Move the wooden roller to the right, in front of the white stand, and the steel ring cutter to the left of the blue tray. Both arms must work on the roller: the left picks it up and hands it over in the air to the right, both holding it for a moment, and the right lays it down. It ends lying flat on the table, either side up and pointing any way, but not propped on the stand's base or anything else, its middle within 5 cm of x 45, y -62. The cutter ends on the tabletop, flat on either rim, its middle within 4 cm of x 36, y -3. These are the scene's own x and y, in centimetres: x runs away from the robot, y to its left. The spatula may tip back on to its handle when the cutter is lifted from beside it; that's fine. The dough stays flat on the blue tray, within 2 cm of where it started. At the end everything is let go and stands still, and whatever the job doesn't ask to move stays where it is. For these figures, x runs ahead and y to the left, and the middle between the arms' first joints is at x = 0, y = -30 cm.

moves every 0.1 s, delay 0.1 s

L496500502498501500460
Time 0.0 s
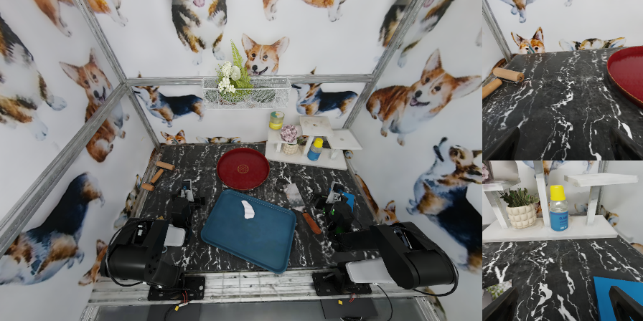C550 R592675358519520596598504480091 L436677361488527596599511509091

L492501503496501500460
L481501507492503501478
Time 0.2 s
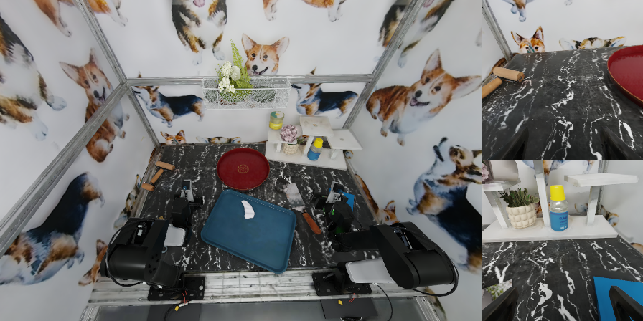C550 R592675358519520596598504480091 L435678361488528595599511509063

L475498512490505502500
L470498514487507502500
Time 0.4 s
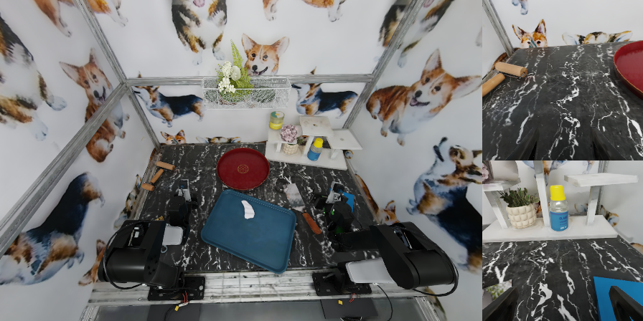C550 R592675358519520596598504480091 L431678362487532594599511510052

L472504513483510503500
L474510511480512502500
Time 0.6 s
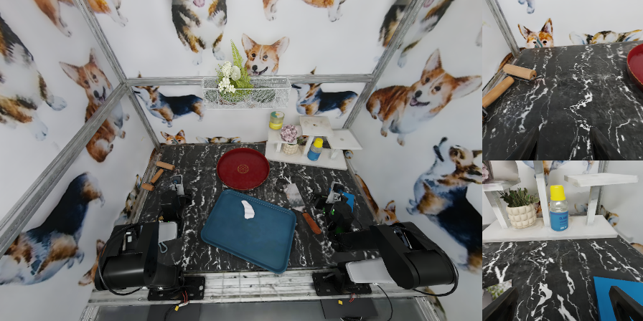C550 R592675358519520596598504480091 L424676365487536593599512510052

L475512510478513502500
L475514509478513502500
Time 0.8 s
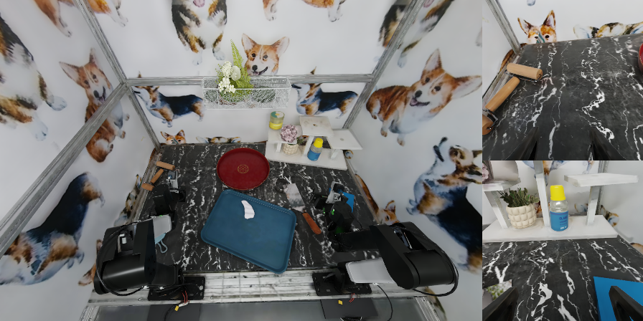C550 R592675358519520596598504480091 L417675367489542590599514506052

L475519507476513501500
L474522505476513501500
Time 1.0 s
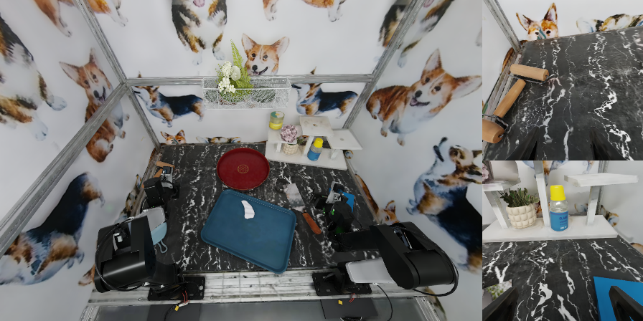C550 R592675358519520596598504480091 L410675371492552585599516500052

L474520504476512501500
L473518504477512501500
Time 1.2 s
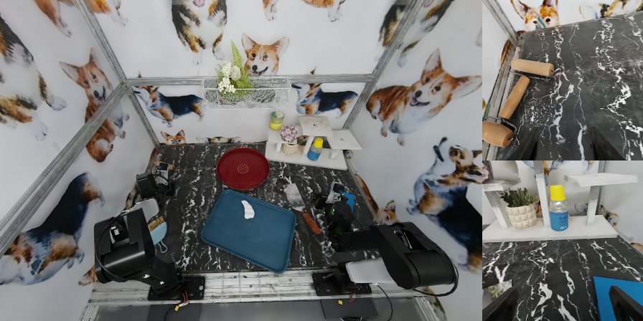C550 R592675358519520596598504480091 L404677373494560580599516495052

L473516504477512500500
L473516503477512500500
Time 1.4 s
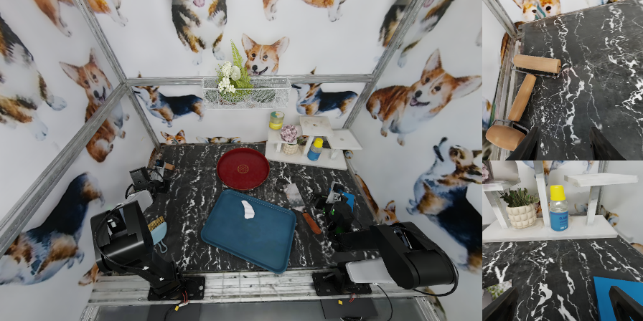C550 R592675358519520596598504480091 L399678375495566575598517491052

L473516501477511499500
L475516499477511499500
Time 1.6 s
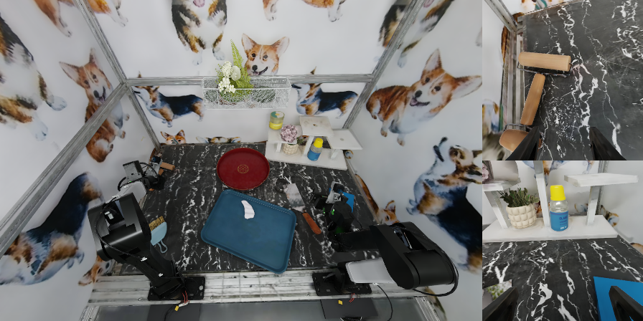C550 R592675358519520596598504480091 L393678378497572569597517486052

L479515498479510498500
L485514495482508498500
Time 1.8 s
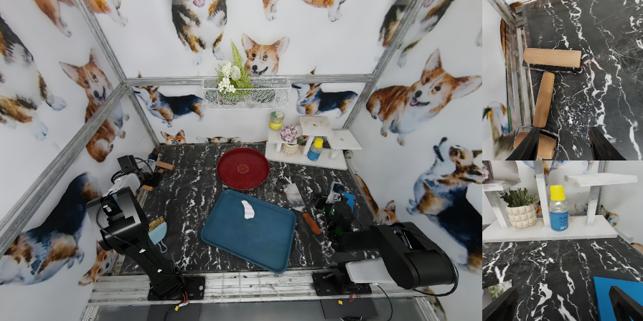C550 R592675358519520596598504480091 L387679381498578562597517481052

L490514492484507498500
L491512491485506498500
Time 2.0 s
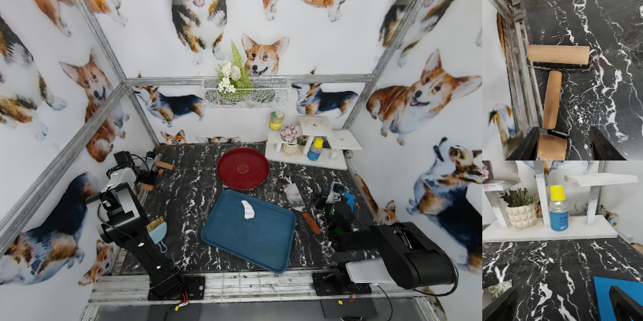C550 R592675358519520596598504480091 L384680382501583556596515476052

L490510493487505499500
L491509493489504499500
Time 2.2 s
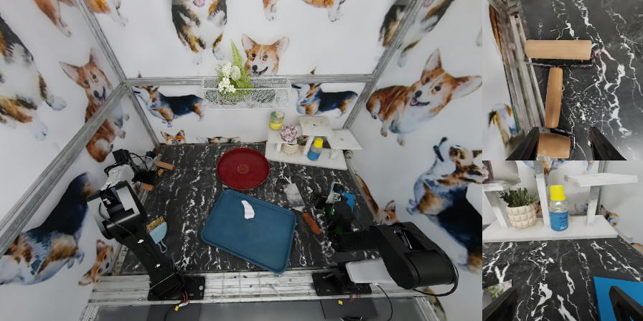C550 R592675358519520596598504480091 L382681382502585553595514474052

L493509492490503499500
L495509493492503498500
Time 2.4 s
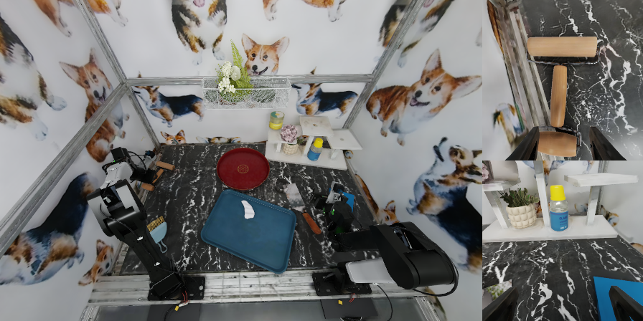C550 R592675358519520596598504480091 L380681382502587549595513472052

L494508494492503499500
L493507495493502499500
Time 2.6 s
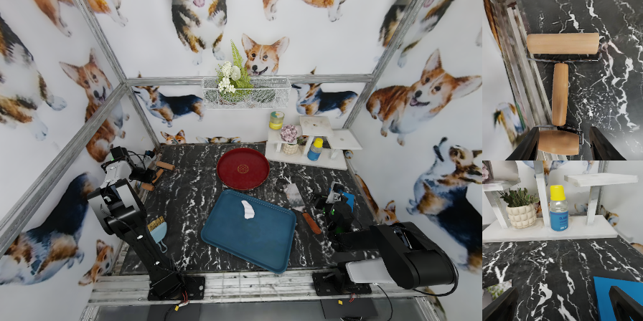C550 R592675358519520596598504480091 L379681382503588547595513471052

L492507496493502499500
L495507495494502499500
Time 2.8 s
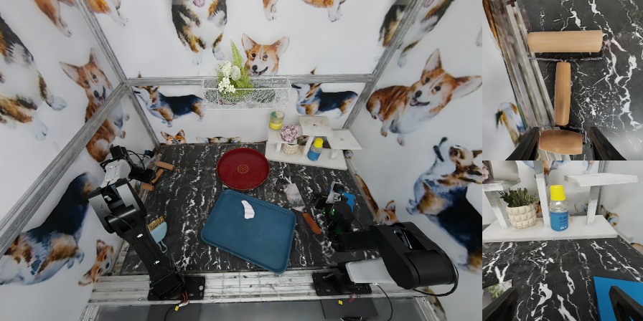C550 R592675358519520596598504480091 L378682383503589545595513470052

L497507494495502498500
L500507492495501498500
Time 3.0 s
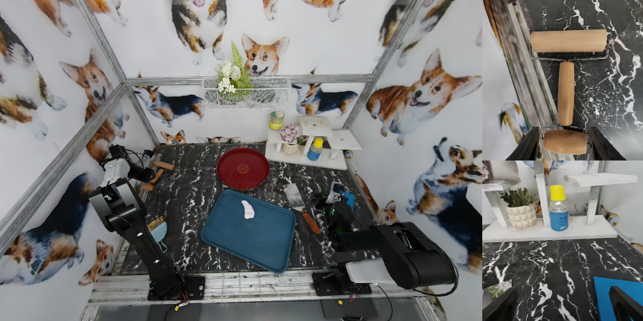C550 R592675358519520596598504480091 L377682383503590544594513469052

L500506494496501498500
L500505495497501499500
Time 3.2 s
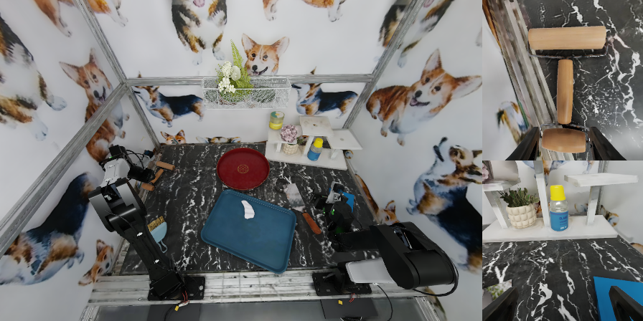C550 R592675358519520596598504480091 L377682382503590543594512469052

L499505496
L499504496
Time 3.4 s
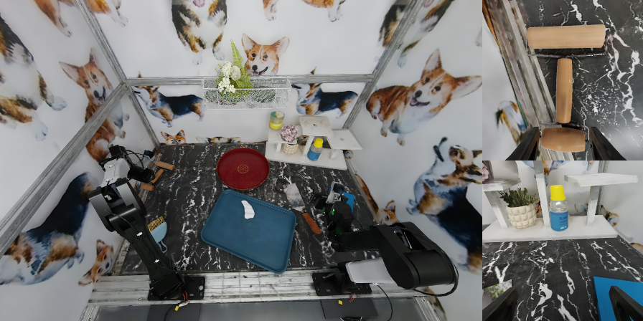C550 R592675358519520596598504480091 L377682382503590542594511468052

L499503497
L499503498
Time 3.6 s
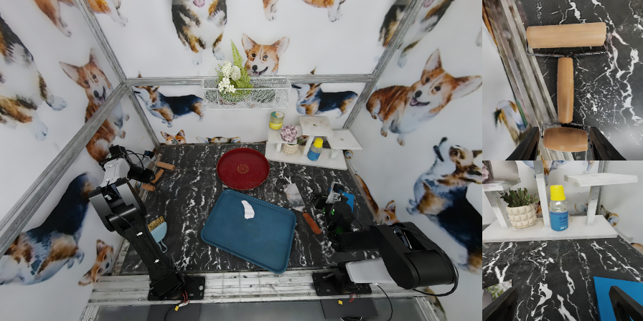C550 R592675358519520596598504480091 L378682382504591542594511468052

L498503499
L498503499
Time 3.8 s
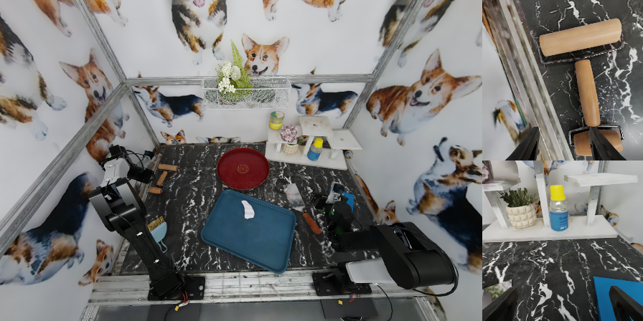C550 R592675358519520596598504480091 L378683381504591541594511467052

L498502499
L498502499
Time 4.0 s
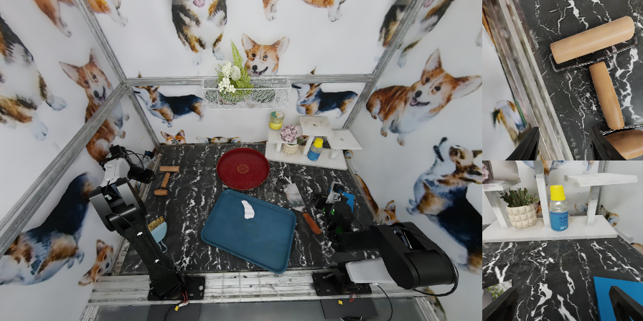C550 R592675358519520596598504480091 L378683382504591541594511467052

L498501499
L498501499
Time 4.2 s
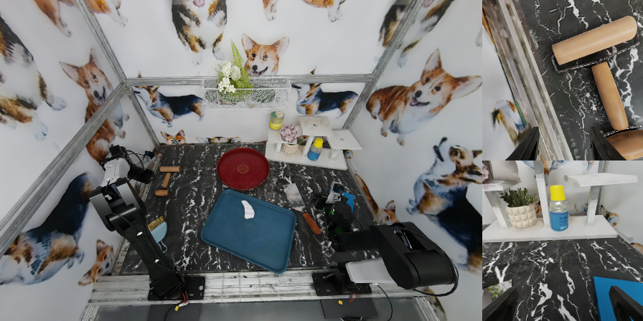C550 R592675358519520596598504480091 L378683381504591541594511467052

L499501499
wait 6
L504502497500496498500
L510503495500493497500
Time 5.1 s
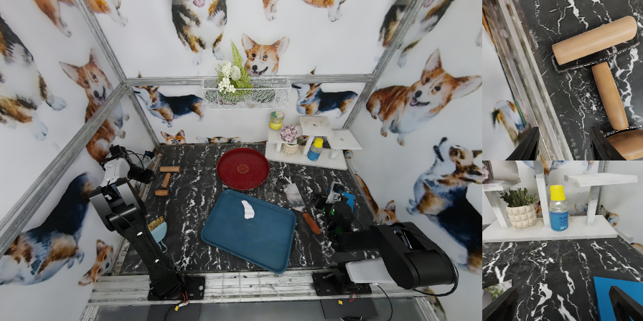C550 R592675358519520596598504480091 L378683382504591541594511467051

L521504490499487495500
L532498488500483495500
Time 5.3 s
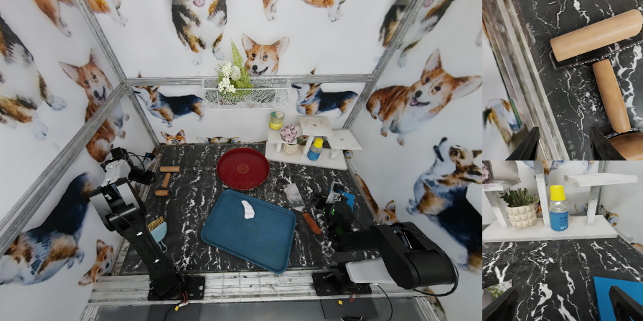C550 R592675358519520596598504480091 L379689378506592538596505472051

L538486492502480496500
L539475500505480499500
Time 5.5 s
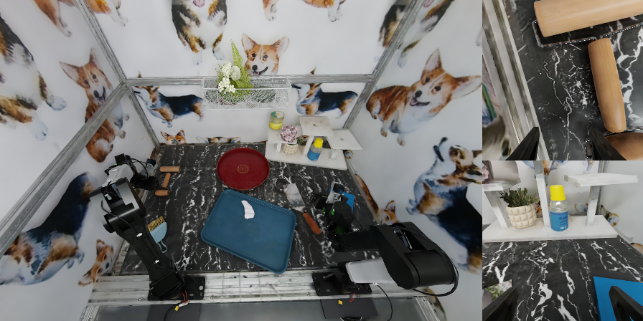C550 R592675358519520596598504480091 L382693374507594535598500480051

L532473508506486501500
L526485512506489501500
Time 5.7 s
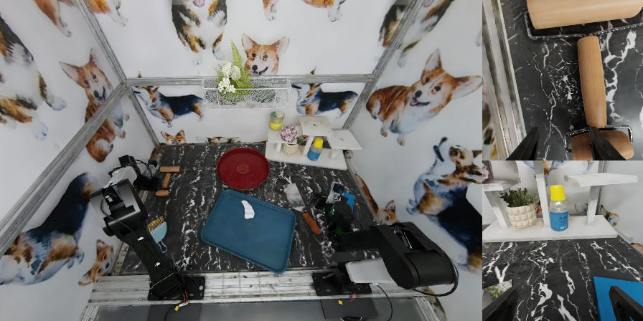C550 R592675358519520596598504480091 L387691372505593535599499489051

L519494513505491501500
L516494511504493502500
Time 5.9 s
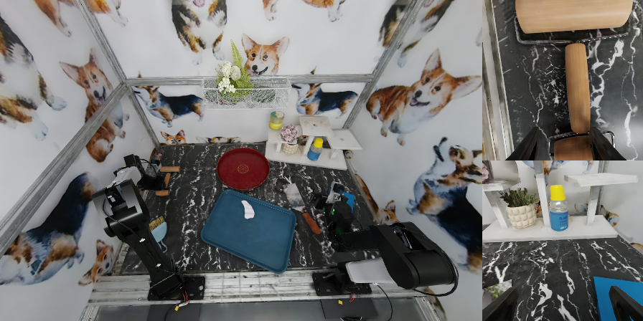C550 R592675358519520596598504480091 L390693373504593536600497496051

L513493513504496503500
L511495514504498504500
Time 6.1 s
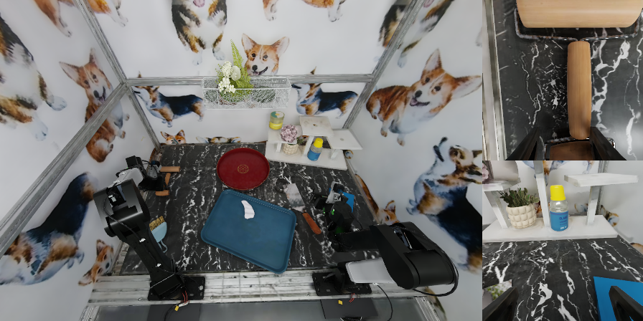C550 R592675358519520596598504480091 L390694374503593537600497499051

L511497514503500503500
L511499513503501503500
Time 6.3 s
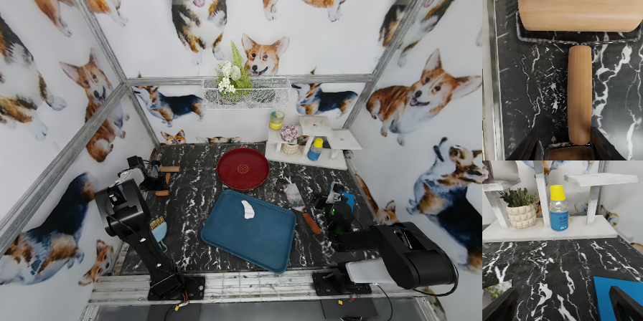C550 R592675358519520596598504480091 L390694375502592538600498500051

L511502513502501502500
L511502512501501502500
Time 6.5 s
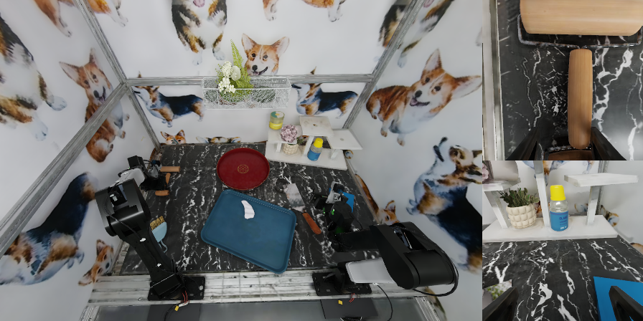C550 R592675358519520596598504480091 L390694376501592539600498501051

L512504511
L512502511501502502500
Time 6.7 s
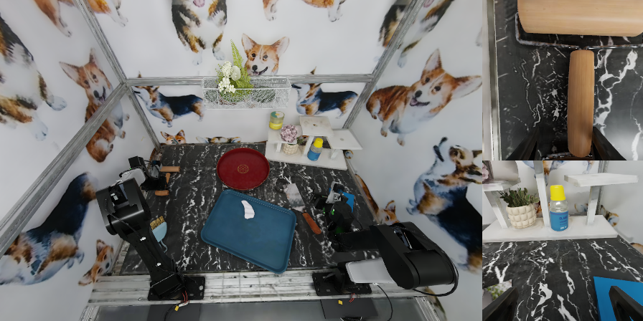C550 R592675358519520596598504480091 L390696376502592539600498501051

L512499511501502503500
L512498509501502503500
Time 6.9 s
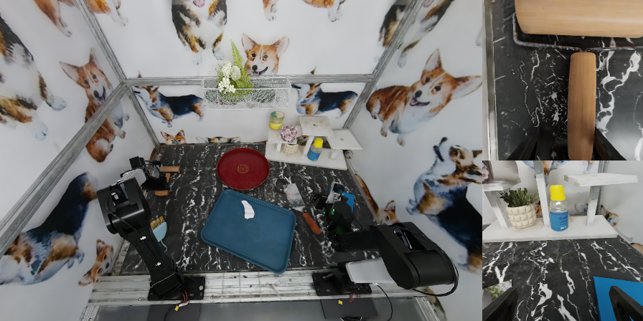C550 R592675358519520596598504480091 L390697377501592539600498501051

L512497508501502502500
L512497507
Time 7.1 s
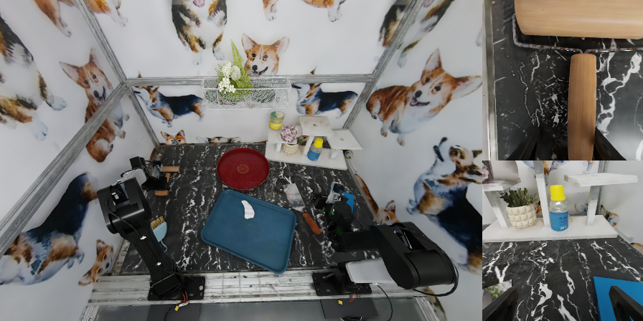C550 R592675358519520596598504480091 L390697377501592540600498501051

L512497507
L512497507
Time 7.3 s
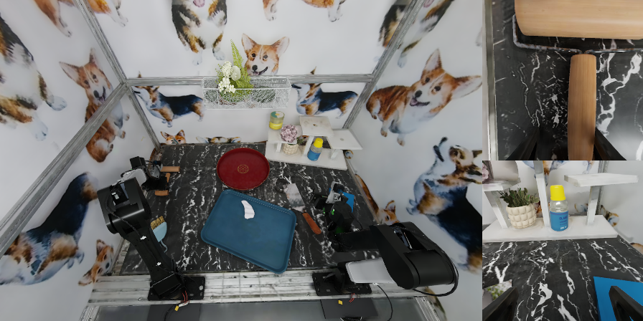C550 R592675358519520596598504480091 L390697377501592540600499501051

L511497505
L507497503
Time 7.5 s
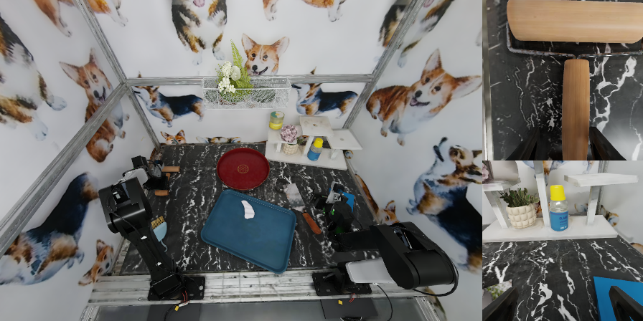C550 R592675358519520596598504480091 L393697379501592540600499499051

L502497500
L500497500
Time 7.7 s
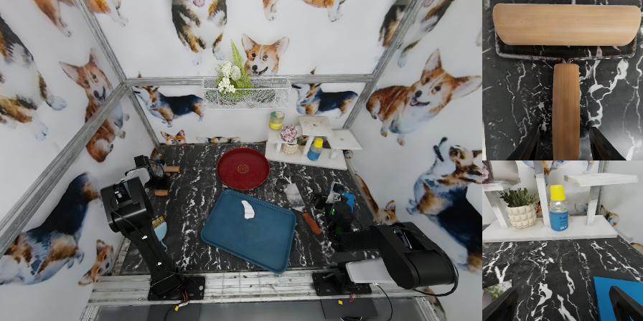C550 R592675358519520596598504480091 L393697379501592540600499499051

L499497499
L499497499
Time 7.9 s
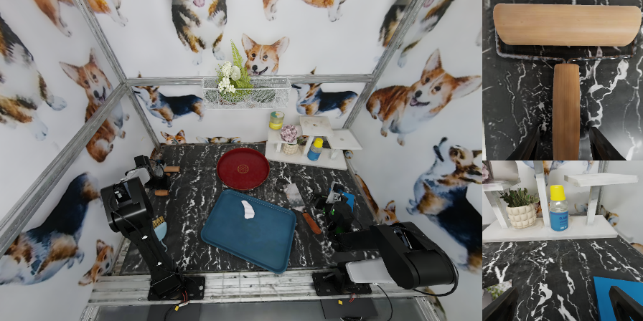C550 R592675358519520596598504480091 L393697379501592540600499499051

L499497499
L500497500
L500497500
L500498499
L500498499
L500497500
L500498500
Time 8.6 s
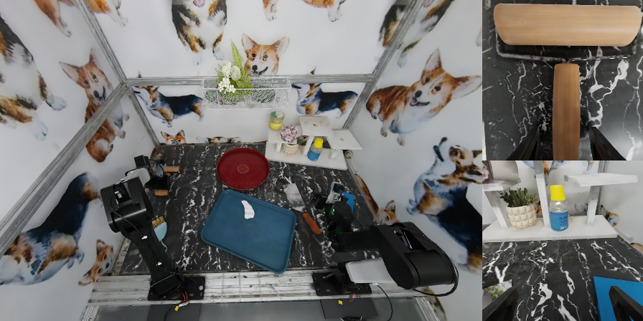C550 R592675358519520596598504480091 L393697379501592540600500499051

L500498500
L500498500500500500460
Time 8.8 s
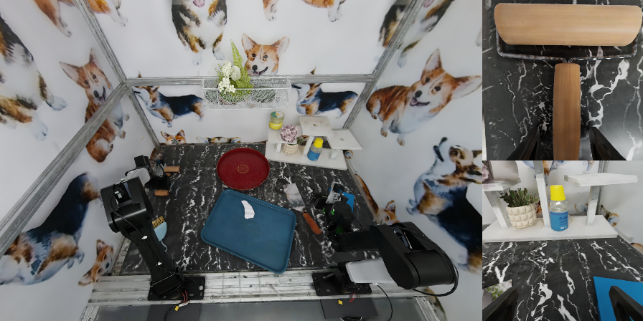C550 R592675358519520596598504480091 L393697379500592540600500500051

L501498500500500500460
L501498500500500500468
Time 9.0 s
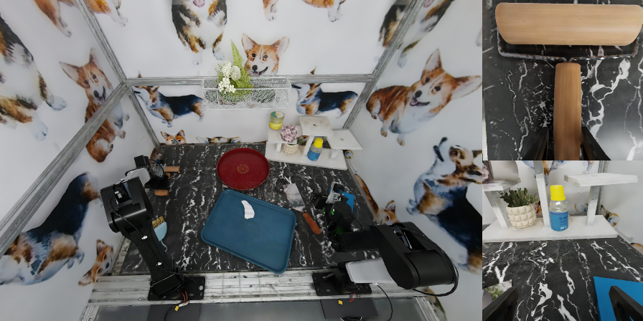C550 R592675358519520596598504480091 L393697379500592540600500500028

L501498500500500500478
L500498500500500500478
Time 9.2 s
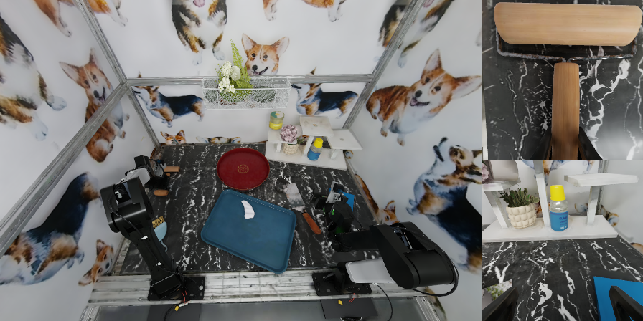C550 R592675358519520596598504480091 L393697379500592540600500500023

L500498500500500500478
R498498500499499501464 L501494500
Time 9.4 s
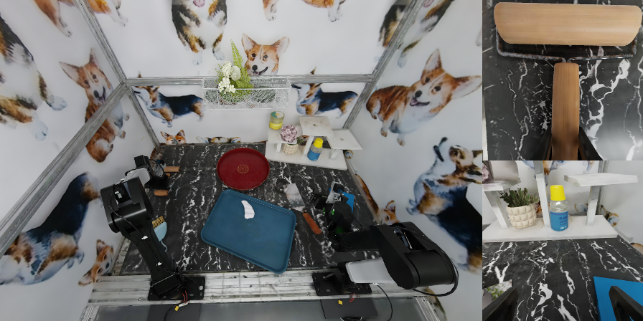C550 R592675358519520596598504480091 L393697379500592540600500500023

R495497500499498503464 L502490500
R490492500498497506481 L506480499500500499490
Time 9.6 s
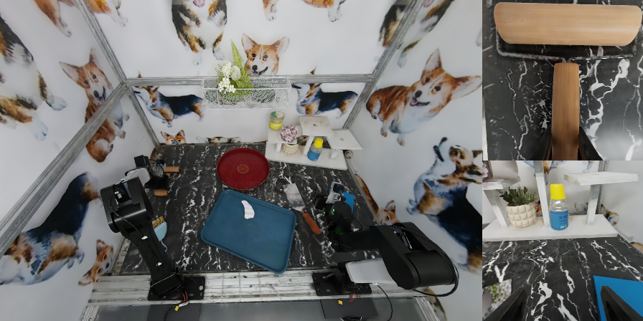C550 R592676357519521596598504480065 L393697378500592539600500500023

R486489501498495508500 L510471500
R479485502496493512500 L517464501503500495490
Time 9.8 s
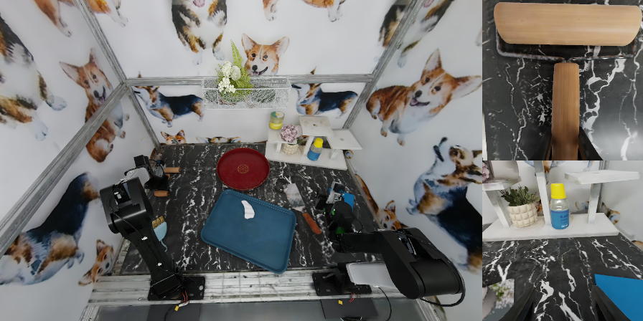C550 R591674357517522596598507481055 L394696376501593537600499500023

R473486502493491514500 L522458504505500493490
R470488501491489516500 L528458504506500488490
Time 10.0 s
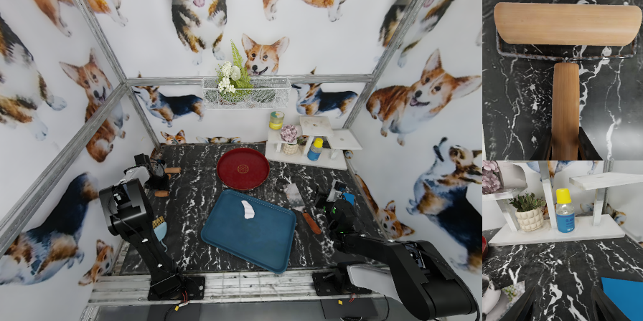C550 R587669358511522597598514485055 L398691374503594535600496501023

R469492499489489517500 L534461503505500484490
R469496497487489517500 L540465501505500481490
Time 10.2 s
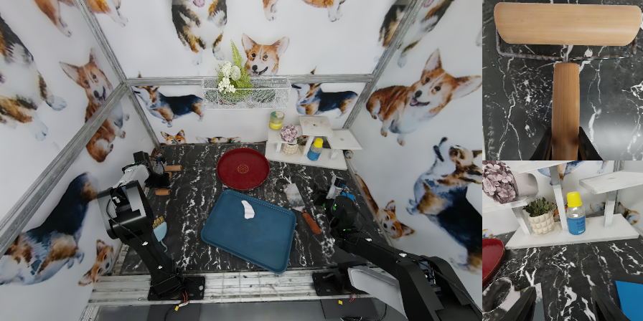C550 R583666358504525597597522490055 L402686373509593536600490501023

R467495497487488517500 L542467500504500480490
R467490497488488517500 L544467499505500479490
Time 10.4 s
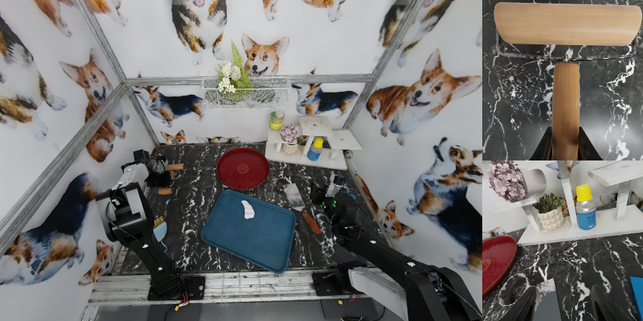C550 R580665358499529596596527493055 L406683373514592536599484502023

R467487497489488518500 L544467498505500478490
R466488497490488518500 L545468497504500477490
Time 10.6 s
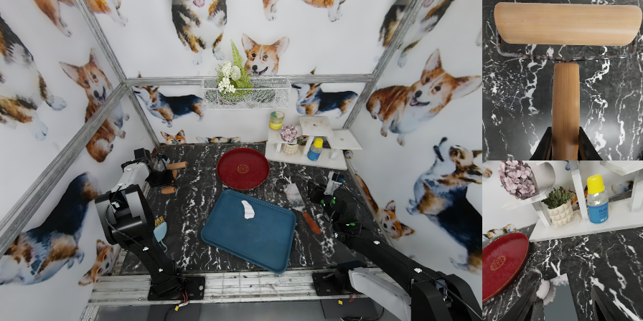C550 R575663358491533594594535496055 L412678372522590537597476502023

R466488496490488518500 L546470495503500477490
R464490496491488518500 L547472494502501476490
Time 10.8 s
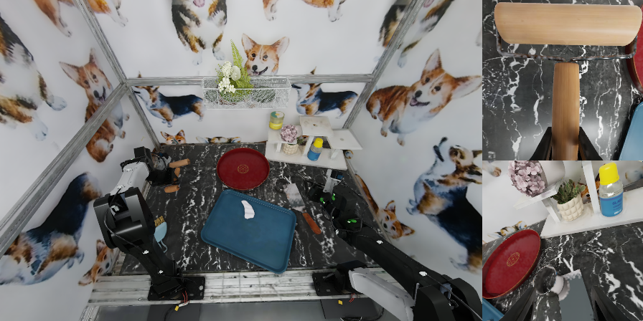C550 R569661358481537591589545500055 L419673370532587539594465503023

R463491497491488518500 L547472493502501476490
R462493497492489519500 L547472493503501476490
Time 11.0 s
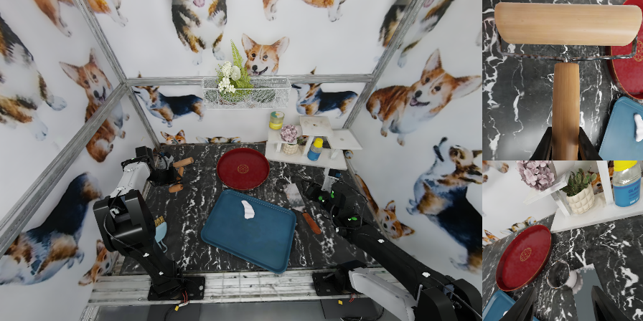C550 R566660358475538589586551502055 L423671369538584538591458503023

R461495498492489519500 L547472493503500476490
R461494498493489519500 L548475493503500476490
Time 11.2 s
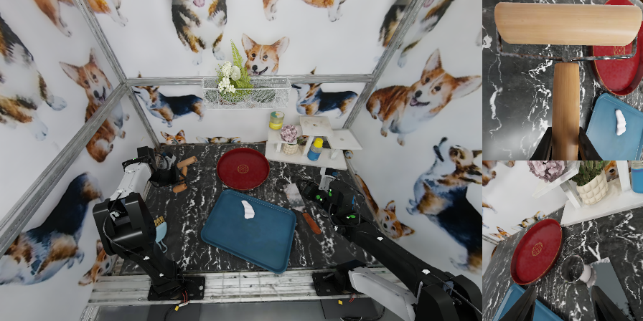C550 R560660357467540585581559504055 L430667367545580538586449504023

R461491500494489519500 L548477495504501476490
R461487502496489519500 L548480496505501476490
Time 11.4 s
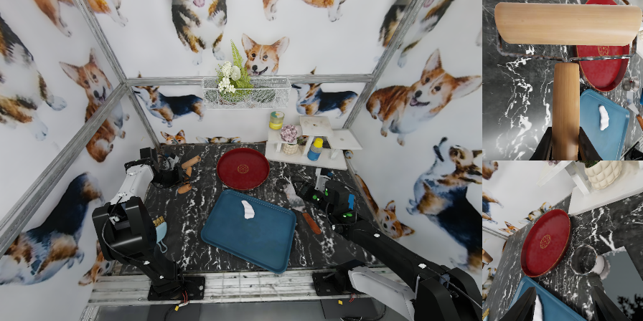C550 R555662356459542581576565504055 L436665365553576538581441505023

R460483503497489520500 L548482498505500476490
R460482503497489520500 L549482498506500476490
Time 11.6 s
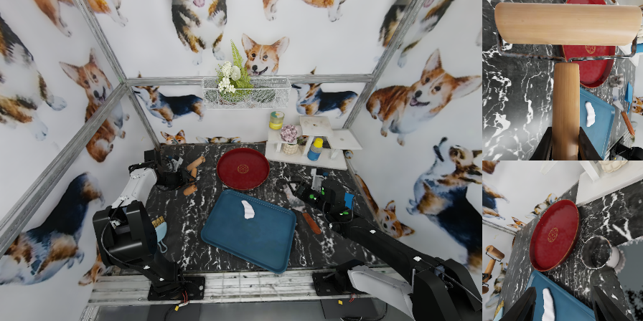C550 R550663356452542577570572504055 L443664362560571537575434506023

R460480502498489520500 L548481500507500476490
R460480502498489520500 L548479501508500476490
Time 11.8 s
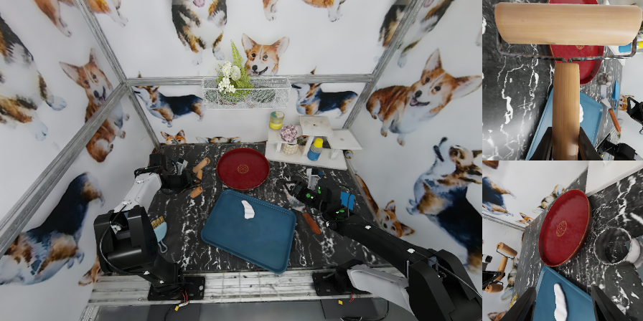C550 R543663356443540572561579504055 L452664359567564537566425508023

R460480502498489521500 L547478502508500476490
R460479503498489521500 L546477502509500476490
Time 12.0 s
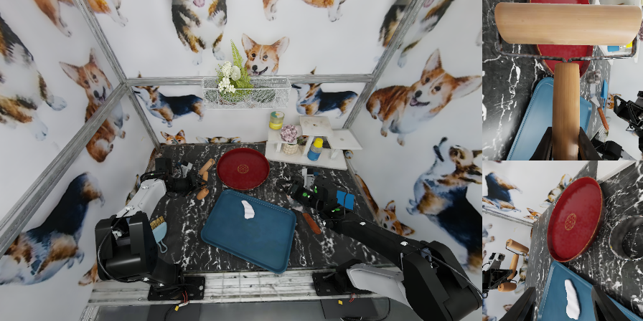C550 R539663355438539568555583503055 L457664357571559538560421509023

R460479502499489521500 L546476502509501475490
R460477502499489521500 L545474503509501475490
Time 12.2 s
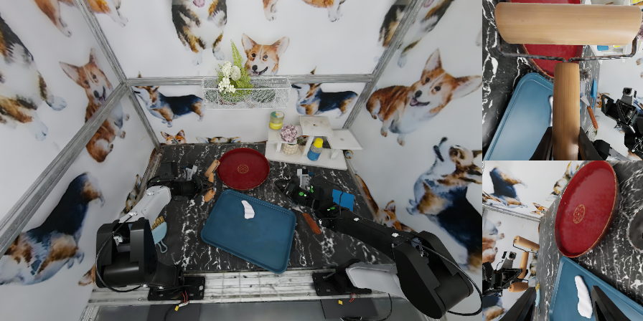C550 R534663355432536564548588502055 L464664355576552539552415510023

R460477502499489521500 L546472503510501476490
R460476502499489521500 L546470503511501476490
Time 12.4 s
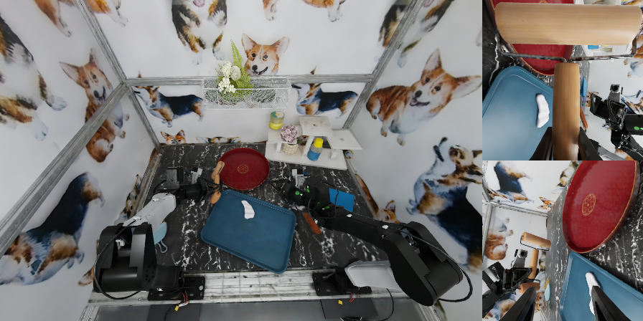C550 R527663355424531558538593500055 L473665353582542539541410512023

R460476502499489522500 L545467502512500476490
R463477501499489521500 L542466502512500477490
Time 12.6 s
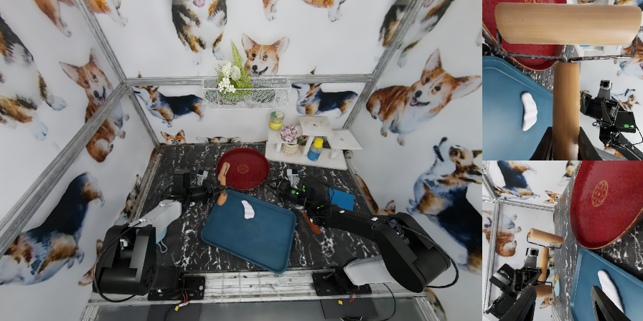C550 R522663355421527555531595499055 L479665352585536539534407513023

R467477500500490519500 L536466504512499479490
R473477500501492516500 L529469507512498482490
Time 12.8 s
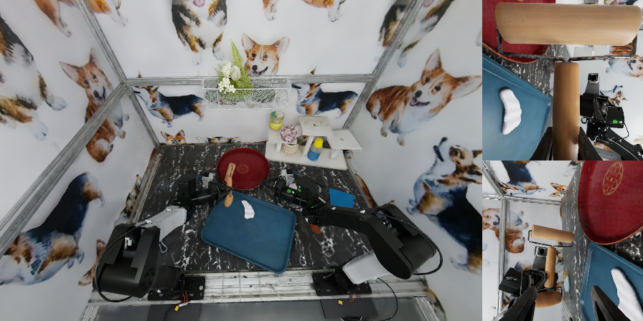C550 R517663355416522550523597496055 L486663350588527539525404512023

R478477500503494514500 L523475508511497485490
R482480501503495511500 L518478507510497487490
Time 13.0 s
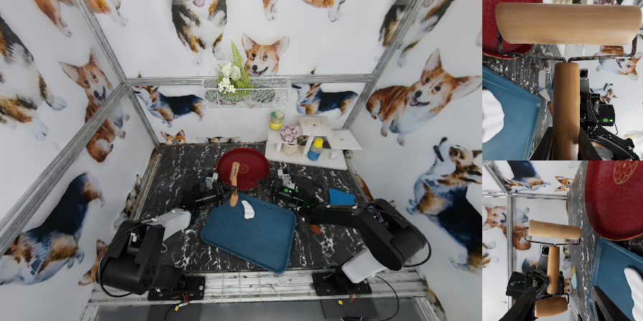C550 R513661355413516546515599495055 L491661350590519540516402511023

R485483501503496509500 L515480506510498489490
R487485501503496508500 L512482505510498491490
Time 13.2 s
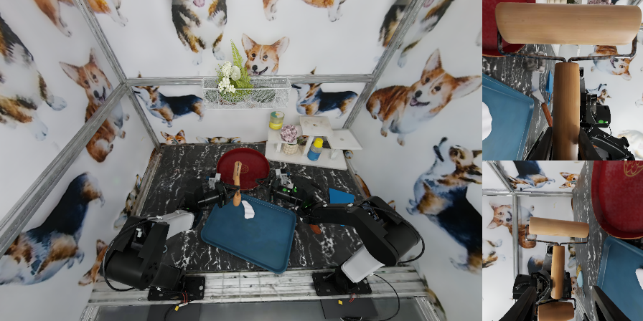C550 R512661355412513545512599495055 L493660350590516540512401511023

R489487500503496507500 L510484504509498492490
R491489500503497505500 L508486504509498493490
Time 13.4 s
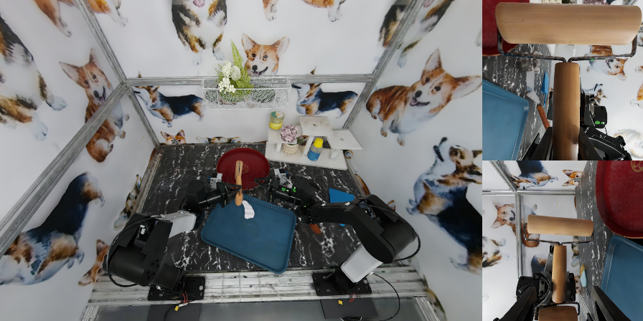C550 R510660356411510544509599494055 L495659349590512541508401510023

R490489500503497505500 L508487504508499494490
R490489500503497505500 L508488503508499494490
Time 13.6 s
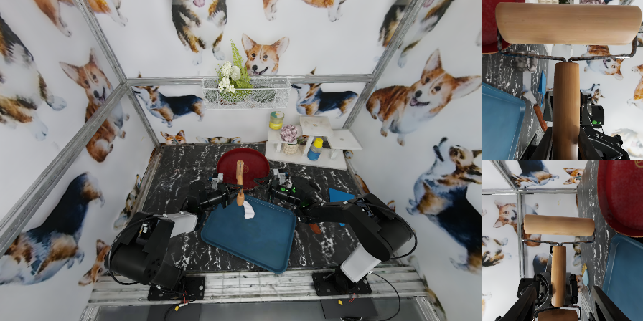C550 R510659355410509543507600494055 L497658350590510542506401510023

R489490501503497505500 L509488502508499494490
R491491500503498504500 L507489502508499495490
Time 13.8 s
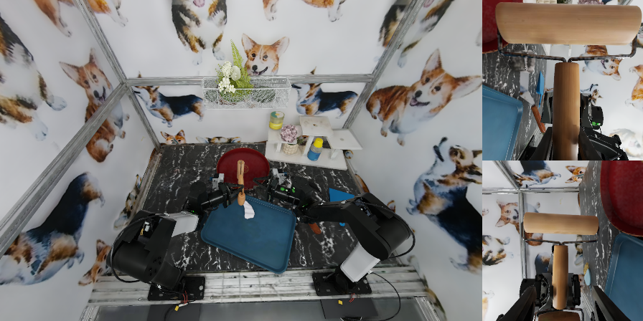C550 R509659355410508543506600494055 L497658349590508542505401509023

R493491500503498503500 L504490503508499496490
R495491500503499502500 L501490504508499497490
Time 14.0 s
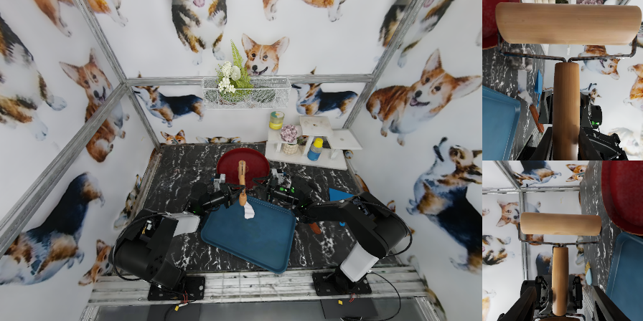C550 R508659355410507542505600493055 L499658349591507542503401509023

R495492501503499502500 L501491504508499497490
R495492501503499502500 L501492503508500498490
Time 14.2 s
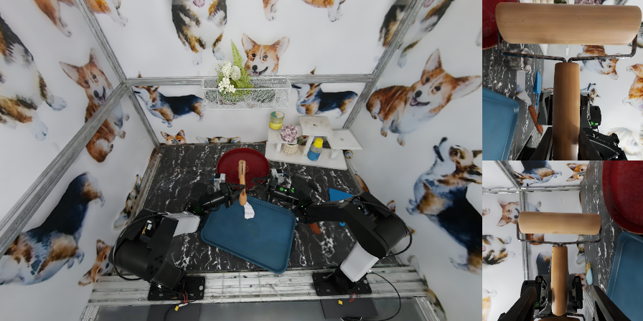C550 R508659355409507542504600493055 L499657349591506542503400509023

R496492501504499501500 L501493503507500498490
R496493501503499501500 L501492502507500498490
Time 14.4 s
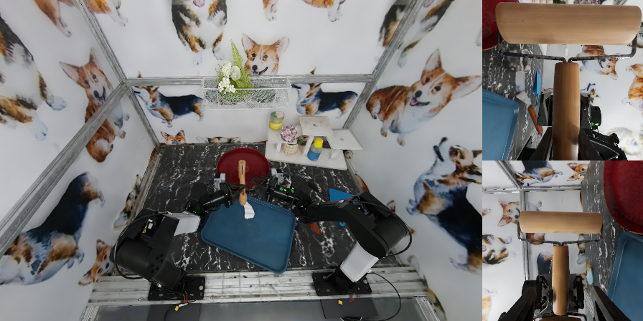C550 R508658355409506542504600494055 L499657349591506542503400508023

R498497501 L501491501507500498490
L501491501506500498490
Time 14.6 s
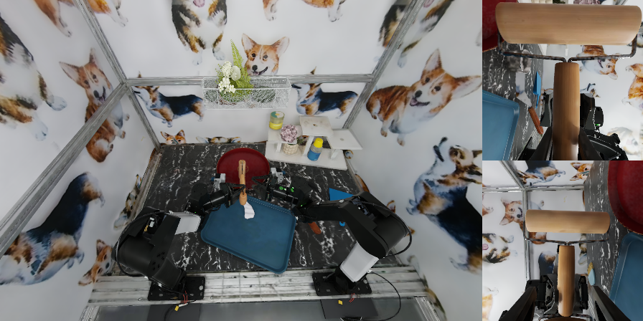C550 R507657356409505542503600496055 L499657350591504542502400506023

L500493500504500499490
L500497500
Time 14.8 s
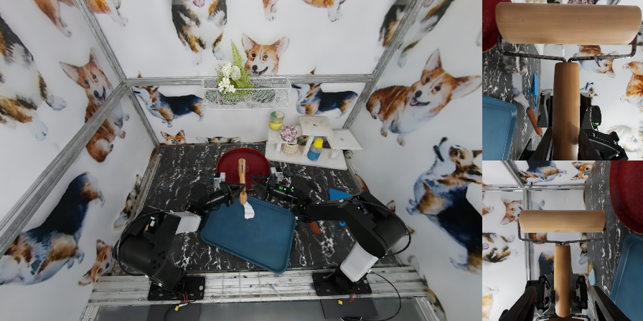C550 R507657356409505541503600495055 L499656350591502542501400503023

hold
hold
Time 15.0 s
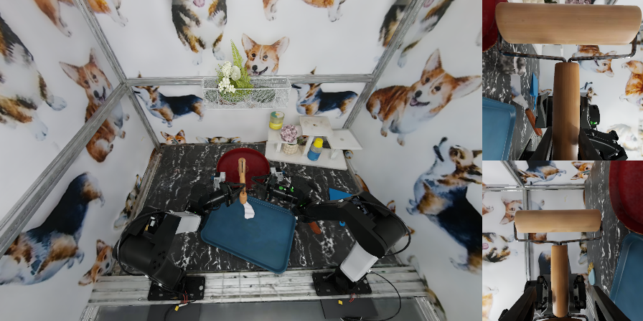C550 R507657356409505541503600496055 L499655350591502542501400503023

hold
hold
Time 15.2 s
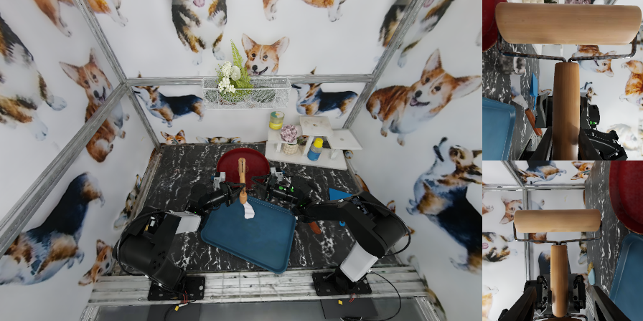C550 R507657356409505541503600496055 L499655350591502542501400503023

R494498503
R487497505
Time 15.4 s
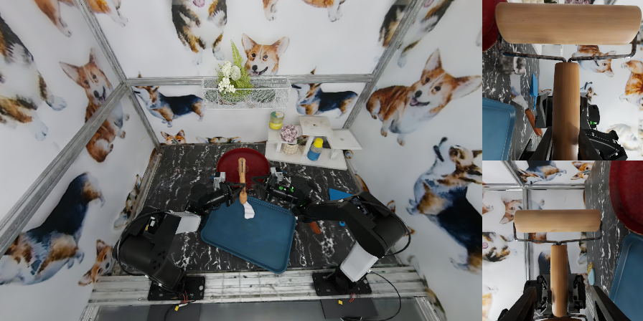C550 R507657356409504541503600496055 L499655350591502542501400503023

R482497507
R483501508
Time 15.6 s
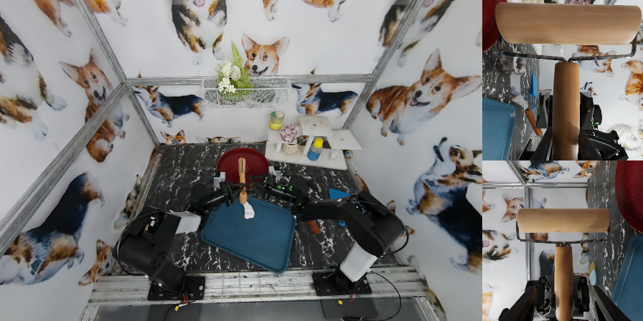C550 R503655356408502539502600499055 L499655350591502542501400503023

R487505509497502498500
R491507510497503498500
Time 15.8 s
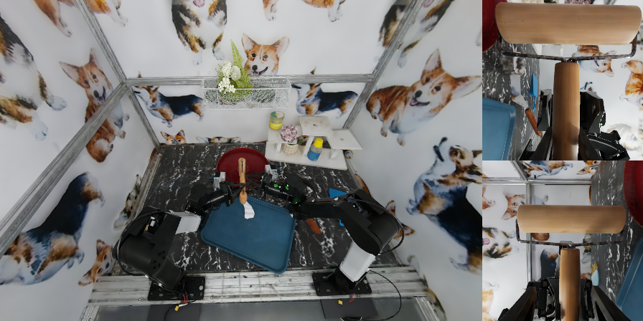C550 R501654357408502538502600499055 L499655350591502542501400502023

R493508508497503498500
R494507507497503498500
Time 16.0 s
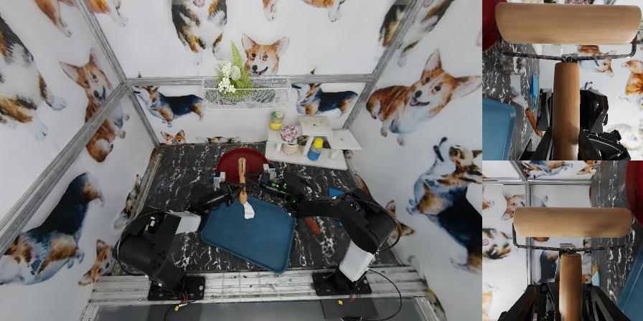C550 R499654358408502539502600499055 L499655350591502542501400502023

R494507507497503498500
R494506507497503498500
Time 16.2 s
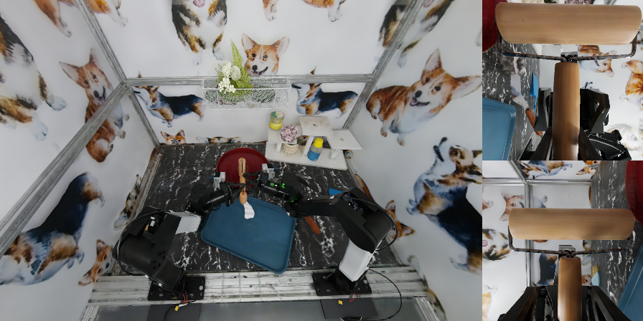C550 R498654358408502539502600499055 L499656350591502542501400503023

R494506507497503498500
R497507506497502498500
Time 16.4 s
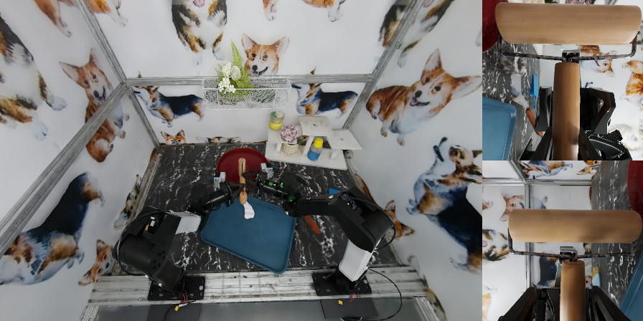C550 R496654359408502539502600499055 L499656350591502542501400503023

R500508505497502498500
R501508504497502498500
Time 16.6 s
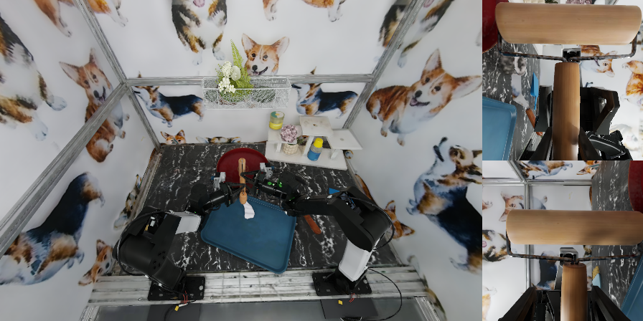C550 R495654359408502539502600499055 L499656350591502542501400503023

R502507503497502499500
R502507504498502499500
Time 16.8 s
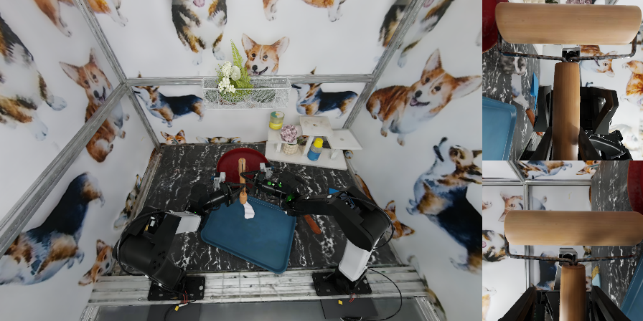C550 R495654359408503539502600498055 L499656350591502542501400503023

R502506504498502499500
R502505503498502499500
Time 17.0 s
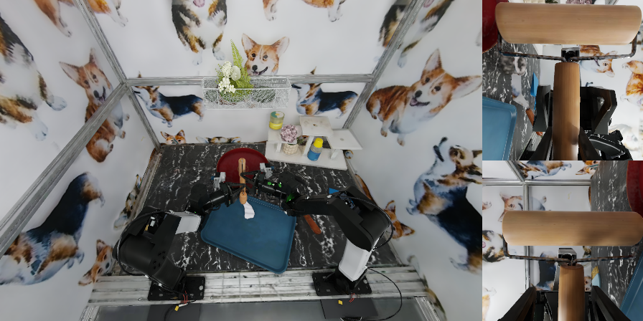C550 R495655359408503539503600498055 L499656350591502542501400503023

R502503503
R502501502
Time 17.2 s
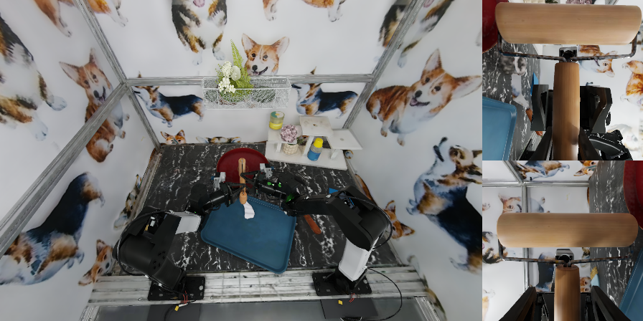C550 R495656360408504540503600497055 L499656350591502542501400503023

hold
hold
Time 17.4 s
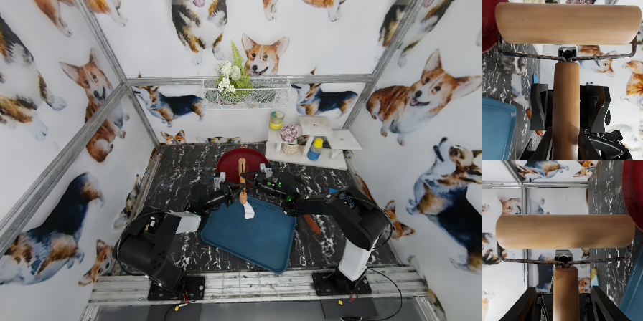C550 R496656360409504540503600497055 L499656350591502542501400503023

hold
hold
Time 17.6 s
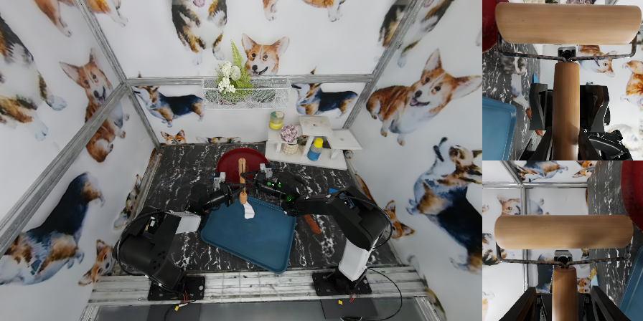C550 R496656360409505540504600497055 L499656350591502542501400503023

hold
R500499499500500500460
R500499499500500500460
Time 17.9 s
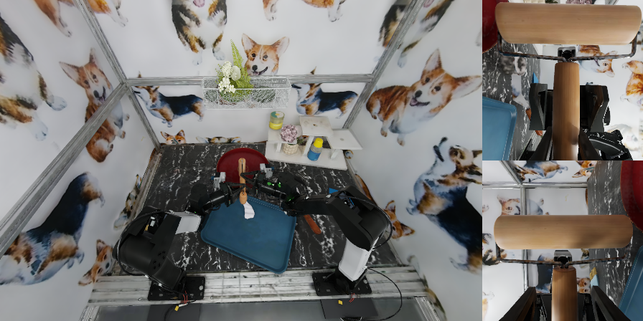C550 R496656360409505540504600497046 L499656350591502542501400503023

R500499499500500500465
R500498500500500500478
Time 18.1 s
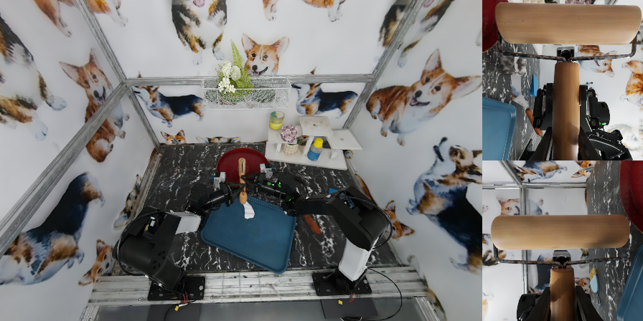C550 R496657360409505540504600496024 L499656350591502542501400503023

R500498500500500500478
R500498500500500500478
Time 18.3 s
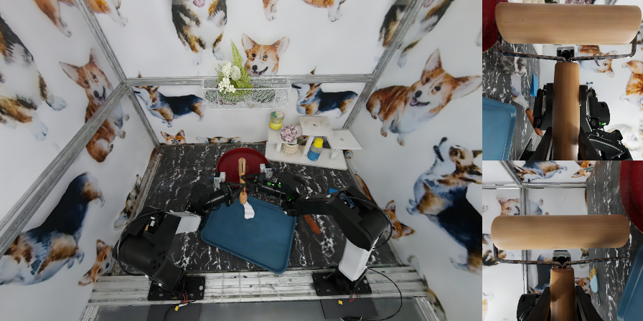C550 R496657360409505540504600496024 L499656350591502542501400503023

hold
hold
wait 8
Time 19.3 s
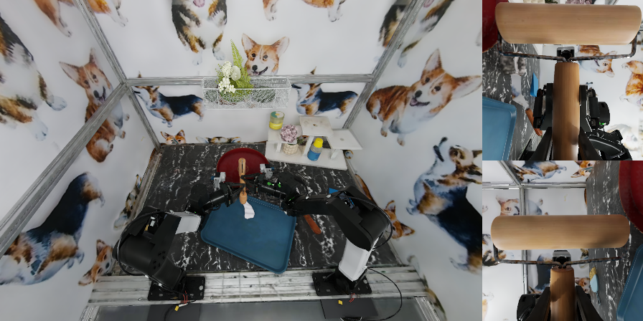C550 R496657360409505540504600496024 L499656350591502542501400503023

hold
hold
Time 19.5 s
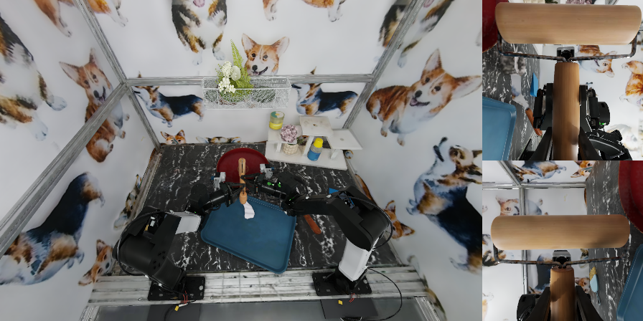C550 R496657360409506540504600495024 L499656350591502542501400503023

hold
L500499500501500500516
L500499500501500500516
L500499500501500500514
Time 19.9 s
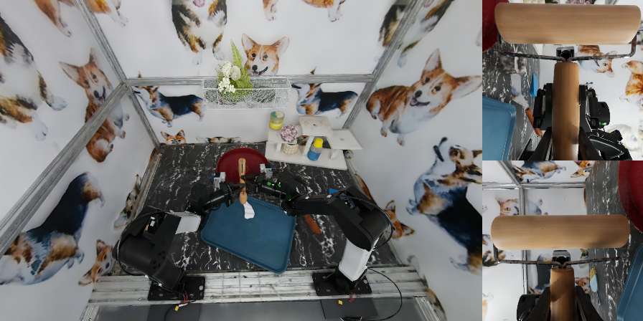C550 R496658360409507540505600494024 L499655350591502542501400502037

R500494500503500502490
R500493500503500502490
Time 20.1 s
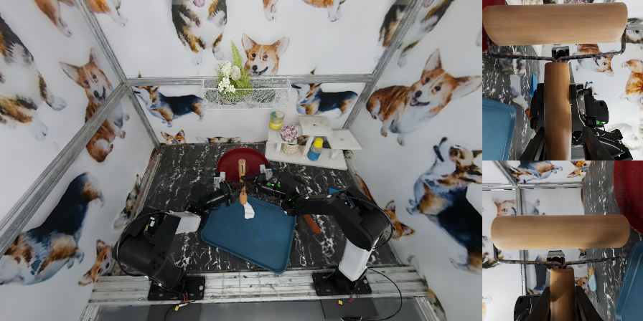C550 R496658360409508540506600494024 L499655350591502542501400502037

R500493500503500502490
R504493500503500502490 L496501498499500500540
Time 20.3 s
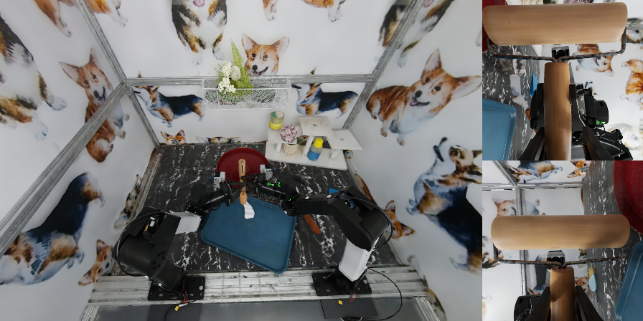C550 R496658360409508540506600494024 L499655350591501542501400501038

R509494501503500502490 L492501496499500500540
R518496502502500499490 L490503494499501502535
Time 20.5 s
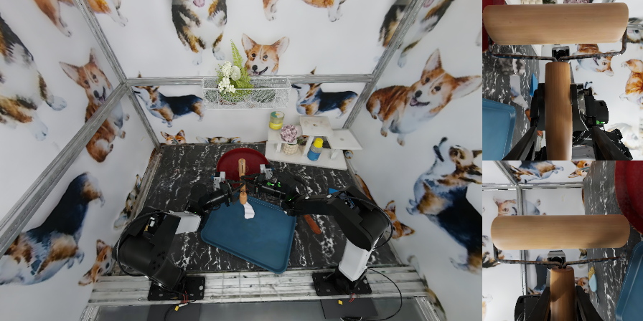C550 R496657360409507541505600494024 L499655350591501542501400501066

R528499503502500496490 L487507492499501504515
R537504504501499490490 L494513494500502509508
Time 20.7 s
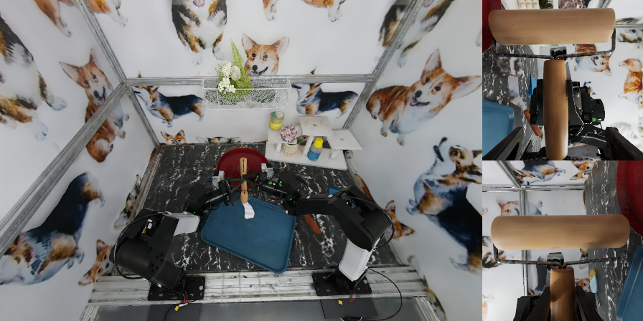C550 R500655362410506543505600496024 L497652350590500543501400498090

R539511503500498485490 L502519496500503513500
R539519502498497479490 L512524500501503517500
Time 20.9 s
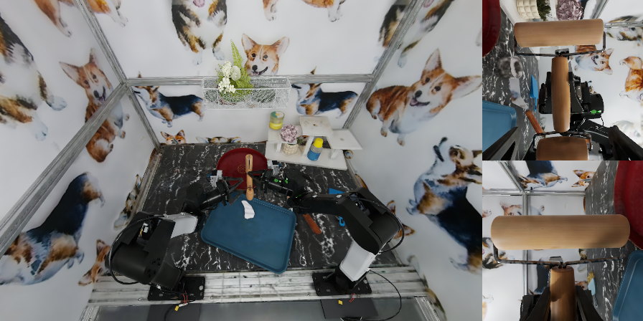C550 R507653365411508545509600499024 L496653349590503543505400496090

R538526500497496475490 L518524505502503520500
R537529500495495473490 L523523507503503521500
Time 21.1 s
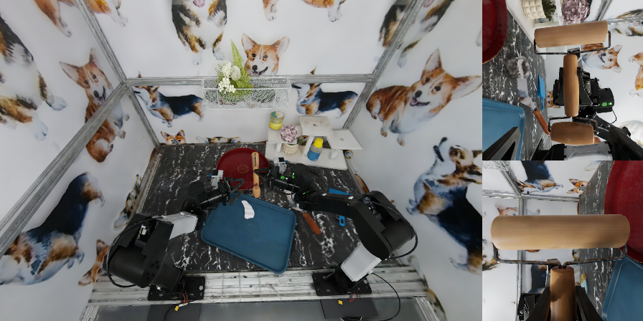C550 R512654366412515546516599499024 L498654349591507542511401493090

R537526501496495473490 L522525509503502523500
R538525501496495474490 L520527509503501523500
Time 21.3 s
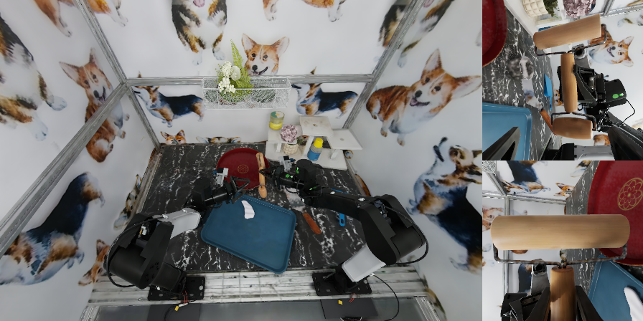C550 R518656368415526546528596499024 L502655351591513540520403489090

R539525499495495474490 L519531509503501524500
R540526498495495474490 L519535509502501525500
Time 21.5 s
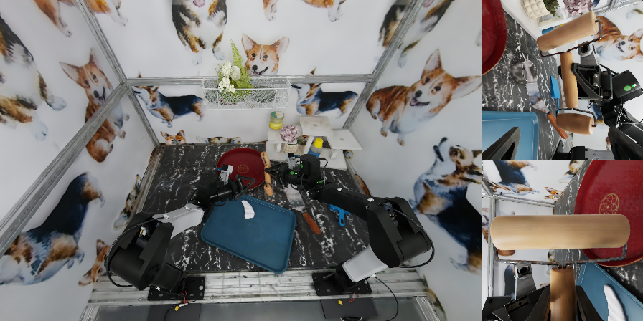C550 R526658370420538546542591499024 L507655353589521541530407482090

R540525497494495474490 L519538510501501525500
R541524497495495474490 L518539510501501526500
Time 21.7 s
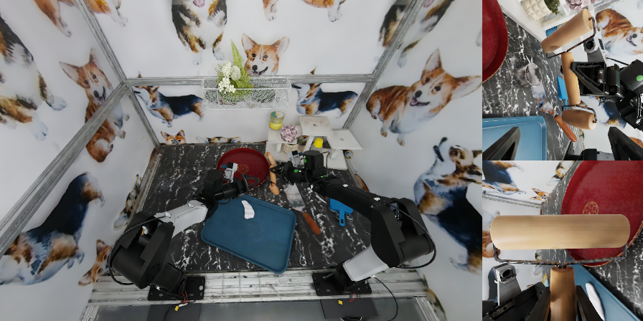C550 R531659372423545546550586499024 L510656354587526541537410478090

R542523498495496474490 L517538509501500526500
R543525498494497474490 L516537509502500526500
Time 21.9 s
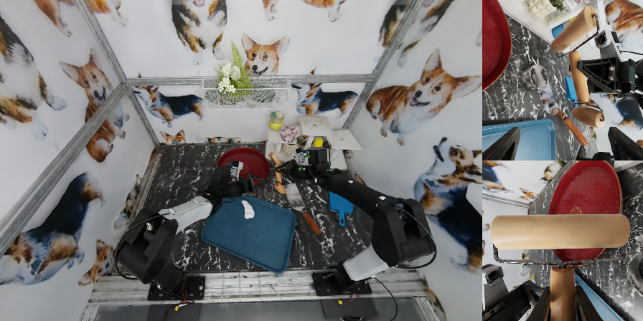C550 R539660374431555546563578501024 L515659356584536541548416474090

R543528498493497473490 L516536508502500526500
R544532499492497473490 L515537509502501526500
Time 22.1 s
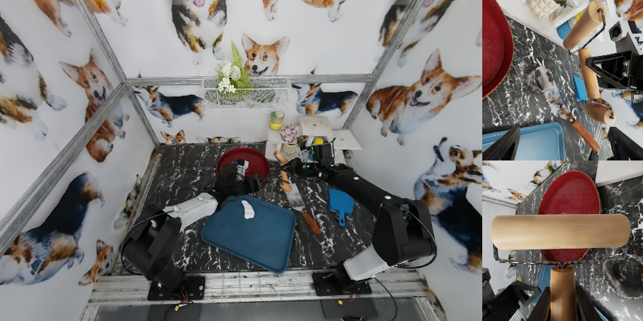C550 R546660375438563547572570502024 L519660358580542542556423470090

R544534499491498473490 L515537509502501526500
R545536499491498474490 L514537509502500526500
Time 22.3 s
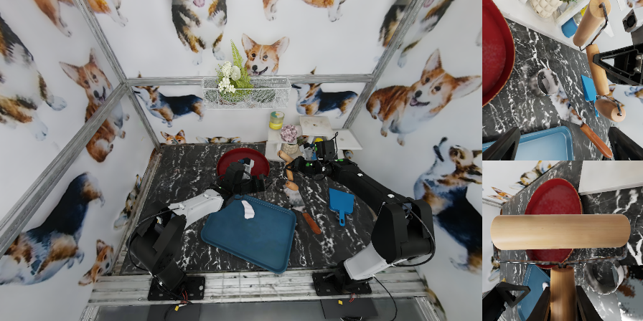C550 R552661377447570548580560502024 L523662360576548543563430467090

R544535498491498474490 L514537508502500526500
R543536499491498475490 L513537507502500526500
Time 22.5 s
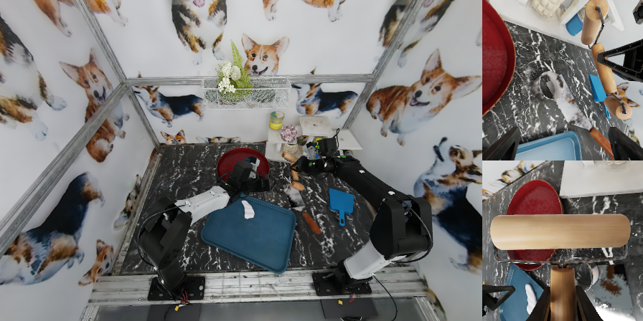C550 R557663378454575547585552501024 L526664361573553544568436464090

R543537500492499475490 L513536508502501527500
R542540500492499475490 L512537508503501527500
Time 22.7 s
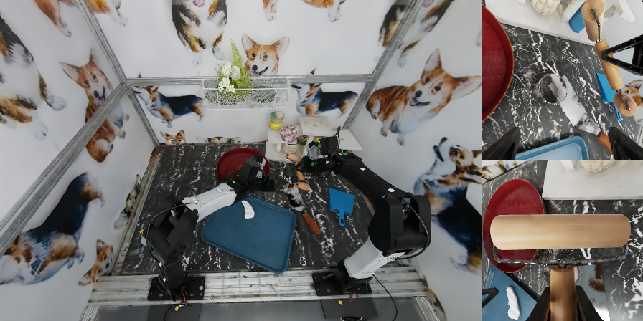C550 R564666379463580547591541501024 L530665362568558545573444461090

R542540501492500475490 L511536508503500527500
R541540502493500475490 L510537506503500527500
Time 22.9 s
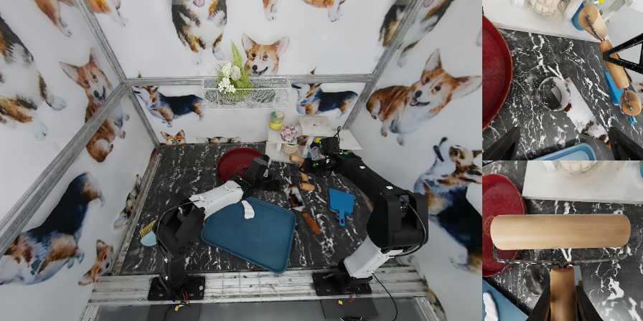C550 R570670380473584547595530501024 L534667364562562547578454458090

R541539503493500475490 L510537506503500528500
R538541503494500479490 L510537507503500528500
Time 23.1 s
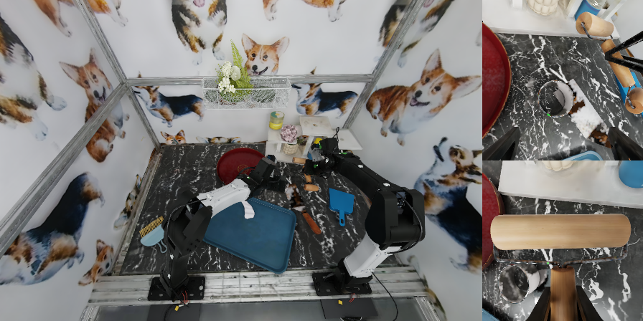C550 R576674381484587546598518500024 L538669366556566550582463456090

R534543503494500482490 L508537506502500527500
R524537500495500488490 L500535503500500522500
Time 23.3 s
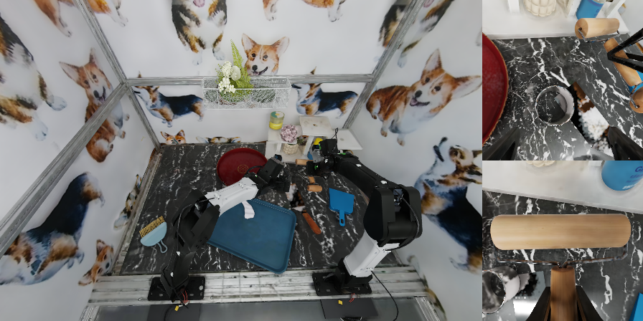C550 R582678383494588546600506500024 L543670368549570553585476453090

R517540496494500492490 L496534501499499521500
R512540494493500496490 L495531500499499519500
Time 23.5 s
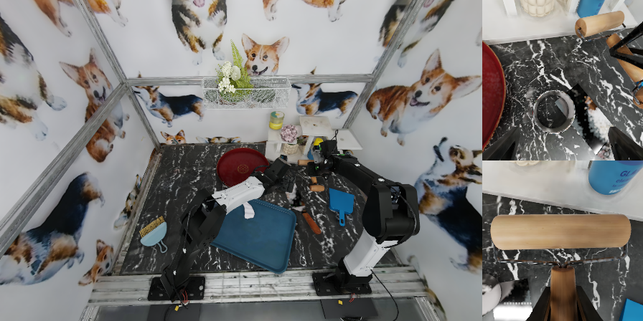C550 R584680384498588547600502500024 L544672369545571554586482452090

R510541494493500497490 L498528502499499517500
R509539493493500498490 L498528499498499515500
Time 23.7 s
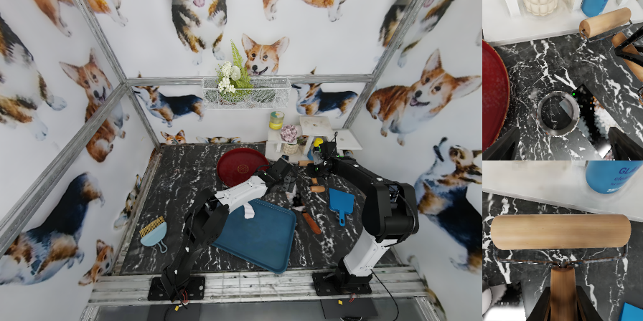C550 R586683385500588547600500501024 L545673370541573555587487452090

R507536492493500499490 L496529497497499513500
R505533492493500500490 L494528497497499512500
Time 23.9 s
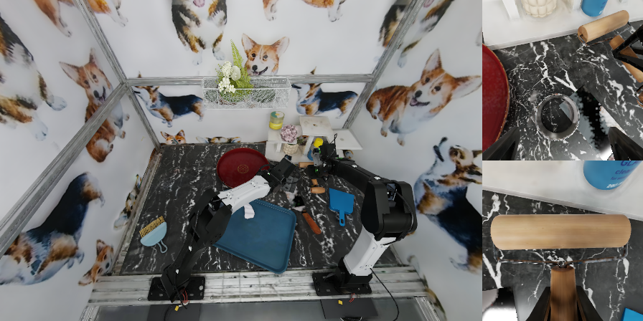C550 R587686385501588547600499501024 L546673370538573556587492452090

R505532491493500500490 L493527497497499511500
R504533490492500500490 L495526498497499510500
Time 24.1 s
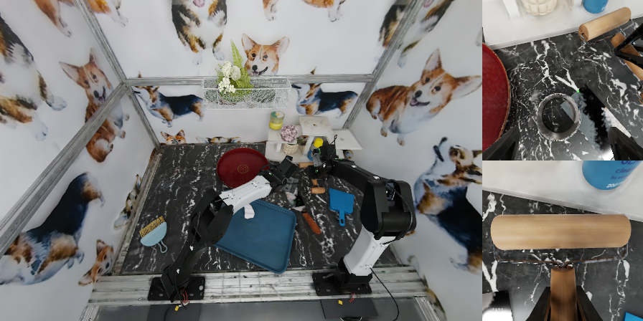C550 R587687386501588548600499501024 L546674371536574556587494452090

R503533489492500500490 L496525497497499509500
R502532489492500501490 L496524497496499508500
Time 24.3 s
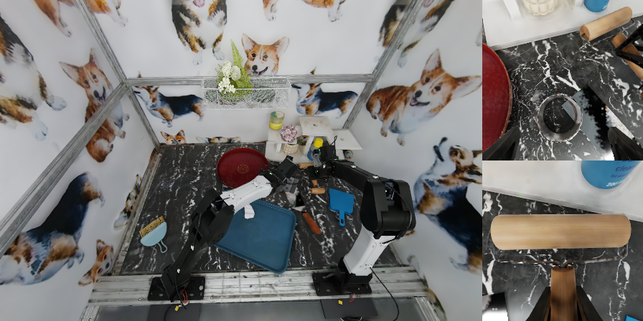C550 R588688386501588548600498501024 L547674371535574557587496452090

R502531488492500501490 L495525496496499508500
R502529487492500501490 L494524496496499507500
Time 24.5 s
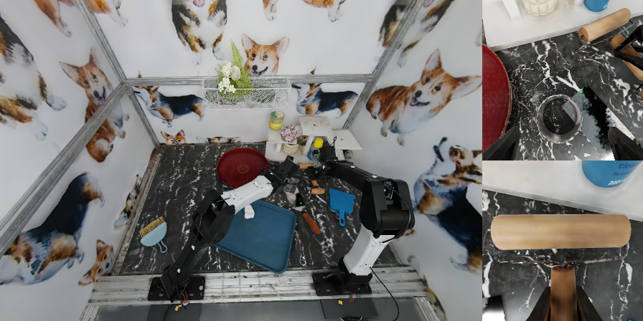C550 R588689386501588548600498501024 L547674371534575557587497452090

R501527487492500501490 L494524496496499507500
R500526487492500501490 L494524496496499507500
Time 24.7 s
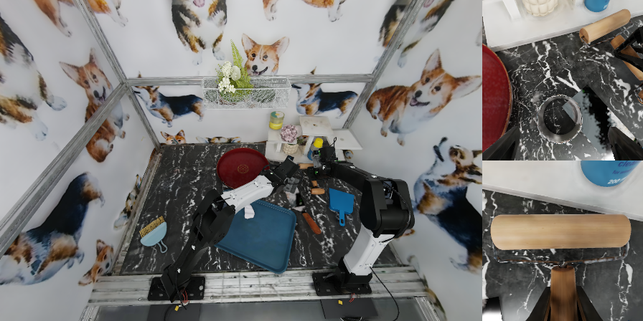C550 R588690386501588548600498501024 L547675371534575557588497452090

R500525487491500501490 L495522496496499506500
R500525487491500501490 L496514497497500504500
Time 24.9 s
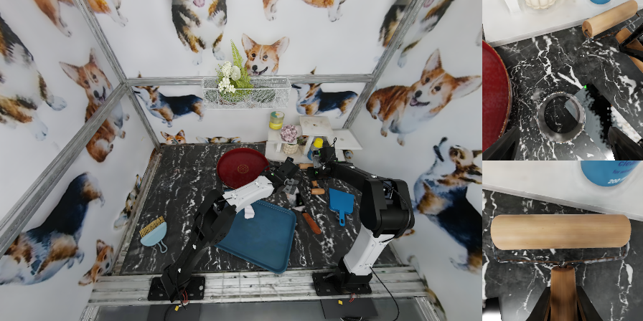C550 R588690386501588548600498501024 L546678371531577556588499452090

R500526487491500501490 L498504498
R500522487492500501490 L500497500
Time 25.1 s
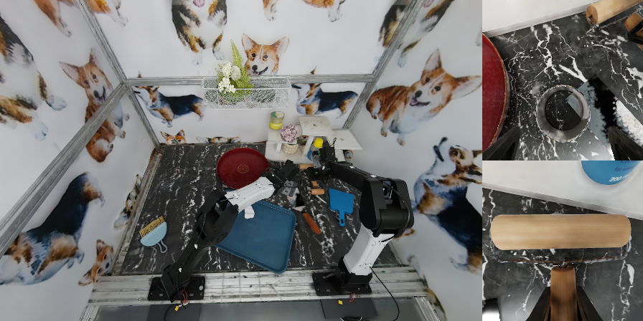C550 R588692386501588547600498501024 L545681370529579554588501452090

R500515489494500501490 L501496501
R500506493496500500490 L501496501
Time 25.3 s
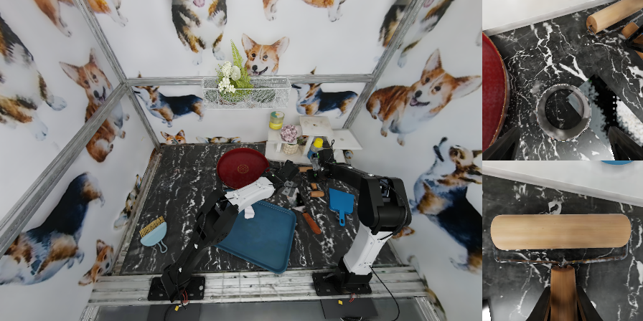C550 R589695384501590543600498501024 L545681370529579554588501452090

R500501497 L501496501
L500497501
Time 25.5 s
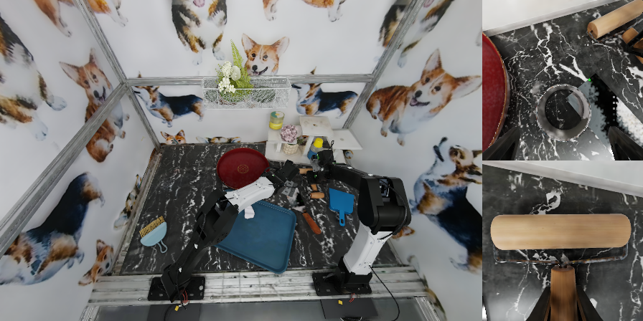C550 R589696383501591542600498501024 L545681370529579554588501452090

L501497501
L501497501
L501497501
L500497501
L500497501
R500500500500500501533 L501500502
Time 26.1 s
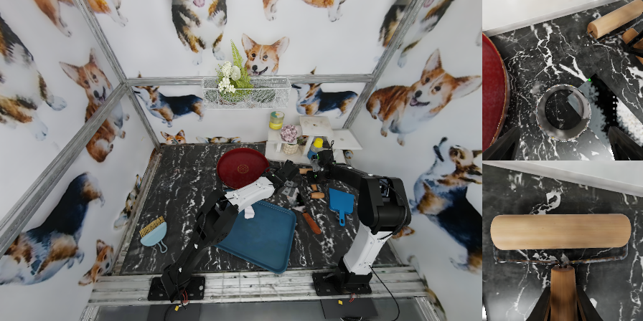C550 R589696383501591542600498501024 L545681370529579554588501452090

R500499500500501501532 L502503502
R500497501500501501526 L504508504
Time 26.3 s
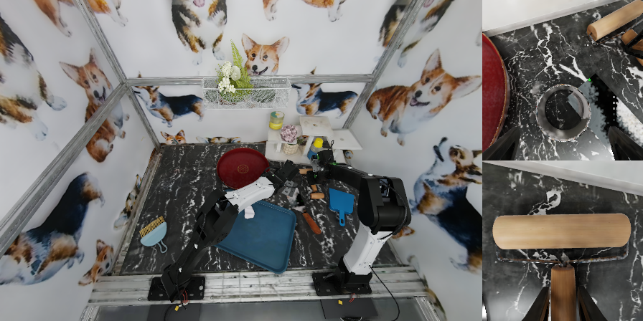C550 R589696382501591541600498501054 L545681370529579554588501452090

R500495503 L504514505
R500490502 L505521507
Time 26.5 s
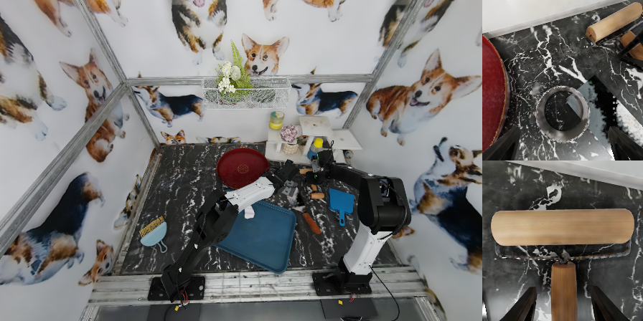C550 R589696382501592540600498501055 L546681370530578555588501452090

R501486500 L506529508
R501476495 L505532508
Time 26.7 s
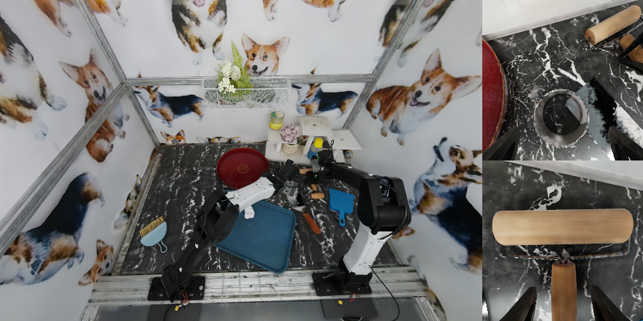C550 R589696381501592539600498501055 L547682371530578555588500452090

R501467493503501500500 L504530507
R501465495505501500500 L502522506
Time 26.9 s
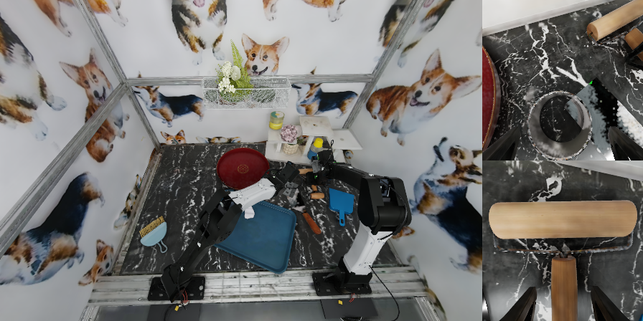C550 R589696380501593537600499501055 L548686372530578555587501452090

R501464497506501500500 L502516506
R500469497505501500500 L502512506
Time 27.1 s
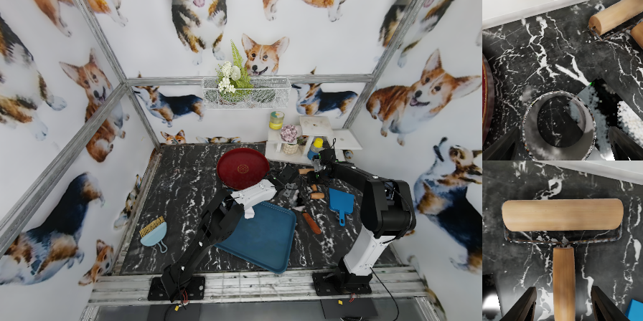C550 R589692378501593538600499501055 L548689372529578555587501451090

R501473496504501500500 L501513506
R501474498504501500500 L500515505
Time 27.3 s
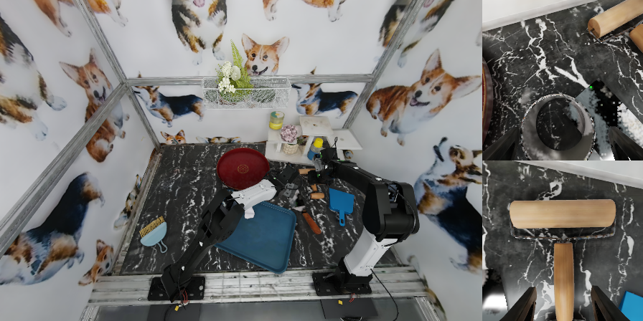C550 R589689377501593538600498501055 L549689373530578555587501451090

R501474499505501500500 L499516504
R501477501505501500500 L498515503
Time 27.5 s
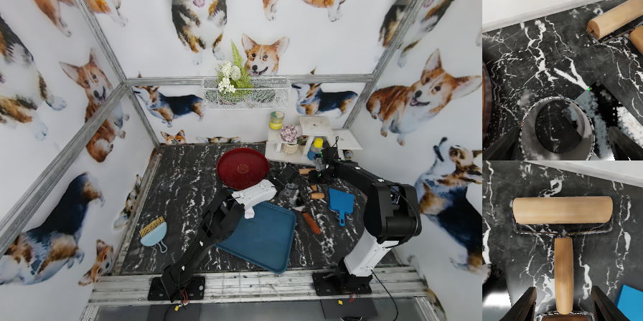C550 R589687376501593537600498501055 L549689373530578555587501451090

R501478501505501500500 L498514503
R501478502505501500500 L498514504
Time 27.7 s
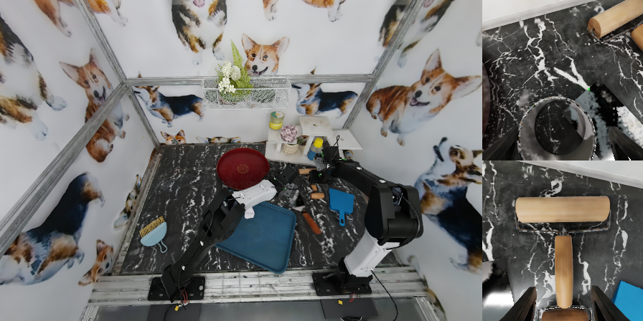C550 R589686375501593537600498501055 L549690373530578555587501451090

R501477501505501500500 L498515504
R501477502506501500500 L498516503
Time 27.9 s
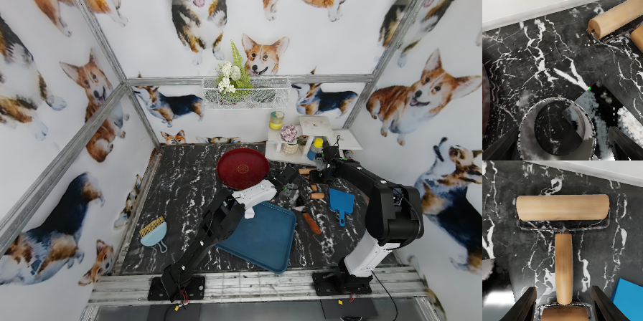C550 R589686375501593537600498501055 L549690373530577556587501451090

R501479503506501500500 L498515503
R501481504506501500500 L498513503
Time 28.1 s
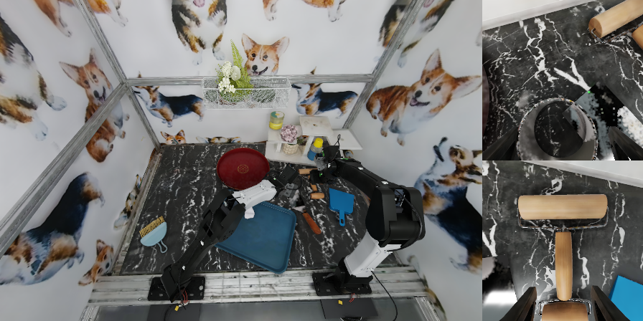C550 R589684374501593537600498501055 L549691373530578555587501451090

R501484505505501500500 L498512502
R501484505505501500500 L498512502
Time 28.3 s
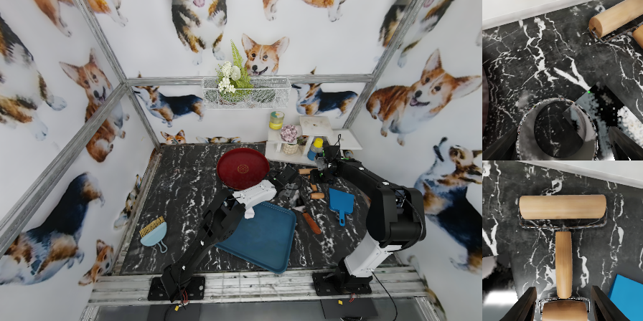C550 R589684374501593537600498501055 L549691373530578555587501451090

R501484506506501500500 L498511502
R501485505506501500500 L498508501
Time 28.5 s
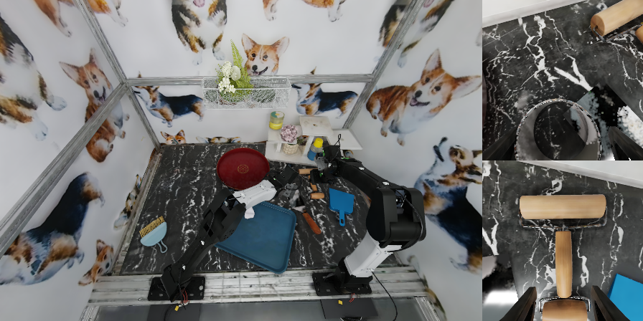C550 R589683374501593537600498501055 L549692374530578555587501451090

R501487505505501500500 L500503500
R501490505504501500500
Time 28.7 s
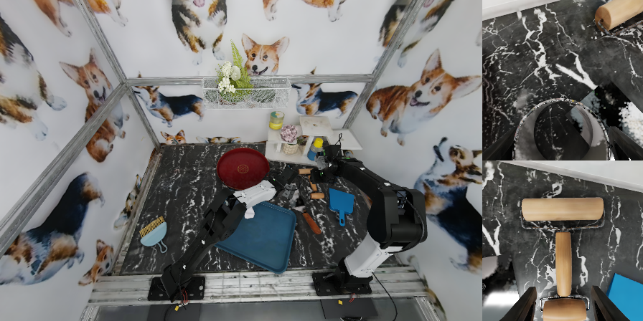C550 R589682374501592539600498501055 L548694374529579554588501452090

R500496504
R500499503
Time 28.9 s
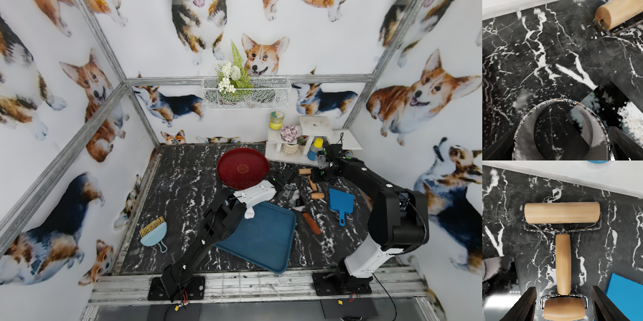C550 R589680375501592540600498501055 L548694374529579554587501452090

R500499502
hold
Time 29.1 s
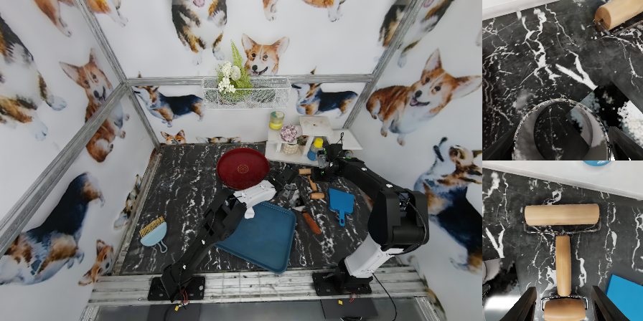C550 R589680375501591541600499500055 L548694374530579554587501452090

hold
hold
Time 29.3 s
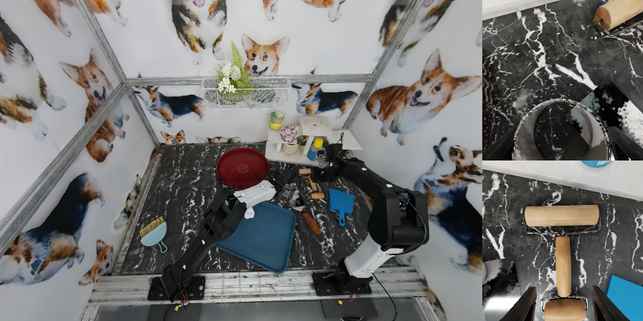C550 R589680376501591541600499500055 L548694374530579554587501452090

L500499500500500500460
L500499500500500500460
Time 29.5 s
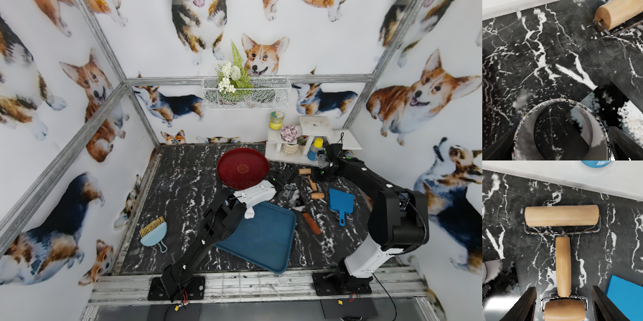C550 R589680376501591541600499500055 L548694374530579554587501452073

L500499500500500500460
L500499500500500500460
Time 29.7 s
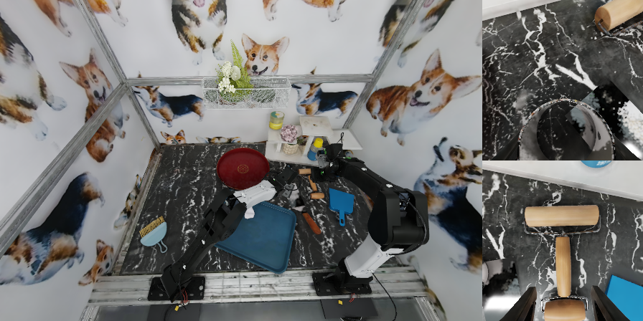C550 R589680376501591541600499500055 L548694374530579554587501452069

L500499500500500500460
L500499500500500500460
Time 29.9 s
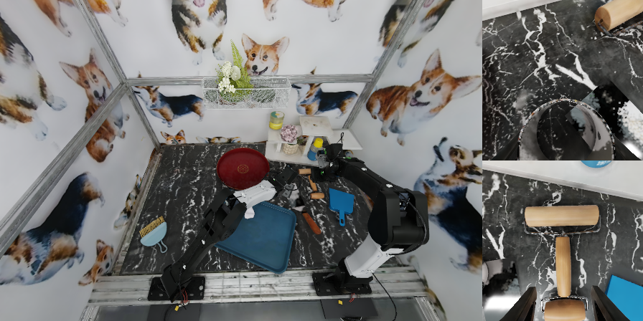C550 R589680376501591541600499500055 L548694374530579554587500452069

L499496499
L498492499
L496483499
L493474499
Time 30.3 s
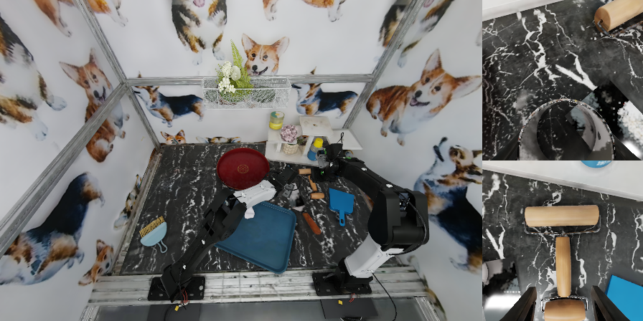C550 R589680376501591541600499500055 L548694374529579554587501452069

L488463499
L483452499501499499490
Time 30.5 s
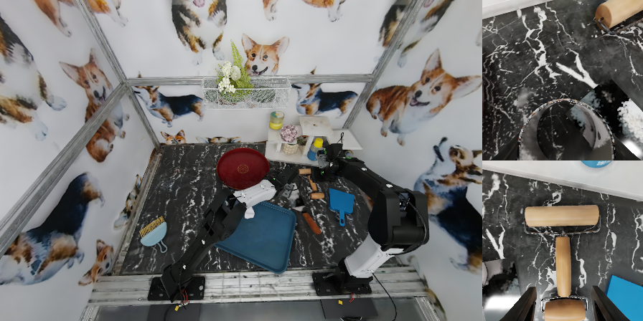C550 R589680376501591541600499500055 L548694374528580553587501451069

L477443498502498498490
L472441498503497497490
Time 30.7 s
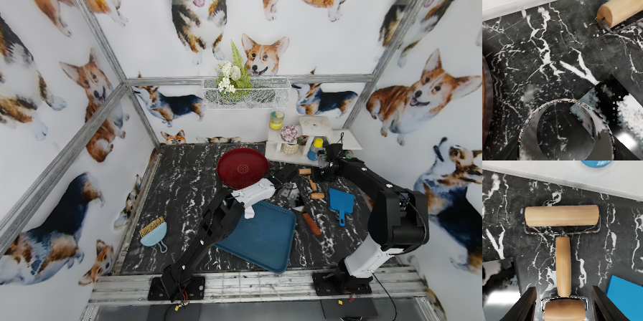C550 R589680376501591541600499500055 L545688374528580553588501452069

L465454494502497498490
L460469492
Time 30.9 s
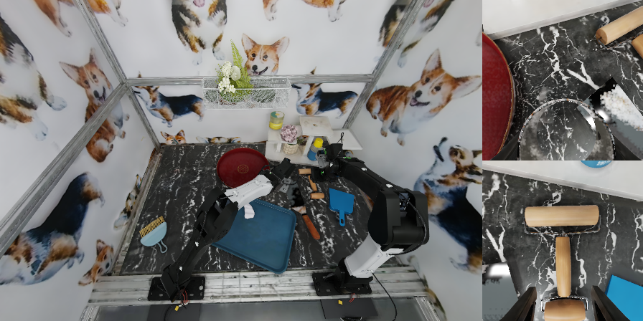C550 R589680376501591541600499500055 L541679374529578555588500453069

L457484491499498501490
L456490492500498500490
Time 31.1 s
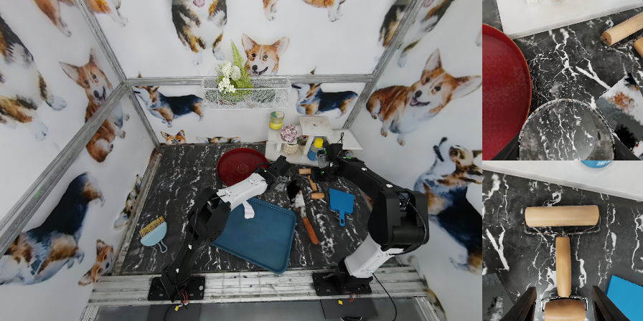C550 R589680376501591541600499500055 L536677372528579555589501454069

L457490492501498499490
L459488493502498498490
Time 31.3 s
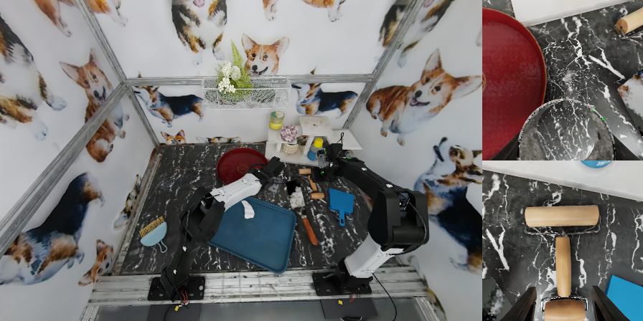C550 R589680376501591541600499500055 L527679370524581553590502456069

L461485495504498496490
L461485496504498496490
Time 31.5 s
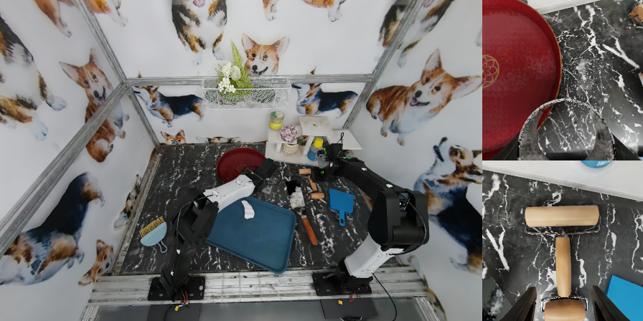C550 R589680376501591541600499500055 L522679369523581553590502457069

L460487495504499496490
L461488496504499497490
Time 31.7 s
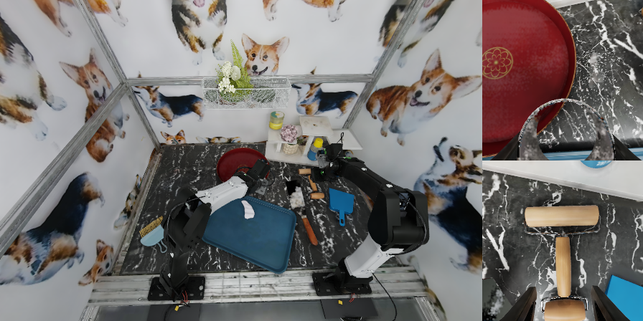C550 R589680376501591541600499500055 L513679368523581554591501459069

L461489494504499497490
L461490494504499497490
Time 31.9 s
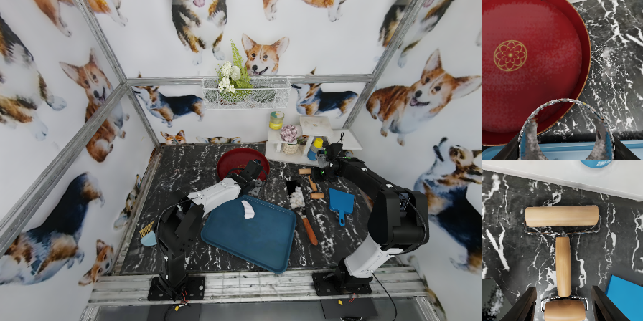C550 R589680376501591541600499500055 L506679368522581554592501460069

L461491493504499497490
L460491494504499497490
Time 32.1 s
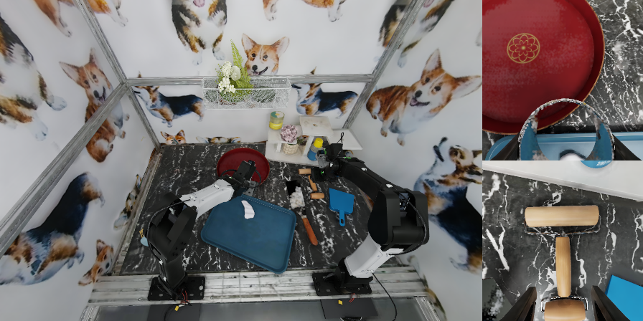C550 R589680376501591541600499500055 L501679367522581555592501461069

L461492494503499497490
L461492493503500498490
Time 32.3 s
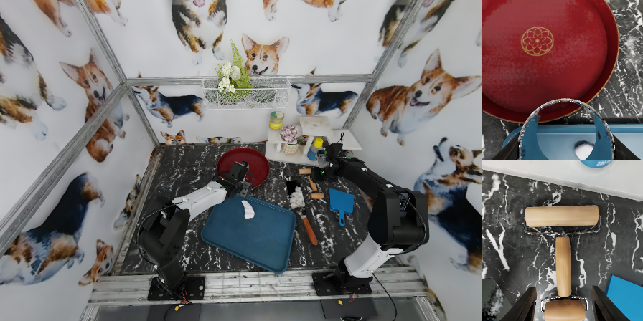C550 R589680376501591541600499500055 L494679366521581555593501463069

L461493492503500498490
L461495491503500498490
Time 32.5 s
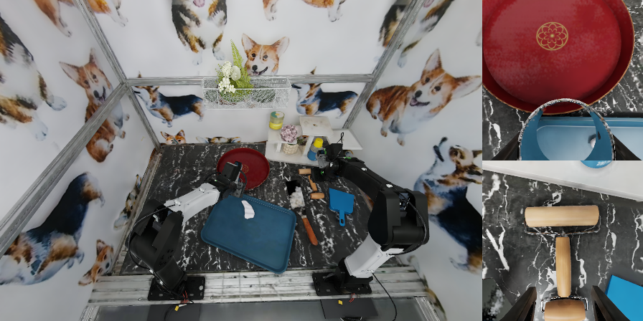C550 R589680376501591541600499500055 L487679365520580556594501465069

L462496491503500498490
L462497491503500498490
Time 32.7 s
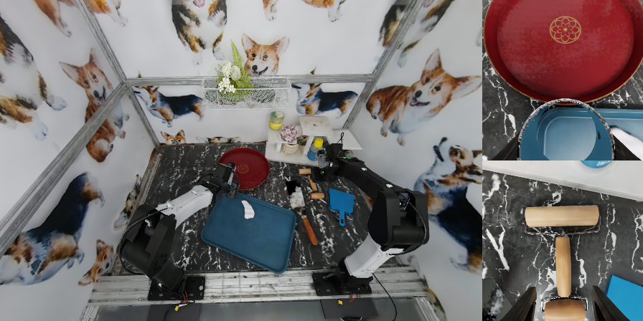C550 R589680376501591541600499500055 L480680364519580556594501466069

L463497491503501498490
L462497491503501498490
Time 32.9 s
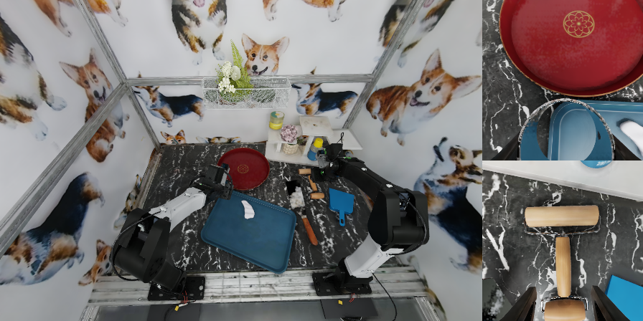C550 R589680376501591541600499500055 L473680363519580557595501468069

L463499491503501498490
L465501490503502499490
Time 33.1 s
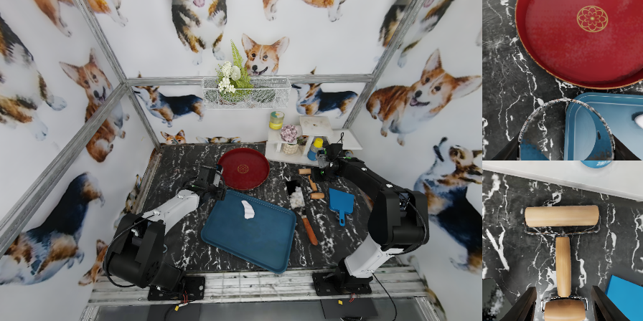C550 R589680376501591541600499500055 L466680362518580557595500470069

L467506490503502499490
L469510490503503499490
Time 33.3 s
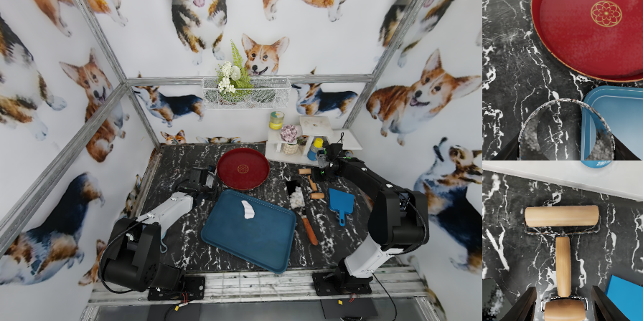C550 R589680376501591541600499500055 L460682361517580558596500471069

L471513491503504499490
L474513492503504499490
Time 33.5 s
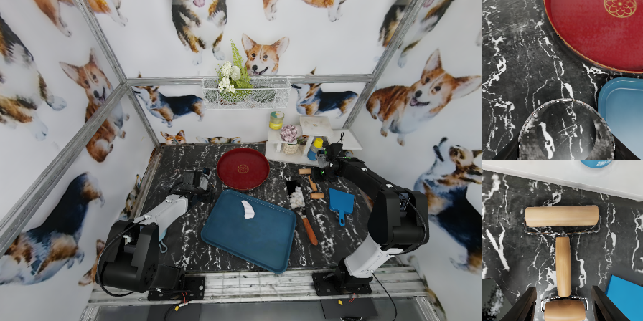C550 R589680376501591541600499500055 L452685360516581557596500472069

L484508495504504498490
L489508496504504498490
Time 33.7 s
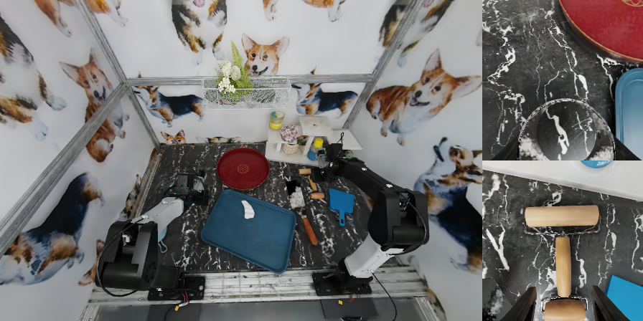C550 R589680376501591541600499500055 L448687359516580557596501472069

L492509496503504498490
L492512495502504499490
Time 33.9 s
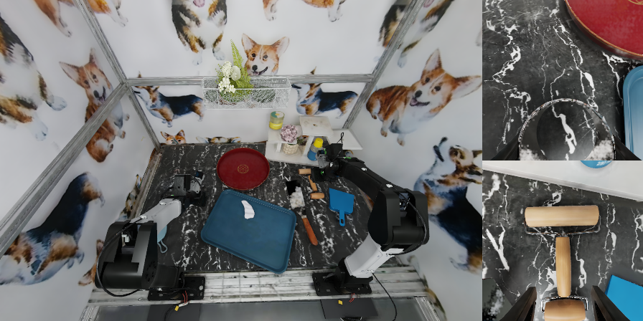C550 R589680376501591541600499500055 L446688359517579559596501471069

L494512495501503499490
L497513494501503499490
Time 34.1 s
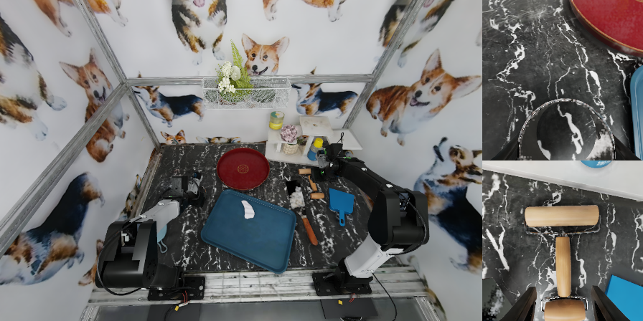C550 R589680376501591541600499500055 L444689359517579559596501471069

L498511495501503498490
L498512495
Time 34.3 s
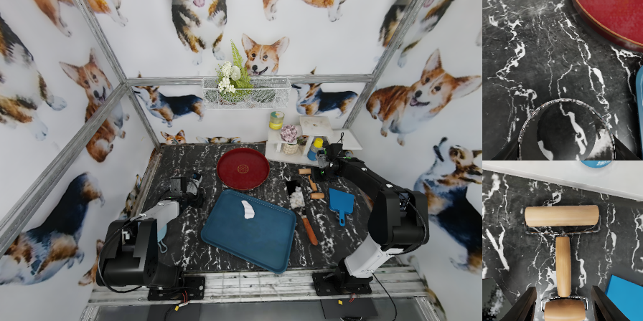C550 R589680376501591541600499500055 L443691359518579559595501470069

L498511495
L499511494
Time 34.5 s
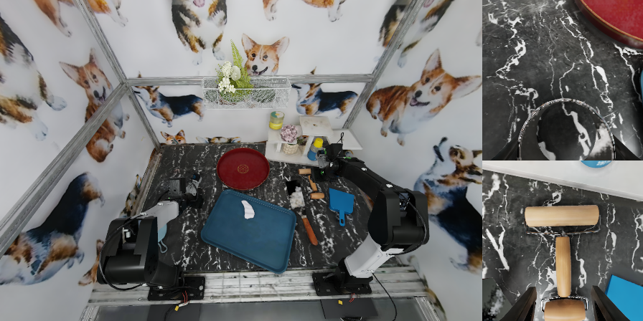C550 R589680376501591541600499500055 L443692359518579559595501469069

L500510494
L501508495
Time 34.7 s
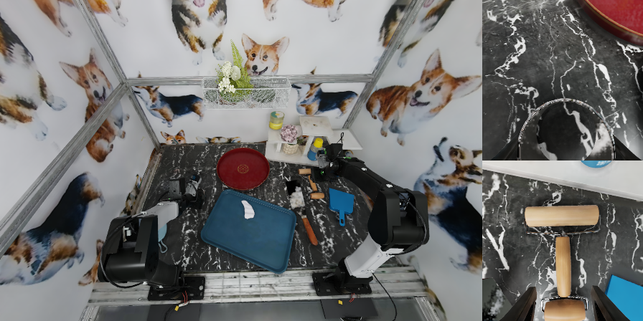C550 R589680376501591541600499500055 L442693359519578559595501469069

L502506495
L502505495
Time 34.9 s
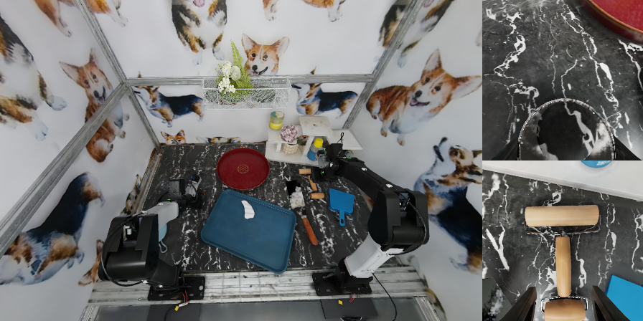C550 R589680376501591541600499500055 L442693359519578559595501469069

L502504494
L502505493
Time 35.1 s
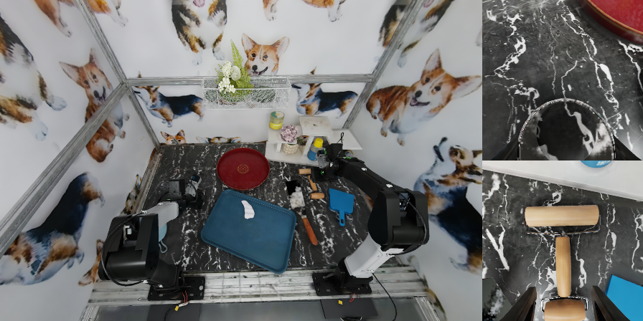C550 R589680376501591541600499500055 L442693359519578560595501469069

L502504494
L502501497
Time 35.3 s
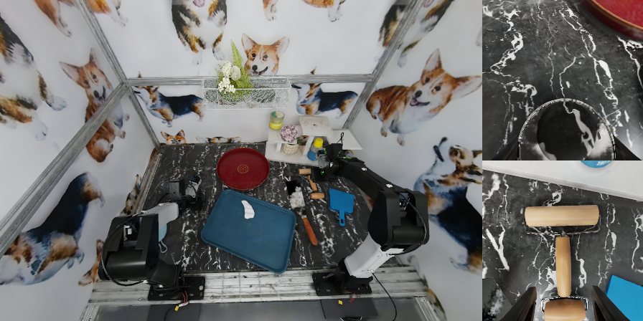C550 R589680376501591541600499500055 L442694358520578559595500468069

hold
hold
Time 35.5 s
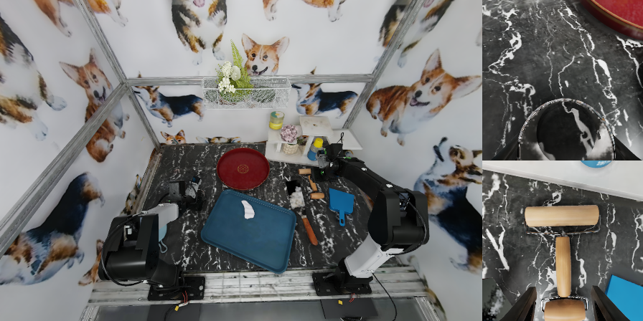C550 R589680376501591541600499500055 L442694358520578559595500468069

hold
hold
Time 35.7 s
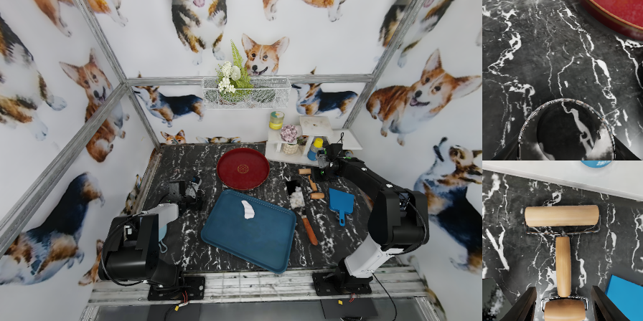C550 R589680376501591541600499500055 L443694358520578559595500468069

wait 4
L500500499499499500523
L500500499499499500523
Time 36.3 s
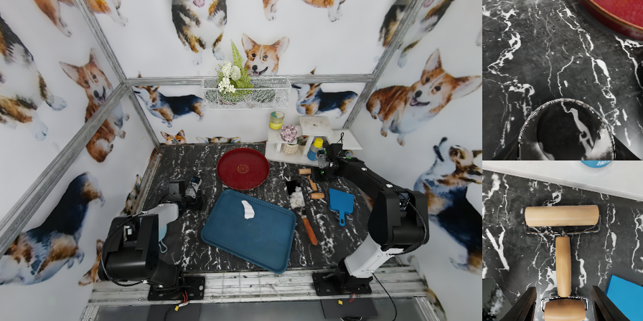C550 R589680376501591541600499500055 L443694358520578559595500468070

L500500499499499500520
hold
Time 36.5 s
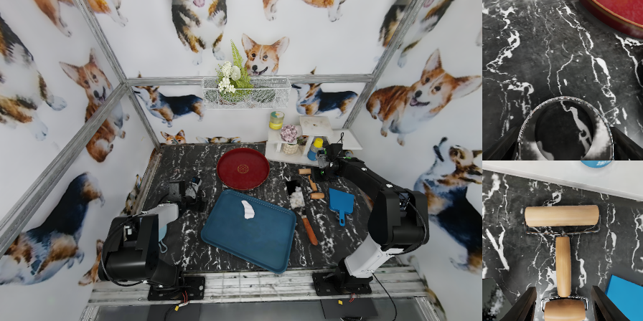C550 R589680376501591541600499500055 L443695357521578559595499468090

L499499502
L499499502
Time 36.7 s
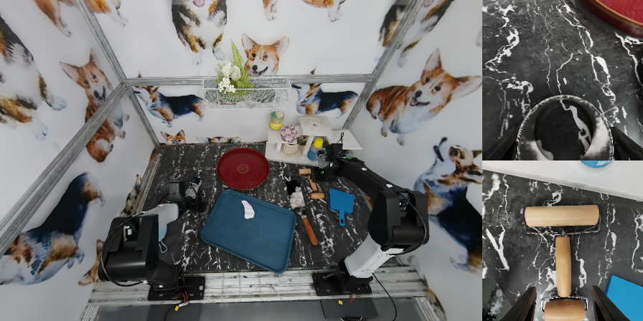C550 R589680376501591541600499500055 L443695357521579558595499468090

L499494500
L498490499
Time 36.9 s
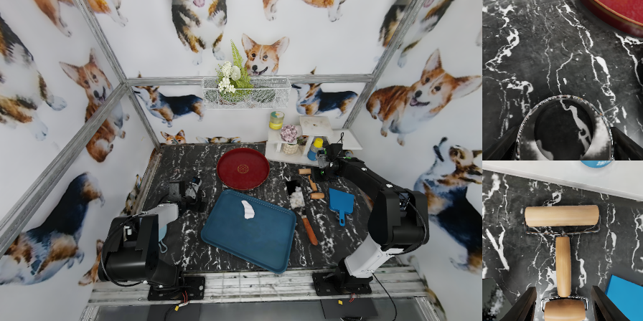C550 R589680376501591541600499500055 L443695357521579558595499468090

L497479495
L496472493
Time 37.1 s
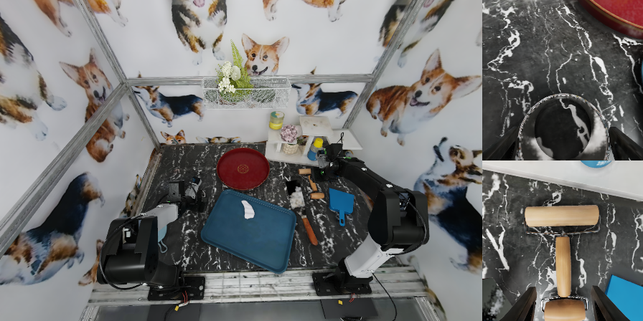C550 R589680376501591541600499500055 L443693356521578559595499468090

L494466491
L493464492
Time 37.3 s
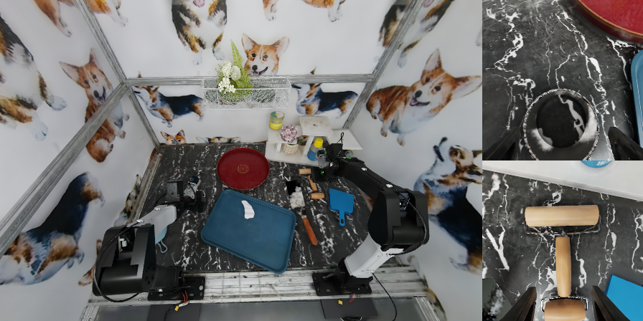C550 R589680376501591541600499500055 L442687354520578560595500469090

L495472493
L497481493
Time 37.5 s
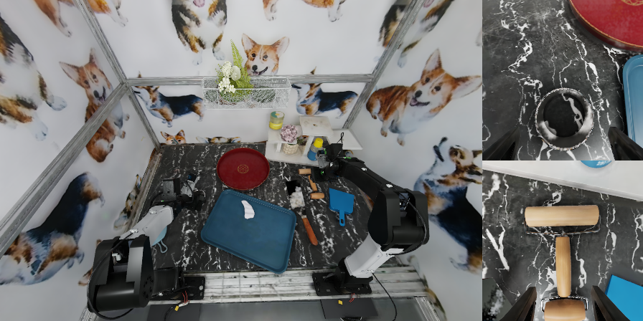C550 R589680376501591541600499500055 L441682354519577561595500470090

L499492495497502500500
L499496497
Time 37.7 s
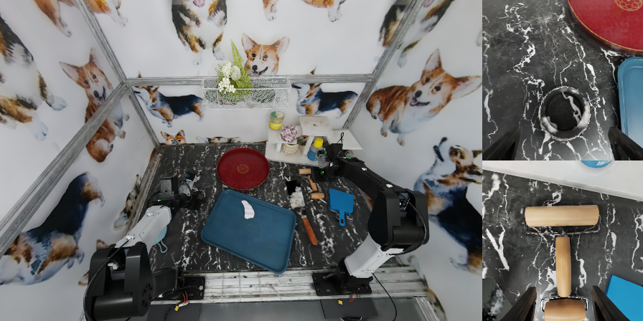C550 R589680376501591541600499500055 L441680352519578559595499470090

L500495501
L500494504
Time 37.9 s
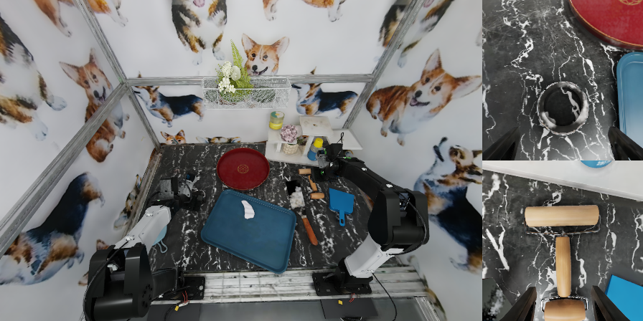C550 R589680376501591541600499500055 L441681351519579558595499470090

L499492505503502501500
L499492506503502501500
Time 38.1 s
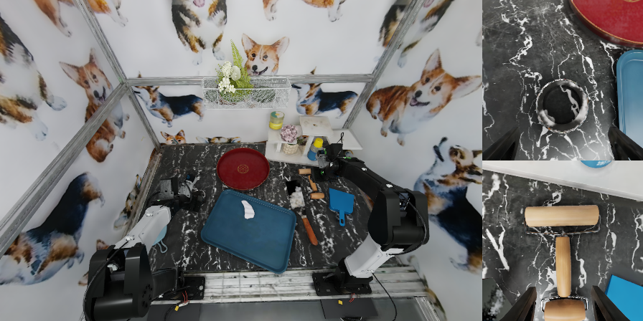C550 R589680376501591541600499500055 L441681351520580557595499470090

L499493506503502501500
L500495504
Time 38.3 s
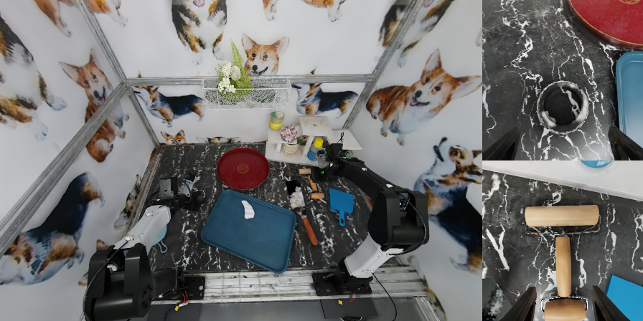C550 R589680376501591541600499500055 L441680351520579558595499469090

L500498502
hold
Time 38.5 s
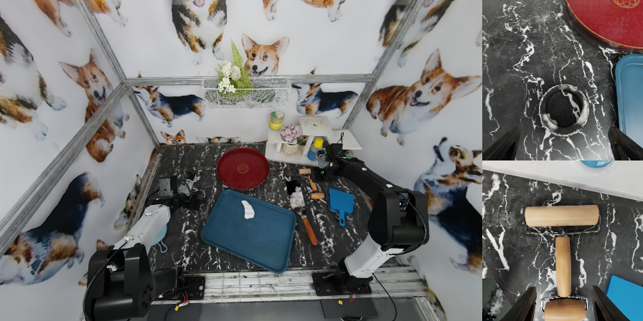C550 R589680376501591541600499500055 L441679352520578559595500468090

hold
hold
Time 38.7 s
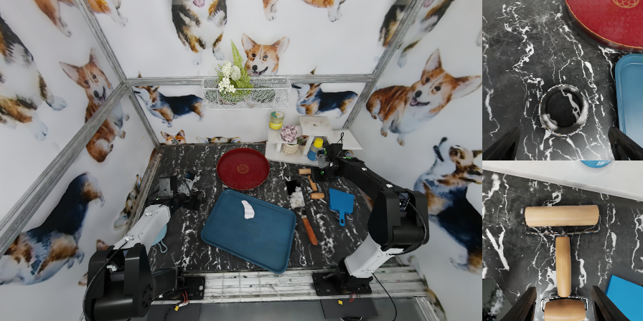C550 R589680376501591541600499500055 L441679352520578559595500468090

hold
hold
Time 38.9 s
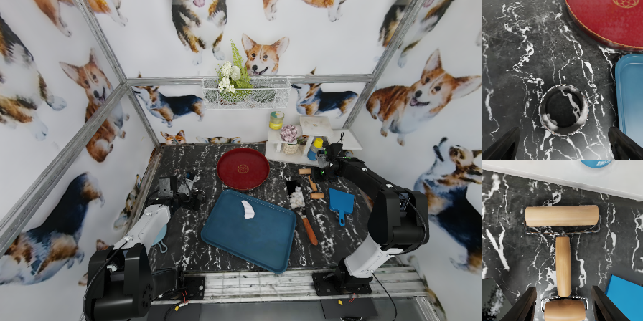C550 R589680376501591541600499500055 L441679352520578559595500468090

hold
hold
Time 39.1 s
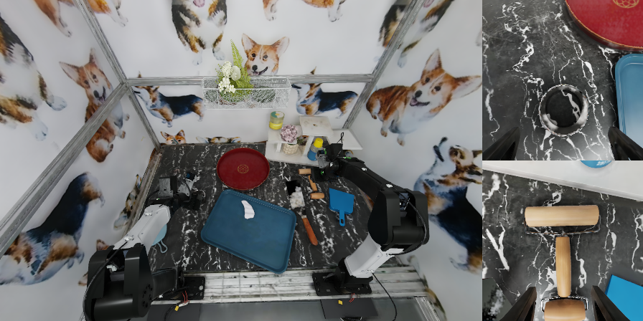C550 R589680376501591541600499500055 L441679352520578559595500468090

hold
hold
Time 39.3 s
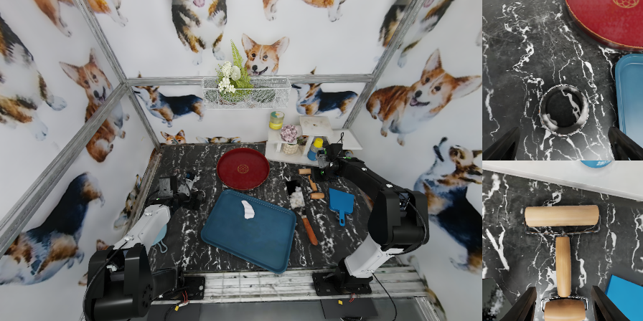C550 R589680376501591541600499500055 L441679352520578559595500468090

hold
hold
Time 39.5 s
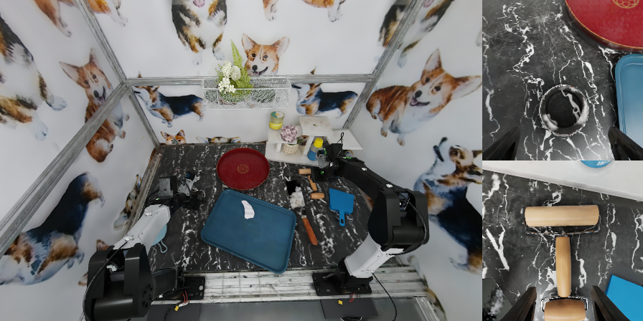C550 R589680376501591541600499500055 L441679352520578559595500468090

hold
hold
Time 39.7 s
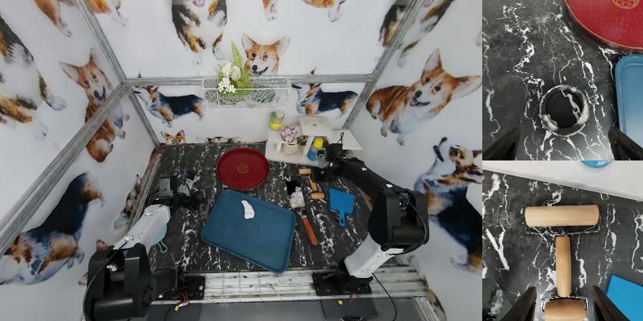C550 R589680376501591541600499500055 L441679352520578559595500468090

done
